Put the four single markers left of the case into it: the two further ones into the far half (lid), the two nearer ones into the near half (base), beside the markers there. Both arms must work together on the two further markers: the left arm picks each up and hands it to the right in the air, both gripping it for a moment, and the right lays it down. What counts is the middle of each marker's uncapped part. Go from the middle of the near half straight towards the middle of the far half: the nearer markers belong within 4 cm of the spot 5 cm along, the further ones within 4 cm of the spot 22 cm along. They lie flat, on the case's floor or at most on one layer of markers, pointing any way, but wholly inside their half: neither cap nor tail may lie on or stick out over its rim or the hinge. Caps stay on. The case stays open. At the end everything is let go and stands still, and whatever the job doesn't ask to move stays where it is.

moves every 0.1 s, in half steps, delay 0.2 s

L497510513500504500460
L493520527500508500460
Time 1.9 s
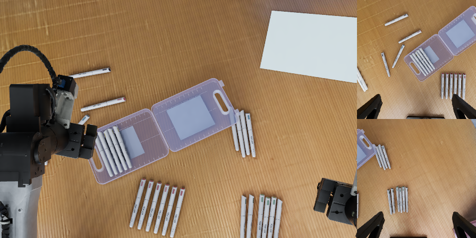C570 R579691279512589545597499476093 L443692312509590543598501478093

L483544560502520499471
L478564589503530497492
L478578611507540496495
L481580623511548495500
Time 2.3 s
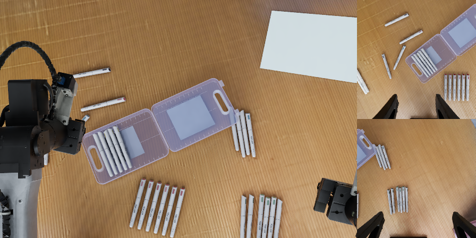C570 R579691279512589545597499476093 L439698317510591540597500474047

L482574629515552494500
L481572631517554493500
L480568629517554493500
L481560631521554494500
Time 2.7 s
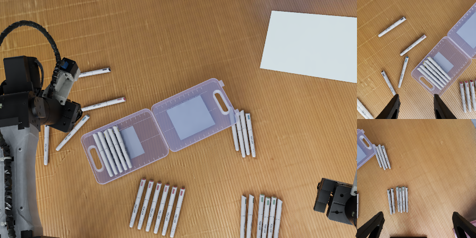C570 R579691279512589545597499476093 L434715335520592535590497456046

L481556631521554494500
L482560627521554492500
L479564623517552493500
L481570615514552492500
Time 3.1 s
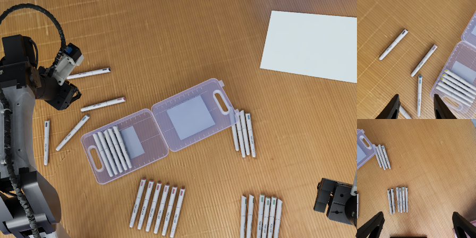C570 R579691279512589545597499476093 L429729355530589533577498436046

L485574599510548491500
L490578579506544490500
L501584541499534490500
L507586511495526489500
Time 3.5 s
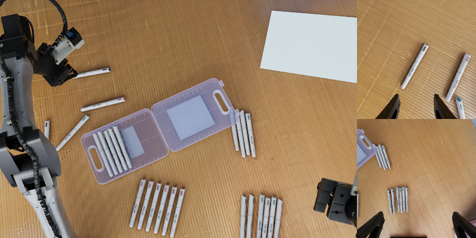C570 R579691279512589545597499476093 L423742377537587533561504421046

L514570482489516489500
L513548486495510489500
L510528491497506490500
L507510496500504492500
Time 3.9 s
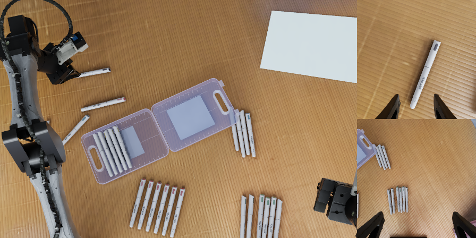C570 R579691279512589545597499476093 L424754379541587527554501416046

L505484505507502494500
L505482505506502492500
L505484503504502493500
L506480500504502493500
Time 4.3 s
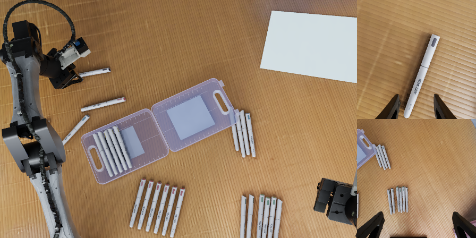C570 R579691279512589545597499476093 L424758378541587526553500415046

L506480498504502493500
L506482498504502493500
L506482498502502493500
L506478498504502493500
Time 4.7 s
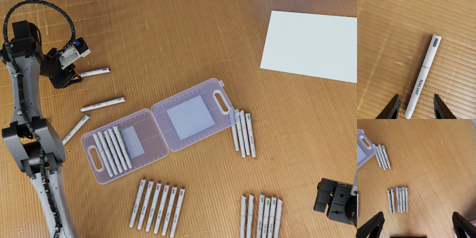C570 R579691279512589545597499476093 L424758379541587526553500415046

L506476498504502493500
L506478498504502493500
L505478497502502493500
L507478496502502493500
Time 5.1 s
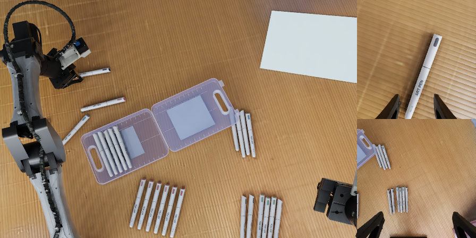C570 R579691279512589545597499476093 L424758379541587526553500415046

L507476496502502493500
L505478497502502493500
L505478497502502493500
L506476498504502493500
L506476498504502493500
L506478498504502493500
L507478496502502493500
L507478496502502493500
L507478496502502493500
L507478496502502491500
L507478496502502491500
L506478498502502493500
L504480499503502495500
L503482497503502495500
L503486497
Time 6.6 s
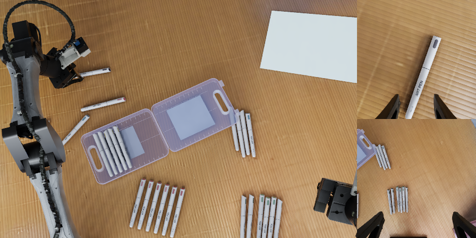C570 R579691279512589545597499476093 L424757379542587527553501415046

L503486497500500494500
R493504506501500502460 L503498495502502493500
R485506512502500506460 L503512495502504491500
R467516525503500512475 L502516493502504491500
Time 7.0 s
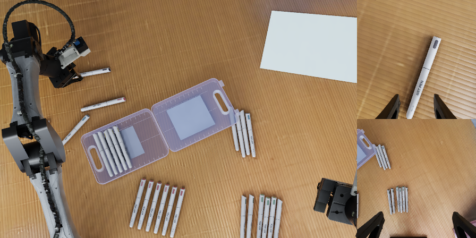C570 R579691279512589545597499476076 L424757379542587527552500415046

R450524536505500517500 L502506499505502495500
R436530548504500524500 L503504503505502495500
R433528553507502525500 L505502503505502497500
R432528557509504527500 L505508503
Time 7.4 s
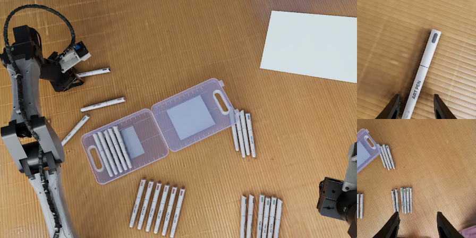C570 R572695284505589545597506477052 L424762378544586526552499414046

R430530558510506529500 L506512498
R430528558510506529500 L505518497
R431526560510506529500 L505524495
R431524562510504529500 L505524495497500497460
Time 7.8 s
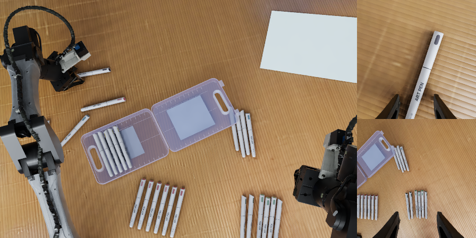C570 R561700291494588547596518478052 L424762379545585528552501414046

R429526562510504530500 L503522495496500499460
R428524563510504530500 L500510494496500501480
R428524563510504530500 L501496489492500500495
R426522563510504530500 L501464487492500500495
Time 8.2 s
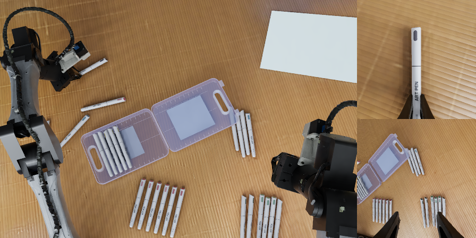C570 R552705298485586549593529478052 L424762380546584530551502414011

R428524563510504530500 L503430489494500500495
R428524563510502529500 L519422476490494492490
R426522563510502529500 L535434460482490486490
R426520563510502530500 L561460434469482475490
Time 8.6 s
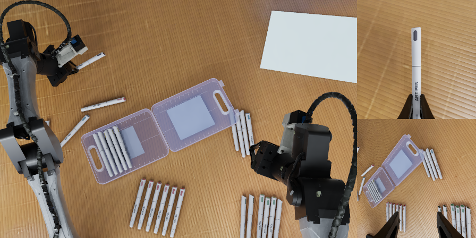C570 R541710306475582551588541478052 L423750381544583533552507415011

R425520561510502530500 L583452429470476466490
R425520561510502530500 L601442430475472461490
R423520562512502530500 L607436445483468461490
R423520562512500530500 L606442454485466460490
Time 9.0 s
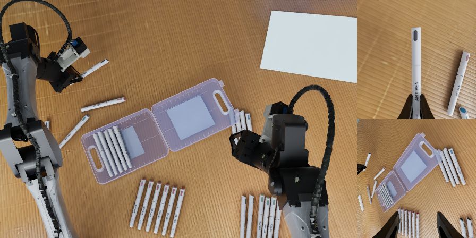C570 R531715314465577553582552478052 L432749368551583521559483421011

R423520562512500530500 L602452455483464459490
R424516564512500530500 L602456455482462457490
R423516562512500530500 L600456455481462458490
R423516562512500530500 L602454457482462457490
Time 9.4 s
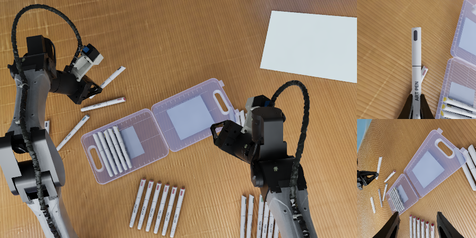C570 R520720322456571555575563480052 L447745357560577521567465435011

R423516560512500530500 L601450459482464457490
R423516560512500530500 L600452457482464455490
R422516558510500530500 L598452458482462455490
R425516555512500528500 L598452458480462456490
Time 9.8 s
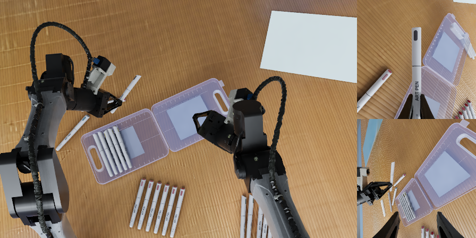C570 R508726331447562557566573481052 L464742344569568524570444455011

R428514550511500526500 L599450459480462456490
R433508543511500520500 L596450464482464455490
R435506536510500514500 L591452468482464457490
R440504530511500510500 L572456481488470464490
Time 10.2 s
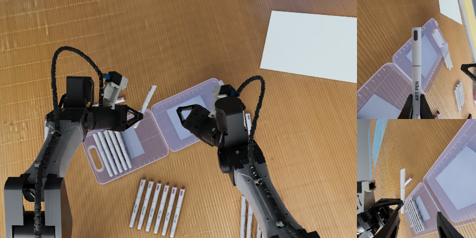C570 R500732336442557558559579481052 L477740335575560528566430473011

R444502531512502507500 L554456494492476471490
R459494532512502505500 L528462511499482480490
R468490529511504503500 L512470515503486487490
R480482528511504503500 L506480515504492493490
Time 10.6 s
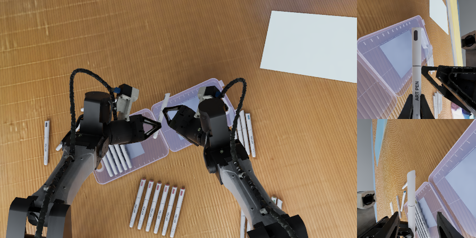C570 R491737337439556557557580482052 L487737329579552532558420487011

R487480522509502504500 L503484512505494497490
R489480520509502504500 L504484509506496498490
R490484517509502502500 L504486507506498498490
R492484517507502502500 L503486505506498498490
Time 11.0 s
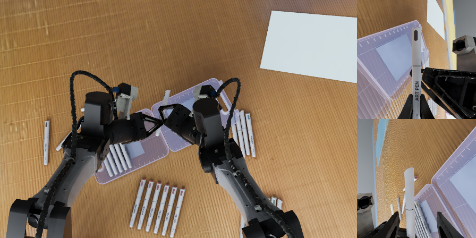C570 R490737339439555558556581483052 L487736331579550534556418489011

R491486515507500502500 L503486505508500500490
R490486515507500502500 L503486505508500500490
R490486515507500502500 L503486505508500500490
R491486515507500502500 L503486505508500500490
R491486515507500502500 L503486505508500500490
R491486515507500502500 L503488505506500500490
R491486515507500502500 L503492503
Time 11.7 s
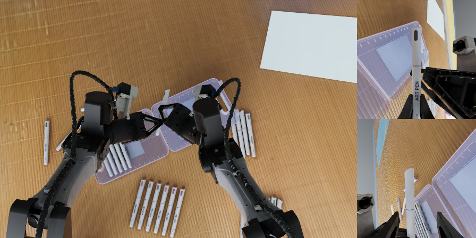C570 R490737339440554558556581483052 L487735331579550535556418488011

R491486515507500502500 L502496501
R493486512507500502500
R494490508
R495494503
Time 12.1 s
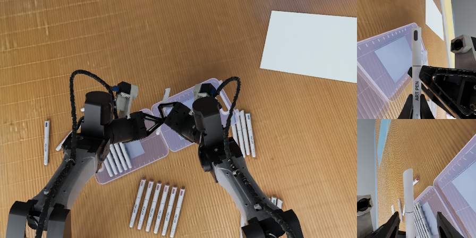C570 R489736340439553559556582484052 L487735331579550535556418488011

R496498501
R496498501
hold
hold
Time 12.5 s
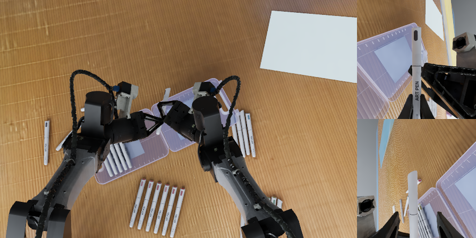C570 R489735341439552560555582486052 L488734331579549536557418487011

hold
R496500501
R494500502
R492500502
R490500503
R493500504
R494500502
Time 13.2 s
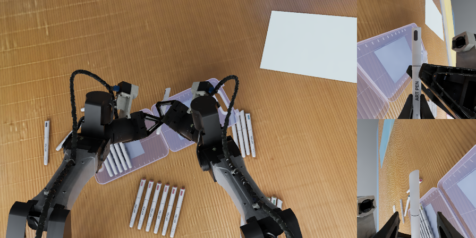C570 R488735341439551560555582486052 L488734331579549536557419487011

hold
hold
hold
hold
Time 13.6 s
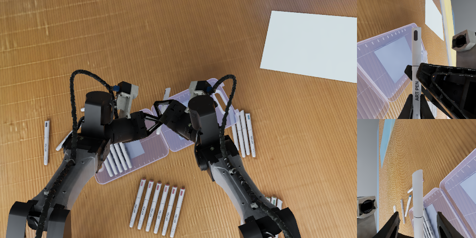C570 R487735341439551560555582486052 L488734331579549536557419487011

R502502499499502498460
R502502499499502498460
R500502500499500498472
R500502500498500501493
R500500500498500501495
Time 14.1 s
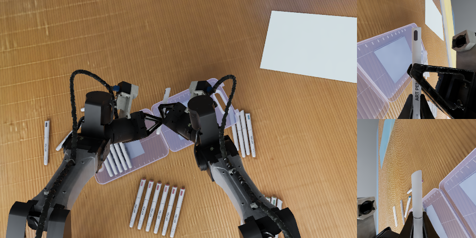C570 R487735341439552561556582486012 L488734331579549536557419487011

hold
hold
hold
hold
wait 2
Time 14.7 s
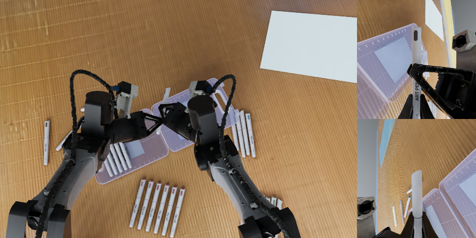C570 R487735341439552560556582486011 L488734331579549536557418487011

L500500500502500499525
L500500500502500499525
L500500500500500500520
R497512490
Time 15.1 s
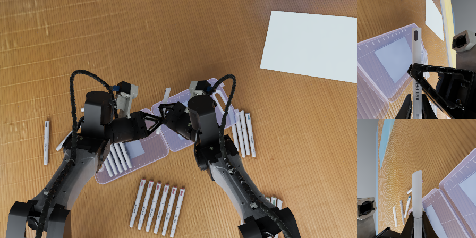C570 R487733343440551562555582485011 L487735331579550536557419488035

R499512490
R499512490
R507518488499496496490 L492492502
R515524488498494494490 L483484505
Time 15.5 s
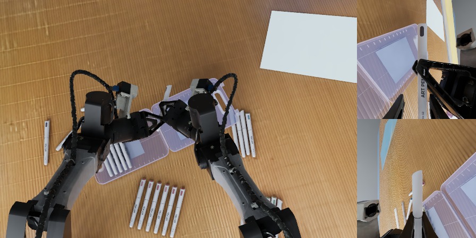C570 R487733343440551562554583485011 L487735331579550536557419488035

R527530487500490485490 L463480510505510503500
R538536488500484477490 L448476516510516508500
R543538489499478465490 L444488521517526516500
R544532493501474458490 L447516512514534523500
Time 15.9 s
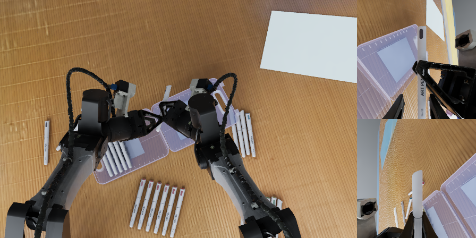C570 R488734342440552561557581487011 L483731334579550537558420484035

R537520500504470453490 L452548500510540529500
R535514501506466451490 L452560492506542531500
R537518499503466450490 L450554492509544533500
R543524497503468448490 L451548494511546532500
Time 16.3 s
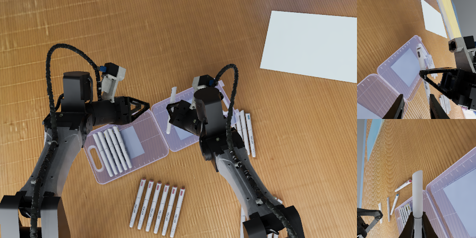C570 R493736343444563554574567498011 L474730341577556531564433463035

R548530496500470446490 L447548493511544532500
R550530495500470446490 L444554492509544535500
R550528495500470446490 L442556491509542535500
R550526495500468446490 L442554492509542535500
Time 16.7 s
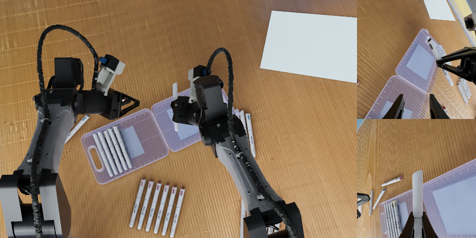C570 R497737345453574548587549510011 L467731345573564524564449442035

R550524495500468446490 L442552491507542535500
R553524496500468446490 L440552493507542535500
R555522496500470446490 L440552493507542535500
R555522496500470444490 L440554491507542533500
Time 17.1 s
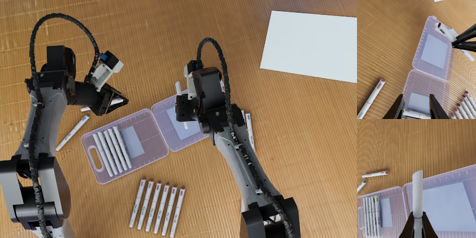C570 R501739346464582544593528524011 L460734349565573519558468425035

R550530495499472449490 L438554492505540534500
R546540494498474453490 L438554494505540534500
R539560492497480466490 L438552494505540534500
R531574494497486474490 L438552494505540534500
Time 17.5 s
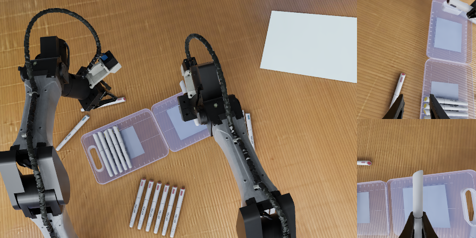C570 R506741347476587542593509535011 L453736353557580518548485414035

R523572494498492484490 L442560492502538531500
R517566495497494488490 L446568491501534529500
R515546500500496492490 L459588486495526520500
R513526503501496496490 L469600483491518515500
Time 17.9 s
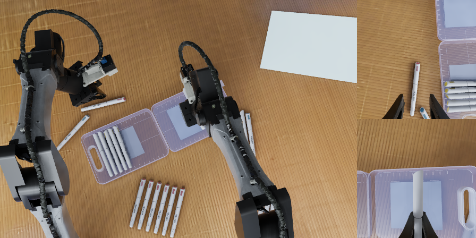C570 R508750346481590539592502539011 L446740356547587517533501405035

R513516501 L480600480487510507500
R512514497 L484594477485504504500
R511516495 L488572478486502502500
R513516493 L488554478486500502500
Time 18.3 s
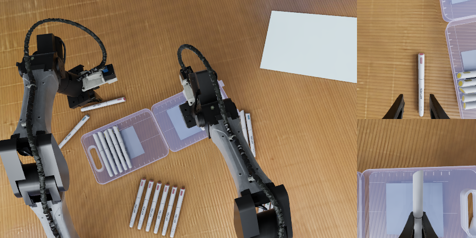C570 R508751347481589541592501540011 L443748357543589516525505403035

R513516493 L490544478485500500500
R513516493497498495490 L491542473484500500500
R513518493497498495490 L490542471481498499500
R513516493 L492542469481498499500
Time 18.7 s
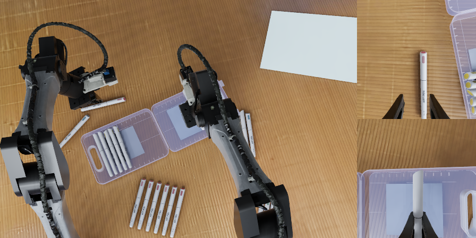C570 R508751347481589541592501540011 L443750358542589518525507403035

R514516492 L492542469481498499500
R514516492 L492542469481498499500
R513516493 L492542469481498499500
R513516493 L492542469481498499500
R513516493 L493538473483498498500
R513516493 L493532475485500498500
R513516493 L496530476485500500500
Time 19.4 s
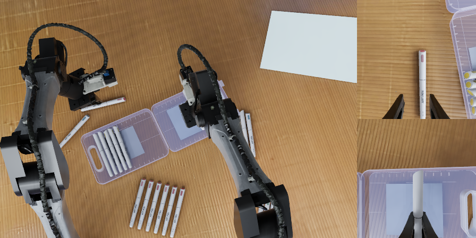C570 R508751347481589541592501540011 L442751357542589516525506403035

R511516493 L496530476485500500500
R509514494 L496530476485500498500
R505508497 L496530476485500498500
R505508497 L496528476485500498500
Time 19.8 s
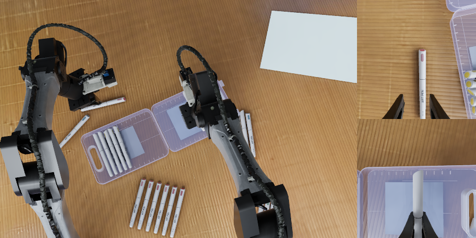C570 R508752347481590540591501541011 L442751357542589516525506403035

R505506497 L496528476485498498500
R503506497 L498526476485498498500
R504504499 L498526476485498498500
R504502499 L498526476485498498500
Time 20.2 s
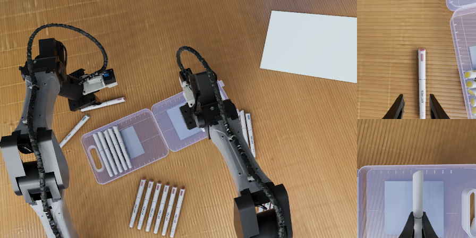C570 R508752346481590539591500542011 L442752357542589516525506403035

R504502499 L496526476485498498500
R504504499 L496526476485498498500
R504502499 L498524478487498499500
R504502499 L499520480487500499500
R504502499 L499518482489500499500
R504504499 L498516484489500499500
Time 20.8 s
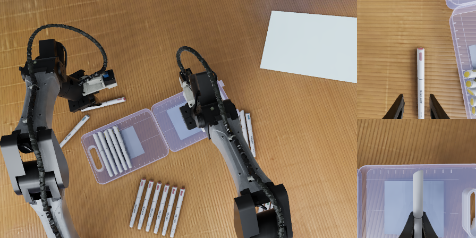C570 R508752346482590539591500542011 L442753356542590514525504403035

R504504499 L498516484489500499500
R504502499 L498516484491500498500
R504502499 L498514486491500498500
R504502499 L498512486492500500500
R504502499 L498512486492500500500
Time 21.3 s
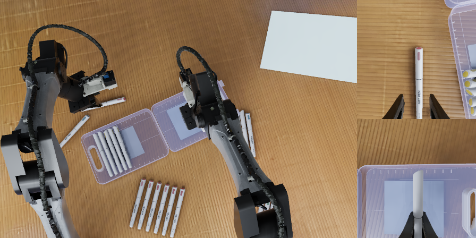C570 R508752346482590539591500542011 L442753356542590514525503403035

R504518501 L496528485492500500500
R505532503 L492542486492500500500
R503540505 L492550486492500500500
R503540505 L493550489494500500500
R502530508 L494546491
R502522508 L496540493
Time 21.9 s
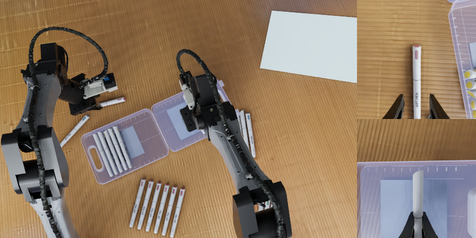C570 R508758346482591538591501542011 L442758355542590512525502403035

R503518510 L496538493
R502520508 L496538493
R503516505 L496540491
R504516501 L496540491494500500500
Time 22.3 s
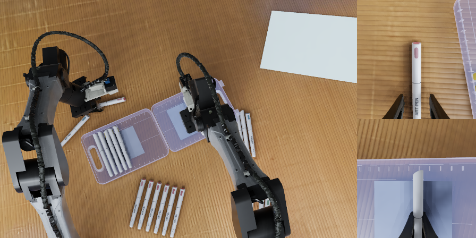C570 R508760347482590539591500542011 L442761355542590513525502403035

R506516498498500499514 L496534491494500500470
R505516497498500499510 L497534488494500500470
R505516497498502499508 L495534489492500500486
R507518494 L495532489492500502495
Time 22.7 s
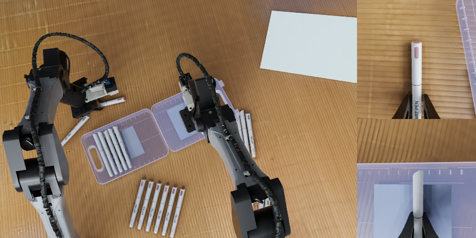C570 R508760347481589541591500542021 L442762355543590513525502403011

R507518494 L495532489492500502495
R506518492 L495534489492500502495
R506504492 L495518489492500502490
R508492490 L495506489492500502490
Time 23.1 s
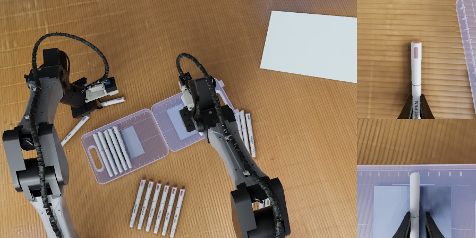C570 R508760348481589542591500542021 L442762355543590513525502403011

R508464490 L495472489492500502490
R508436490494502500500 L495438489494500502490
R503416489496506507500 L507416486491494496490
R497402495500510516500 L517408477487488491490
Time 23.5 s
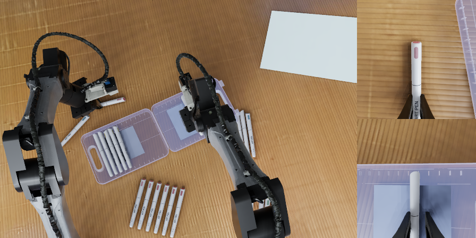C570 R508758347482590539591500542021 L441759355542590512525501403011

R493410489499518527500 L536418466479478483490
R485410490500524537500 L551428460475470476490
R479410491502526545529 L565442458471464468490
R476420488502528547529 L576450457468460465490
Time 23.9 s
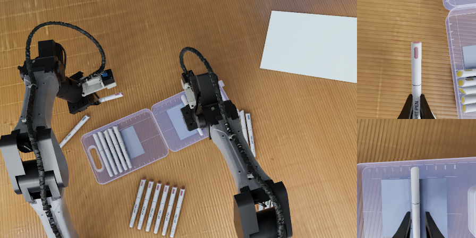C570 R508753345478590538593507536021 L443751353544589510533495406011

R474428488503528549517 L581458454465458462490
R471430493503530551500 L579460456465458462490
R470424497504530553500 L577458463469456463490
R471420501506530552500 L577456469471456462490
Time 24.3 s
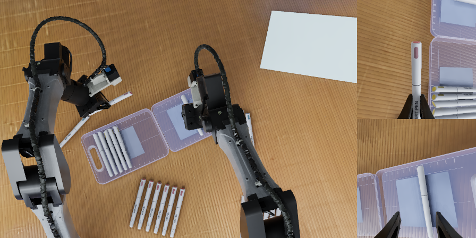C570 R506749342467586538594525523049 L452748347554584506548475416011

R472416503507530552500 L578454473474456463490
R471416501507528552500 L576452476473456462490
R469416502508528554500 L575454478473456462490
R472414503508528554500 L575454480473456462490
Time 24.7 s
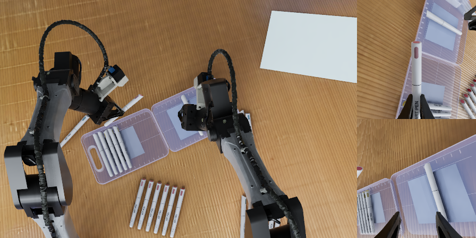C570 R503745340457580542589545508049 L462745341564576507559457432011

R472414503508530554500 L573454481474456463490
R472412505510530553500 L574454483476456463490
R472410505509528551500 L573452485476456463490
R470410506509528551500 L571452487477456461490
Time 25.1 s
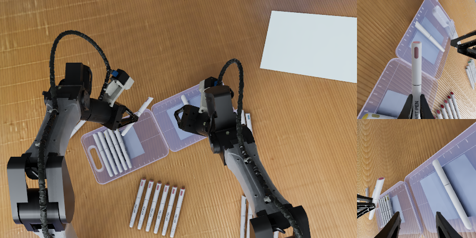C570 R501742338448570548578562494049 L472743335572568511564439453011

R463420510510524547500 L568452490478458462490
R456434512511520541500 L566454493478460462490
R438454516512512530500 L554454500484466469490
R428472519512506522500 L543458505489474474490
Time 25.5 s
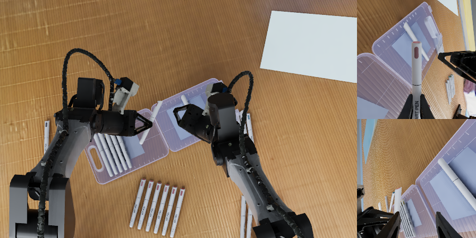C570 R497738338443560556562576482049 L483740330579559518562424479011

R439482520512504513500 L525462510497482480490
R454498520508504508500 L515468510501490487490
R475492521508504506500 L510474508504496491490
R485476521510504506500 L509476504506500492490
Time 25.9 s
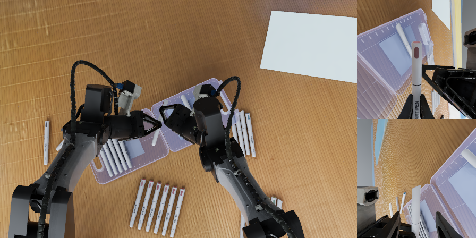C570 R489739338440556557558580483049 L486738330580555523558420489011

R489466520510504508500 L509478502507500494490
R490464517510502506500 L508480500507502494490
R490466515510502506500 L508480498505502495490
R490468515510500506500 L508480498505502495490
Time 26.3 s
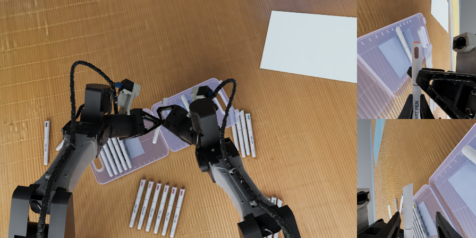C570 R489740339440556558557580482049 L486738331580554525558419490011

R490468515510500506500 L508480498505502497490
R489468513509500504500 L508480498507502496490
R489468513509500504500 L508480498507502496490
R489468513509500504500 L508482498507502496490
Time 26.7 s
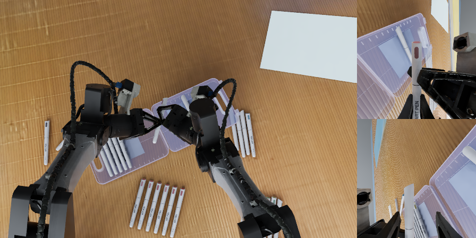C570 R489740339440555558557580482049 L487738331580554525558419490011

R489468513509500504500 L508482498505502497490
R489468513509500504500 L508482498505502497490
R489468513509500504500 L507482496505502497490
R491472513507500504500 L507480496505504497490
R492478508507500504500 L507482496505504497490
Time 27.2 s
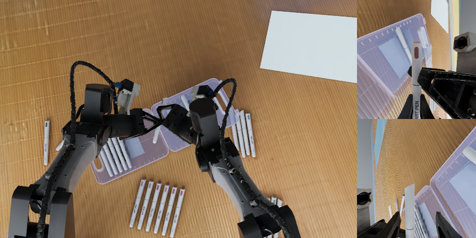C570 R488739340440555558557580483049 L487738331580554525558419490011

R495486505 L507482496505504497490
R498494501 L507482496505502497490
R498496501 L508482498505504497490
R498496499 L507482496505504497490
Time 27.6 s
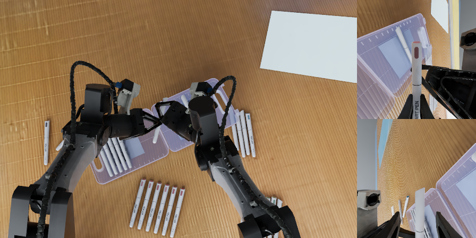C570 R487737341439552560556582485049 L487738331580554525558419490011

L507482496505504497490
L508482498505502497490
L507482496505504497490
L508480498505504497490
L508482498505504497490
L508480498505504497490
L507482496505504497490
L507482496505504497490
L507482496505504497490
L507482496505502497490
L507482496505504497490
L508482498505502497490
L508486498505502497490
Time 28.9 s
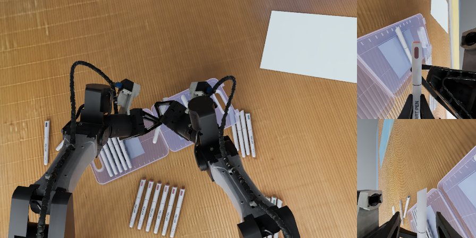C570 R487736341439552560555582486049 L487737331581554525557419490011

L508486498505502497490
L506486498505502497490
L506486498505502497490
L506486498505502497490
L506486498505502497490
L506486498505502497490
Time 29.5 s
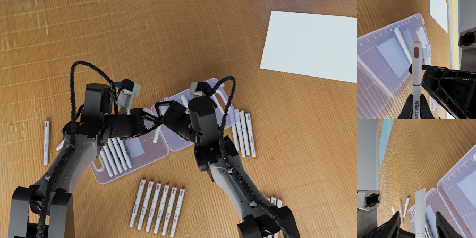C570 R487737341439552560555582485049 L487737331581554525557419489011

L506488498
L504492499
hold
hold
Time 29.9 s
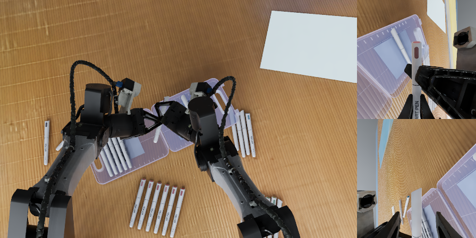C570 R487737341439552560555582485049 L487735331581552525556418487011

hold
R498498501
R498500501
R494504502
R493508504
R491508504
R493512504
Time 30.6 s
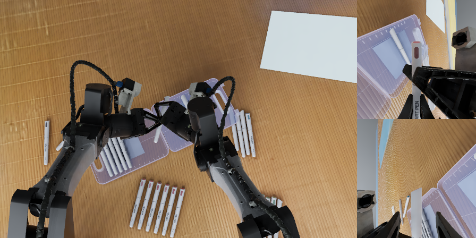C570 R486736341439552560555582486049 L488735331582552525556418487011

R495512505
R497514505
R497514505
R497514503
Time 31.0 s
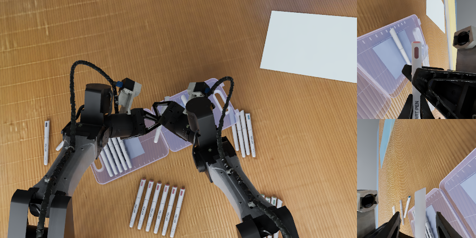C570 R486736341439551561555582486049 L488735331582552525556418487011

R497514503
R497514505
R497514503
R497514505
R497514503
R497514503
R497516503
R499514504
R499516502
R499516502
R499516502
R499516502
R499516502
R499516502
R499516502
R499514502
R499512502
R500510500
R500508500
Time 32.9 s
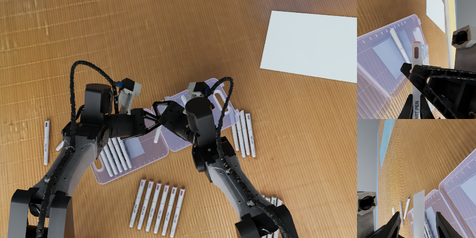C570 R486737342440551562555582486049 L488736331582552525556418487011

R499508498
R499506498
R499506498496500499460
R499508498496500499460
R499508498496498499475
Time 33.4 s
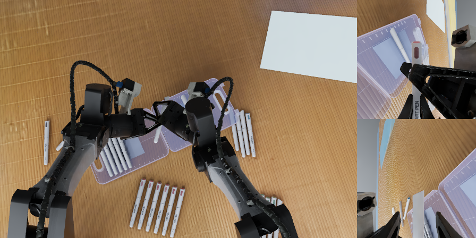C570 R486737342440551562555582486022 L487736331582552525556418487011

R495506495496496499495
R495508495496496499495
R495506495
R495506495
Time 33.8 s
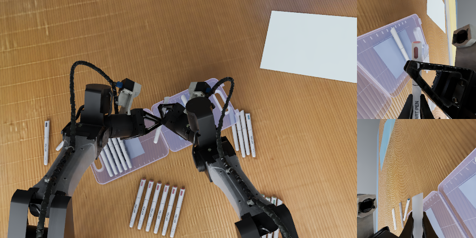C570 R487737342440551562555582486011 L487736331581552525556418488011

R495506495
R495506495
R495506495
R495506495 L500498500500500500525
R495506495 L501498502500500500525
R495508495 L502498499499502498520
R492516486496496499490 L504494501
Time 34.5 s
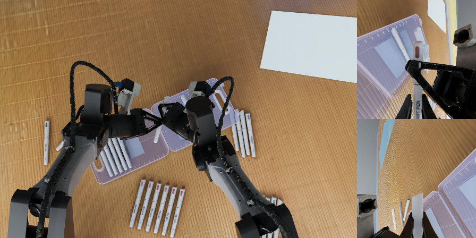C570 R487735344441550563555582486011 L487736331581553525557419489034

R492518486495496497490 L504494501
R492518486495496497490 L504494501
R500522485495496497490 L493486504503502497500
R509528485495494495490 L483480505504504499500
R524534488496490486490 L454478506506506507500
R537538492496486478490 L432474508510510514500
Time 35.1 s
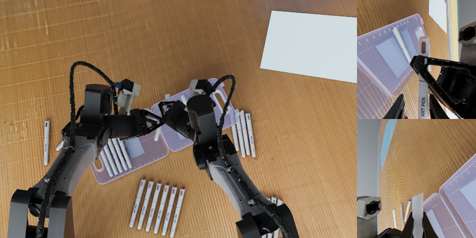C570 R487736343440550562555582486011 L487736330581553525557419489035

R548536502498482468490 L408486506517514526500
R549520512502478460490 L398514490516518537500
R553496529511476456490 L393544472510522545500
R554486531513474455490 L388558466506522552500
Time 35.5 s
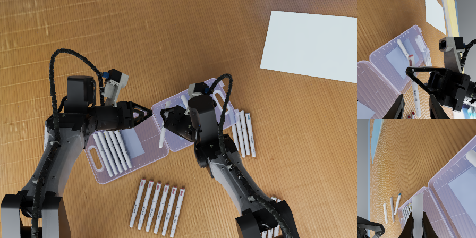C570 R489743341441560553566574489011 L475729335578555529562425476035

R555494527512472451490 L384562468507522556500
R558506522508474450490 L384562467507522556500
R561512519507474448490 L382560467507522558500
R563510519507476447490 L382560467507522558500
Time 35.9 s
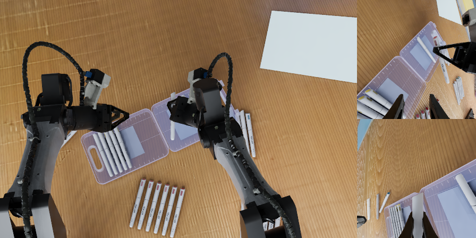C570 R494741347447570548581558506011 L457733334566569530575446461035

R565506520507476447490 L380558469507524558500
R566504522507476447490 L380554469507524556500
R568504521507476447490 L379550472507524556500
R570508521507476447490 L381550473507522556500
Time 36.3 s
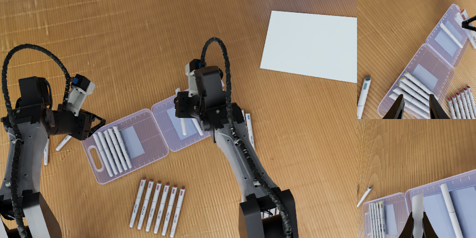C570 R498741350455578544589541518011 L443737333552579533581467451035

R571508519505476447490 L390556473506522552500
R572506520505476447490 L400562475504520548500
R569514517505480449490 L424582472497514536500
R566522516504482453490 L448598474493510527500
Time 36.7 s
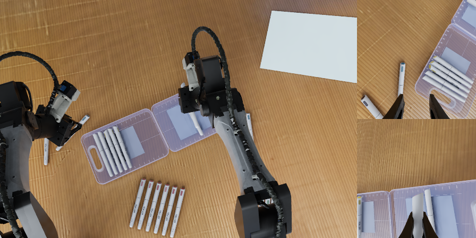C570 R504742354467585541592520533011 L427740333536586537580492441035

R556546508503488464490 L467592478490506517500
R546558511504494474490 L478584479489502511500
R539554508504498482490 L480558480490500509500
R533546514505502488490 L482540480489498507500
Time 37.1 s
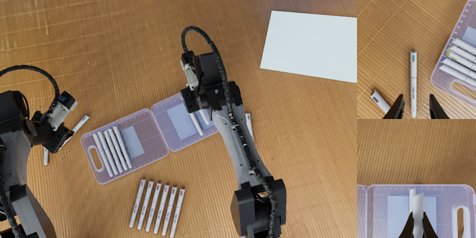C570 R508748354477589538591505542011 L423750332530588537578500437035

R528522520509504494490 L484534477487498506500
R526508520509506496490 L487534474485496504500
R527500518507506496490 L488534470482496503500
R527498516507506496490 L488534470482496503500
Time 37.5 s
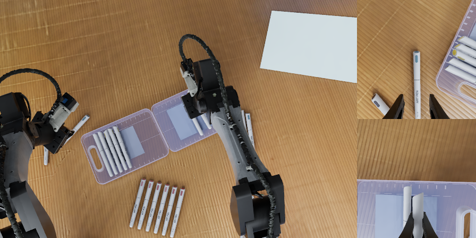C570 R509754354479590537590503544011 L422751333529587540577503436035

R526498514505506495490 L490534470482496503500
R528498513505506495490 L490534470482496503500
R528498513505506495490 L490534470482496501500
R528498513505506495490 L490534470482496501500
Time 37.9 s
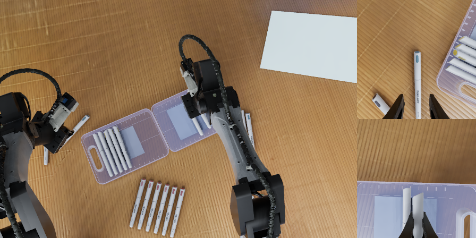C570 R509754354479590538590502544011 L422751333529587540577504436035

R528498511505508495490 L490534470482496501500
R528498513505508495490 L490534470482496503500
R526498512505508497490 L490534470482496503500
R526498512505506497490 L492530471484496500500
R526498512505508497490 L495526472485498500500
R526496512505506497490 L495526472485498500500
R528496511505506497490 L495526472485498500500
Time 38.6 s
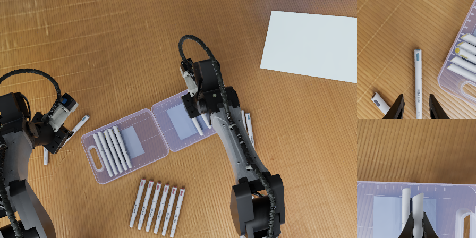C570 R509755355479590538590502544011 L421752333528588539577503437035

R528496511503506495490 L497526472485498500500
R525498510503506495490 L497526472485498500500
R525496510503508497490 L497526472485498500500
R526494512505508497490 L497526472485498500500
R526494512505508497490 L497526472485498500500
R526494512505506497490 L498522476487498499500
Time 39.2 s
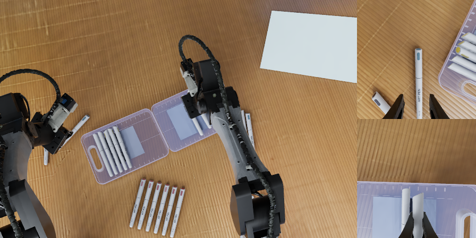C570 R509755355479590538590502544011 L421753332528588538577503437035

R526494512505506497490 L500514484490498501500
R526494512505508497490 L500506492
R526494512505508497490 L501502496
R525494510505508497490
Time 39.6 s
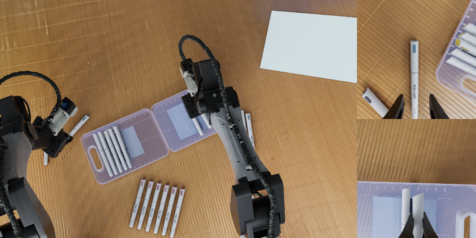C570 R509755355479590538590502544011 L421755329528590534578500437035

R526494512505506497490
R525494510505506497490
R526492512505508497490
R526492512505508497490
R526492512505508497490
R526492512505506497490
R526492512505506497490
R523494510503506497490
R520494507503506497490
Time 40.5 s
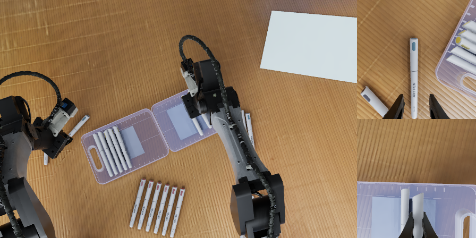C570 R510755355480590539590502543011 L420755329527590533578500437035

R519494508503506497490
R516494506503504497490
R516506506503504497490 L496514499
R516518504503504497490 L493528498
R516524504503504497490 L494536500
R516520504503504497490 L493534504
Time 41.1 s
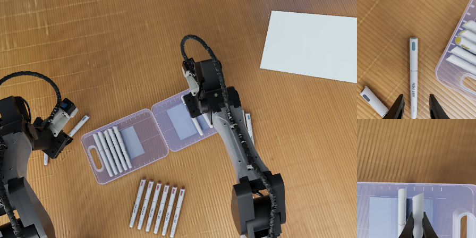C570 R510757355480590538590502543011 L421757328528591532578498438035

R515512510506504498490 L490526511
R514510513508504498490 L491520513507502502500
R513512511506504498490 L493518512507502502500
R515514509505504497490 L492518510507502502500
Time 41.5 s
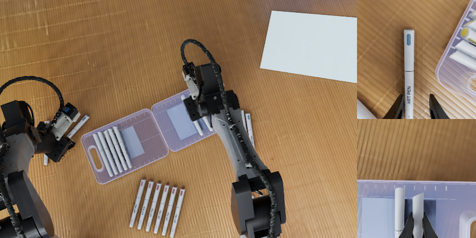C570 R510760354480590538590502543011 L421762328528591531578497438035

R516514504501504498514 L493518506504502501471
R516514500499504496510 L497516503502502501471
R518514497499504496508 L499516496498502501485
R517514495497504497500 L502516493496502499495
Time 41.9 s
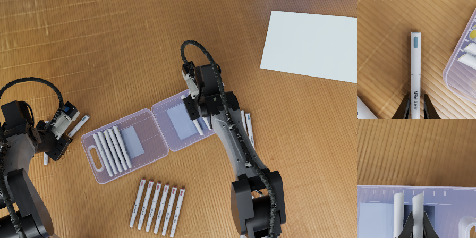C570 R510760356479589541590501543021 L420762330527590535578501438011

R517514495497504497500 L502516493496502499495
R519514495497504495500 L502516491496502499495
R519502495497504495500 L502502491
R519490495497504495500 L502488491
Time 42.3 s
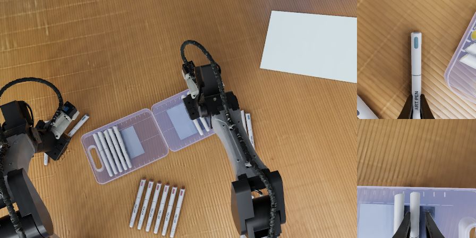C570 R510760356479589541590501543021 L420762330527590535578501438011

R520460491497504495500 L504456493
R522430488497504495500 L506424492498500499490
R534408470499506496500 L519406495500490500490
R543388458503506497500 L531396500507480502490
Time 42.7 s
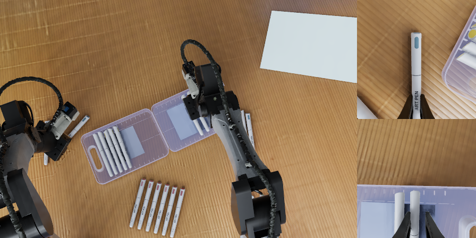C570 R510759355480590539590501543021 L420760328528591531578497438011

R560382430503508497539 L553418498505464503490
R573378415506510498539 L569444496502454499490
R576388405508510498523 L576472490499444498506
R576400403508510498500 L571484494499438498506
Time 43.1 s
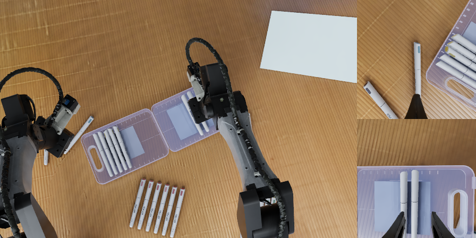C570 R516747345481591537591502541059 L428747327523590536585500447000

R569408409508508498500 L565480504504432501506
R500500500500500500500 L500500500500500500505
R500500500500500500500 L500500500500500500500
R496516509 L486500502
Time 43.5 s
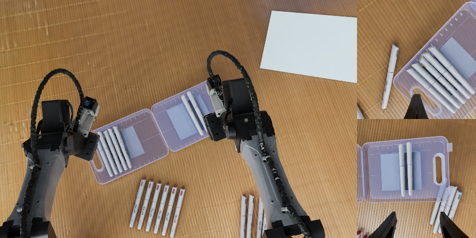C570 R525734332483590540593501537060 L442747323516592535593497464002

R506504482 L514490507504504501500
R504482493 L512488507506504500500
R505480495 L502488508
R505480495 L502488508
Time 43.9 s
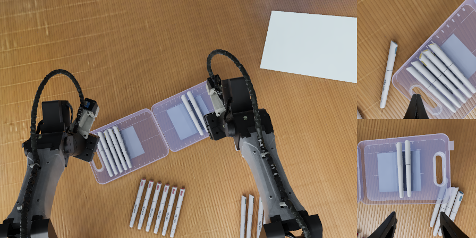C570 R524739334483591537593502538060 L439749323516593533593496463002

R505480495 L502488508
R512468484504502501491 L489484507506506500534
R521456476506502500491 L477478508509510502534
R534430458510504499494 L451466509513524501518
R545414443510504499500 L426454511519534501500
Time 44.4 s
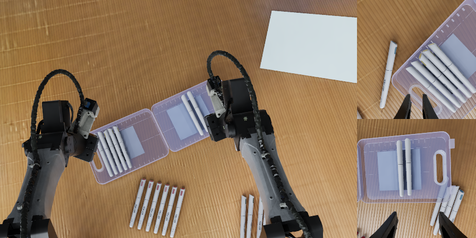C570 R524738332483591537593502538052 L438749322517593532593496463035

R549422444508506500500 L424458516521540501500
R544436453506504498500 L438474514519544501500
R525470471 L470512510515538500500
R511496480 L490536509512530499500
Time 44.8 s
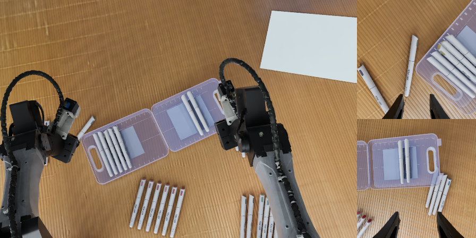C570 R530725325484589544594500535052 L424745323519591536589499454035

R507508488 L501536512512522499500
R506506492 L504532514510516499500
R507504494 L501512518513510501500
R507502494 L499500519513506501500
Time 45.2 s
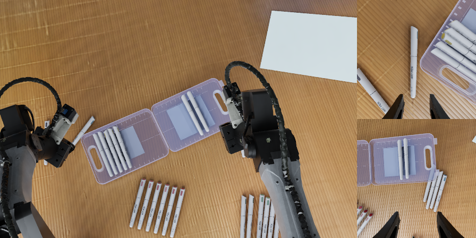C570 R531724323484589543593499536052 L423752321524591533584498445035

R507502494 L498494517512506499500
R507502496 L500492515510506499500
R507500496 L501494512508506500500
R505500497 L501494512508504500500
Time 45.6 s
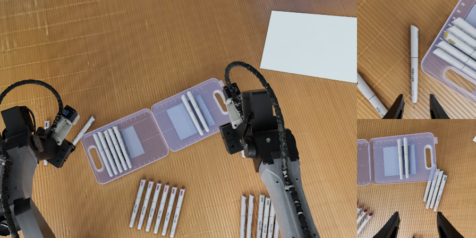C570 R531724323484589543593499536052 L423753322523591535583500445035

R505500497 L501494512508504498500
R507500496 L501494512508504498500
R507500496 L503494510508504498500
R505500497 L503494510508504498500
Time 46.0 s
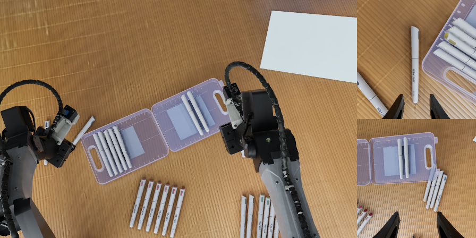C570 R531724323484589542593499536052 L423753322523591535583500444035

R507500496 L503494510508504498500
R505500497 L503494510508504498500
R505500497 L503494510508504498500
R505500497 L501494510506504498500
R505500497 L500494506
R507500496 L499496504
R505500497 L499496504
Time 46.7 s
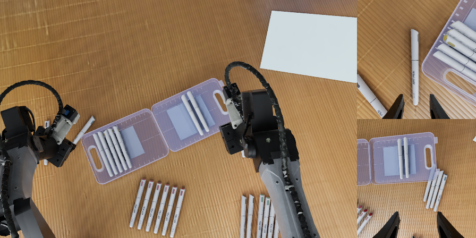C570 R531724323484589542593499536052 L423753323525590536582500443035

R505500497 L499496504
R503498497 L497496505
R503500497 L497496505
R503498497 L497496505
R504498499 L497496505
R504498499 L499496504
R504498499 L497496505
R504498499 L499498504
R504498499 L497510503
L494524502501498502500
L493536498
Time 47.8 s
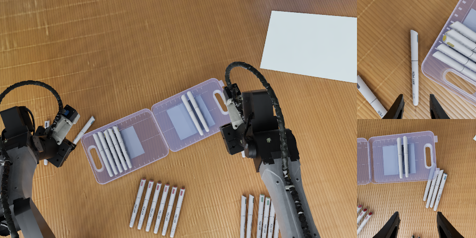C570 R532725323485589542593499536052 L423753323525590537582501443035

L494546493497498503500
L493540498
L494530502
L492524502
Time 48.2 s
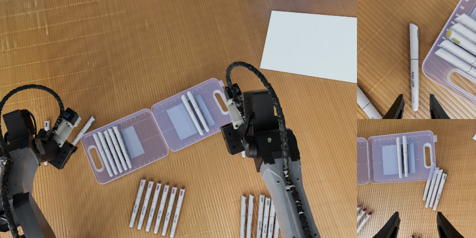C570 R532725323485590542593499536052 L423759323525590536582499443035

L494522502
L494524500
L495526497
L495520497499498502470
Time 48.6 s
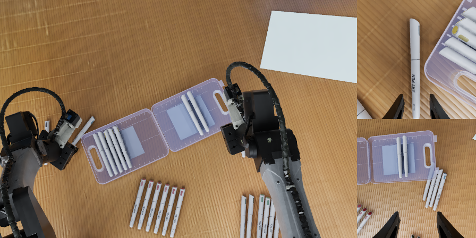C570 R532725323485589542593499536052 L423761323525590537582500443035

L495516497497498503470
L496516493495498503486
L496516491494498502500
L496516491494498502500
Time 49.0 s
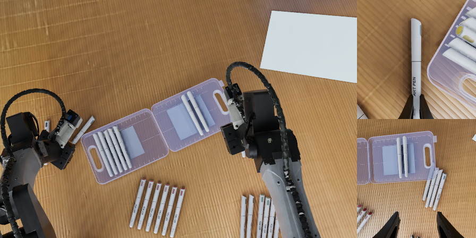C570 R532724323485589542593499536052 L423762324525589538582501443010

L497516490494498502500
L497502490495498503490
L497488490495498503490
L499458490495498503490
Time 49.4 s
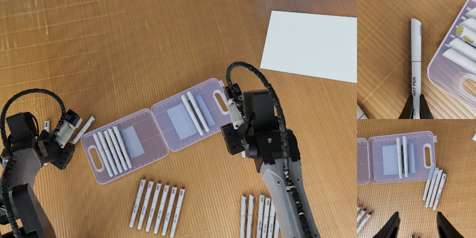C570 R532724323485589542593499536052 L423762324525589538582501443010

L499426490495496503490
L513406493497488503490
L524404496499480504490
L550432487494466502490
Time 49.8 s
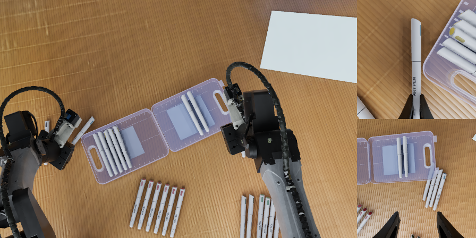C570 R532724323485589542593499536052 L423753324524589539583502445010

L568458482492454500490
L572476483492444500490
L569490480492436500491
L561492488496430501491
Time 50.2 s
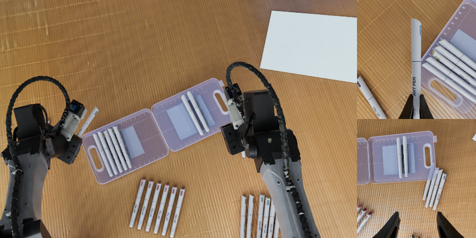C570 R532724323485589542593499536052 L434746323520589540589501454010

L557490495501426502491
L556486500503424503491
L554484502505424503491
L552482503507422504491
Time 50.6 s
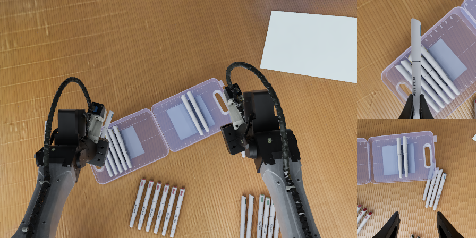C570 R532724323485589542593499536052 L449746319510592539597499477010

L551480505507422504491
L552478507507422504491
L551478505507422504491
L542490501508428506491
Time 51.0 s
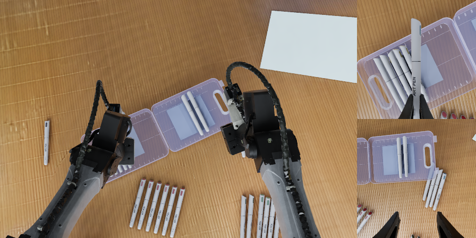C570 R532724323485589542593499536052 L463745318499592540600499504010

L535500499508432506491
L512526499506446509491
L499542502508460508491
L485540506508472508491
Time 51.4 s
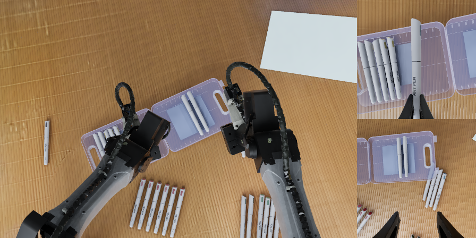C570 R532724323485589542593499536052 L473748317488592536595500531010

L484534508510482508491
L488518509510488508491
L488506509510490508491
L490498509511492510491
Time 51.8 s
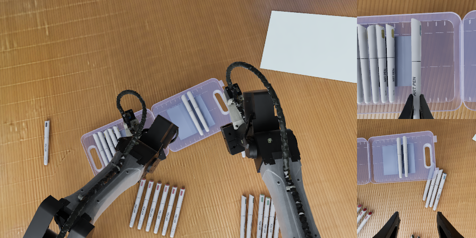C570 R532724323485589542593499536052 L473754317485592535593500538010

L487496506509494510491
L486498504507494511491
L486498504507494511491
L486498502507494511491
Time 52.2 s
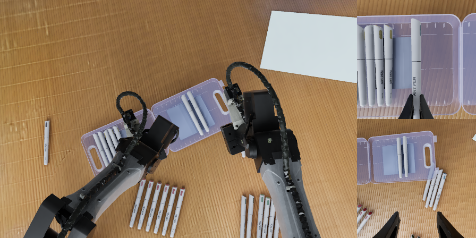C570 R532724323485589542593499536052 L473754318486592537592499539010

L486498502507496511491
L484498502505496511491
L484498502505496511491
L486498502505496511491
L486498502507496511491
L486498502505496511491
L486498502505496511491
L486496502505496511491
L486496502505496511491
L486496502505496511491
L486496502505496511491
L486496502505496511491
L486498502505496511491
L488498501504496507491
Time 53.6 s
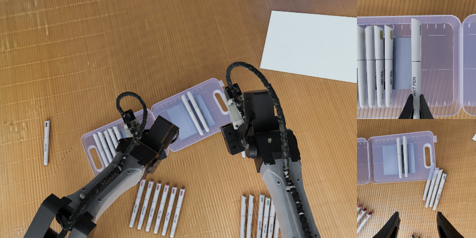C570 R532724323485589542593499536052 L473754318484591538592500539010

L491500498502496506491
L493502498
L495502497
L495502497
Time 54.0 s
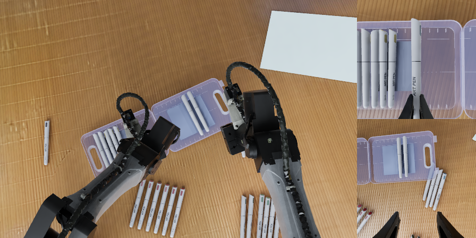C570 R532724323485589542593499536052 L472754318482590539591501541010

L495502497
L495500497
L501512498
L507524496
L507534496
L504538499
L501530502
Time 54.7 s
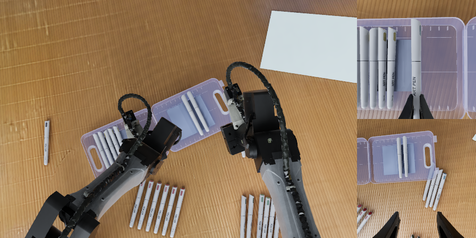C570 R532724323485589542593499536052 L473756317480590538591503540010

L500522506
L502518508
L500518506
L501514504502498499514
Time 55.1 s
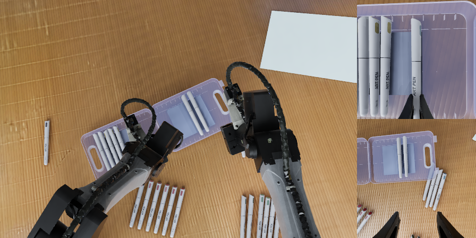C570 R532724323485589542593499536052 L473761318480590538591503541010

L499512498499498498511
L499512496498498499509
L499508496
L499508496
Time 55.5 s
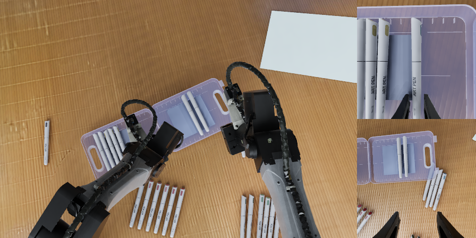C570 R532724323485589542593499536052 L473761318480590539591503541021

L499508496
L499494496
L499480496
L493448496
L489416499499502498500
L460400504501508498500
L430402508503512495500
L389434509498518499515
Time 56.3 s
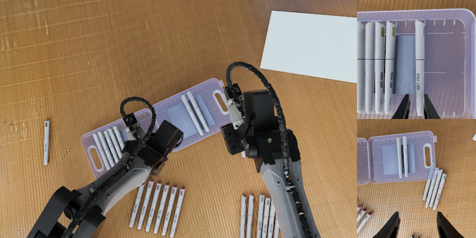C570 R532724323485589542593499536052 L470752319480589540591502541021

L369462506494526502515
L364488501493536504509
L369492506497542503500
L378486518502546499500
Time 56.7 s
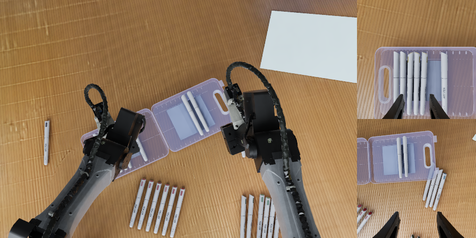C570 R532724323485589542593499536052 L449746319480590538591503540035

L383480527506548498500
L384480533508548498500
L383478533508550498500
L394486538510548499500
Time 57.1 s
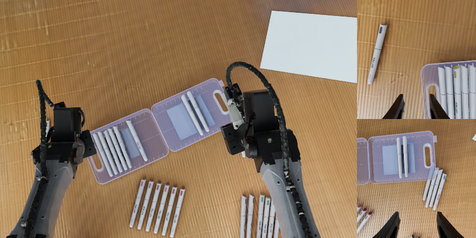C570 R532724323485589542593499536052 L422747319486592536596503529035

L404490544512546499500
L440514539513542501500
L466532536515534500500
L490532532515526500500
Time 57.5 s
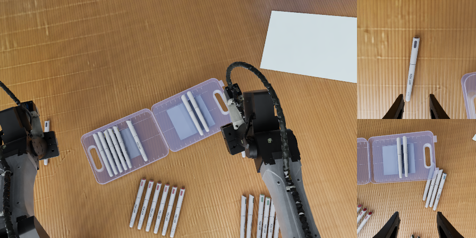C570 R532724323485589542593499536052 L406750321491593536598503518035

L501528527515518500500
L502512524514514498500
L500498523515510500500
L500490523512508499500
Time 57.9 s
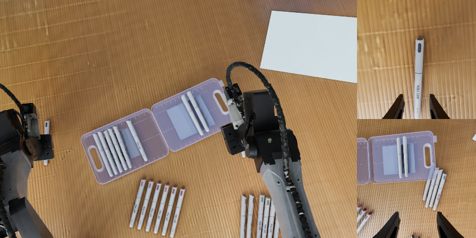C570 R532724323485589542593499536052 L405756322494593537599502510035

L501490518510506499500
L502492514510506497500
L502492514510506497500
L504492514508506498500
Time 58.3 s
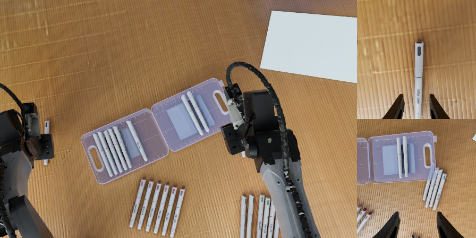C570 R532724323485589542593499536052 L404756323494592539600503509035

L503492512508506498500
L503492512508506498500
L503492512508506498500
L503492512508504498500
L503492512508504498500
L503494510508504498500
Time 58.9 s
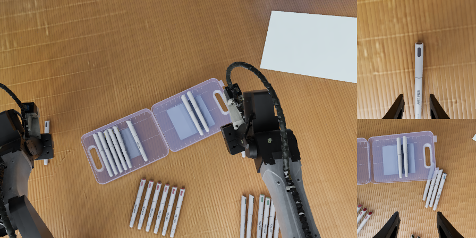C570 R532724323485589542593499536052 L404756324494591540600503509035

L503494510506504498500
L502494508505504497500
L502494508506504498500
L502494508506504498500
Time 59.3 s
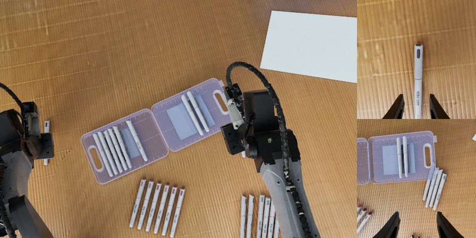C570 R532724323485589542593499536052 L405756324494591541600503508035

L502494508506504498500
L502494508506504498500
L502494508506502498500
L502494506506502498500
L502494506505502497500
L502494506
L502494506506502498500
L502494506
L500508508
L501522510
L501528510
L501528510
L499518513506502498500
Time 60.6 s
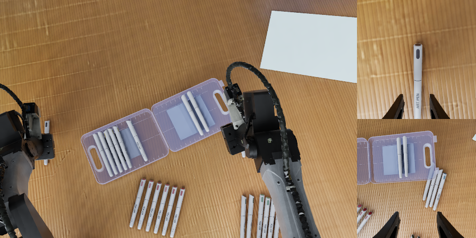C570 R532724323485589542593499536052 L405759324495591540600502508035

L500512515508502500500
L499512513506502498500
L501516510506502498500
L503516505503502497470
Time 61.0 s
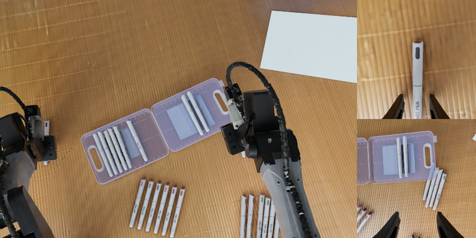C570 R532724323485589542593499536052 L404762325494591541600503508035

L504516501501502498470
L505516495498502499485
L502514493498502499495
L502514493498502499495
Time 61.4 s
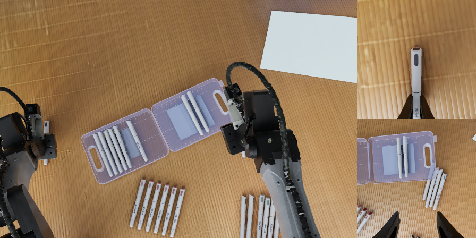C570 R532724323485589542593499536052 L404762326495590544600502507011

L502516493498502499495
L502502493
L502488491
L504458491
L506426492
L528404497498496501490
L547394506502494501490
L588418506502486499490
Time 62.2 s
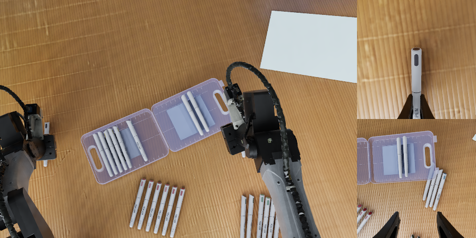C570 R532724323485589542593499536052 L405756325495591541600501508011

L614444501499480498490
L626466500499474496490
L624474500501468498490
L618480500501462498490
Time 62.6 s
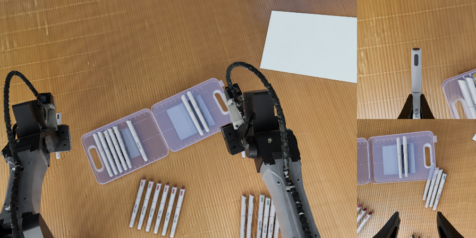C570 R532724323485589542593499536052 L427747327495591541600502509011

L614480501504460499490
L613476505506458498490
L613474514506458500490
L614476516506458500490
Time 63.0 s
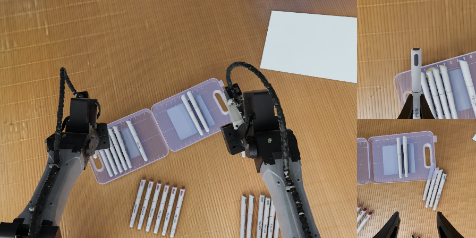C570 R532724323485589542593499536052 L449746327491591540598502518011

L613480514504458501490
L598490509504460501490
L583502507504462501490
L546526502502468501490
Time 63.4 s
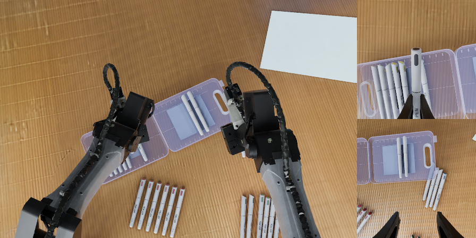C570 R532724323485589542593499536052 L469745329487591539596502528011

L519544503503476503490
L499542504505482503490
L496536507507488502490
L494520508507492502490
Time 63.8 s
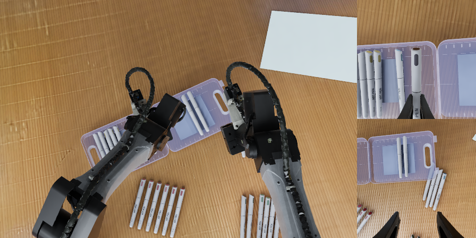C570 R532724323485589542593499536052 L476751329482591537592503538011

L494506510507494502490
L496498509507496502490
L493498506505496503490
L493498504
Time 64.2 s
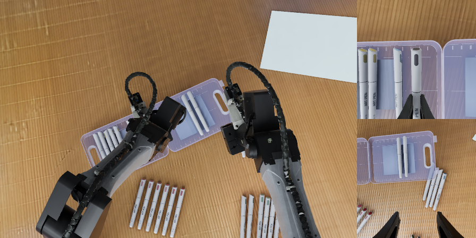C570 R532724323485589542593499536052 L476754329482591537592502540011

L492498502
L492498502
L492498502
L492498502
L492498502
L492498502
L494500500
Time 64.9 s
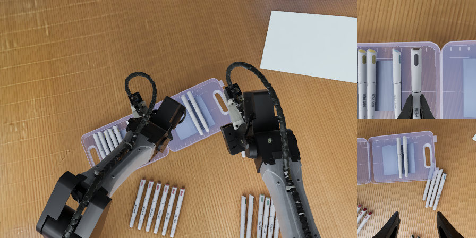C570 R532724323485589542593499536052 L476754330482591538592501540011

L496500499
hold
hold
hold
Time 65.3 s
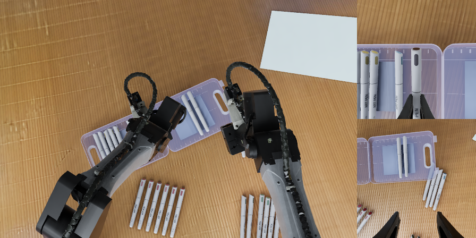C570 R532724323485589542593499536052 L475754330480590539591502541011

hold
L497512497
L497524495
L497532497
L501532502
L503526505
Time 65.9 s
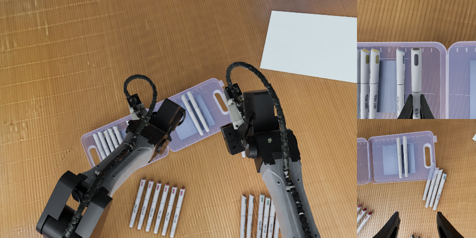C570 R532724323485589542593499536052 L474757328479590538591503542011

L504520507
L504516507
L504516507
L503512505501500498514
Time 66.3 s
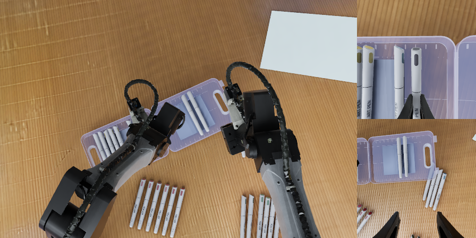C570 R532724323485589542593499536052 L474761328480590538591503542011

L501508504501500498509
L502506501499502498507
L502506499
L499506498
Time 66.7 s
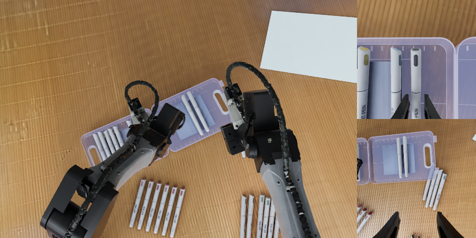C570 R532724323485589542593499536052 L475761329480590539591502542020

L499506498
L499506498
L499494496
L501480496
L500450494
L500418492
L492386477499504498500
L488368464503506495500
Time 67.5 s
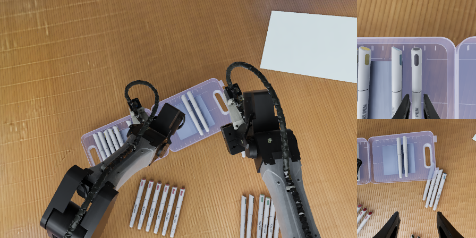C570 R532724323485589542593499536052 L474757328479590538591504542020

L476372442501510498540
L472384425498512499540
L477414429496512501522
L482438439494512502500
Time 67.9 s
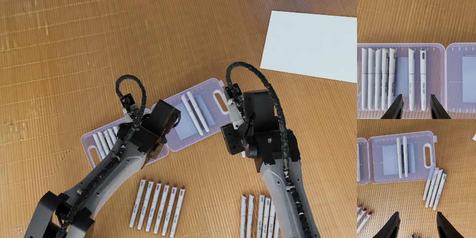C570 R532724323485589542593499536052 L471740323481589542591500541059

L489470457492510502500
L493486473492508502500
L497492482494506502500
L501492487496506499500
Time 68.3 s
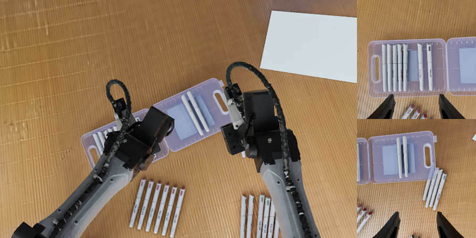C570 R532724323485589542593499536052 L469734317482589541592502538059

L501490489498504499500
L504490491
L504490493
L504490493
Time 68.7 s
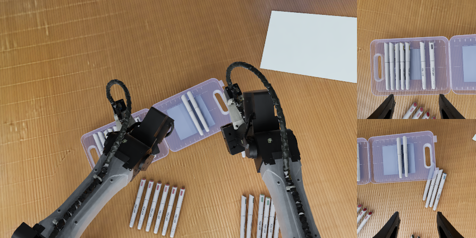C570 R532724323485589542593499536051 L468734316481590540593503538059

L504490493
L504490493
L504490493
L504490493
L505490495
L503490497
L504492499
L504494499
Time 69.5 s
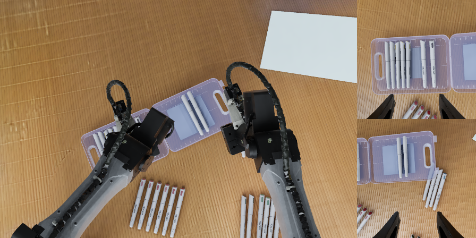C570 R532724323485589542593499536052 L469733316481590540593503537059

L502492501
L502492501
L502492501
L504492501
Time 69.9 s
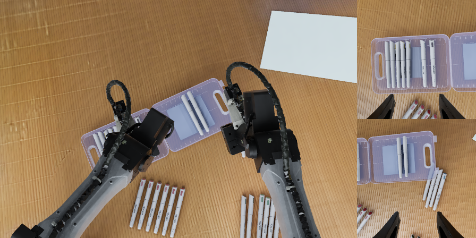C570 R532724323485589542593499536051 L469733316481590539593503537059

L502492501
L502494501
L502494501
L503494503
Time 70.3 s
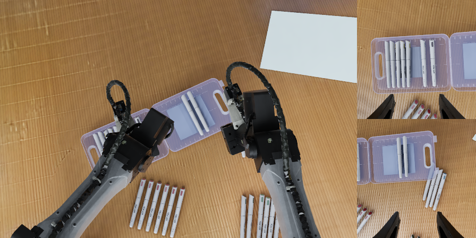C570 R532724323485589542593499536051 L469733315482590540593503537059

L503494503
L502494501
L502494501
L502494501
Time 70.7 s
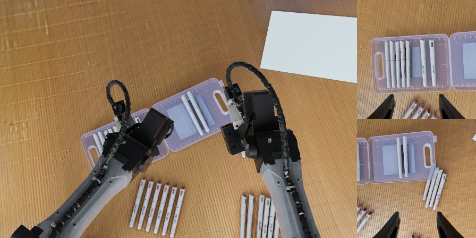C570 R532724323485589542593499536051 L469733315482590540593503536059

L503494503
L503494503
L503494503
L503494503
L503494503
L503494503
L503494503
done
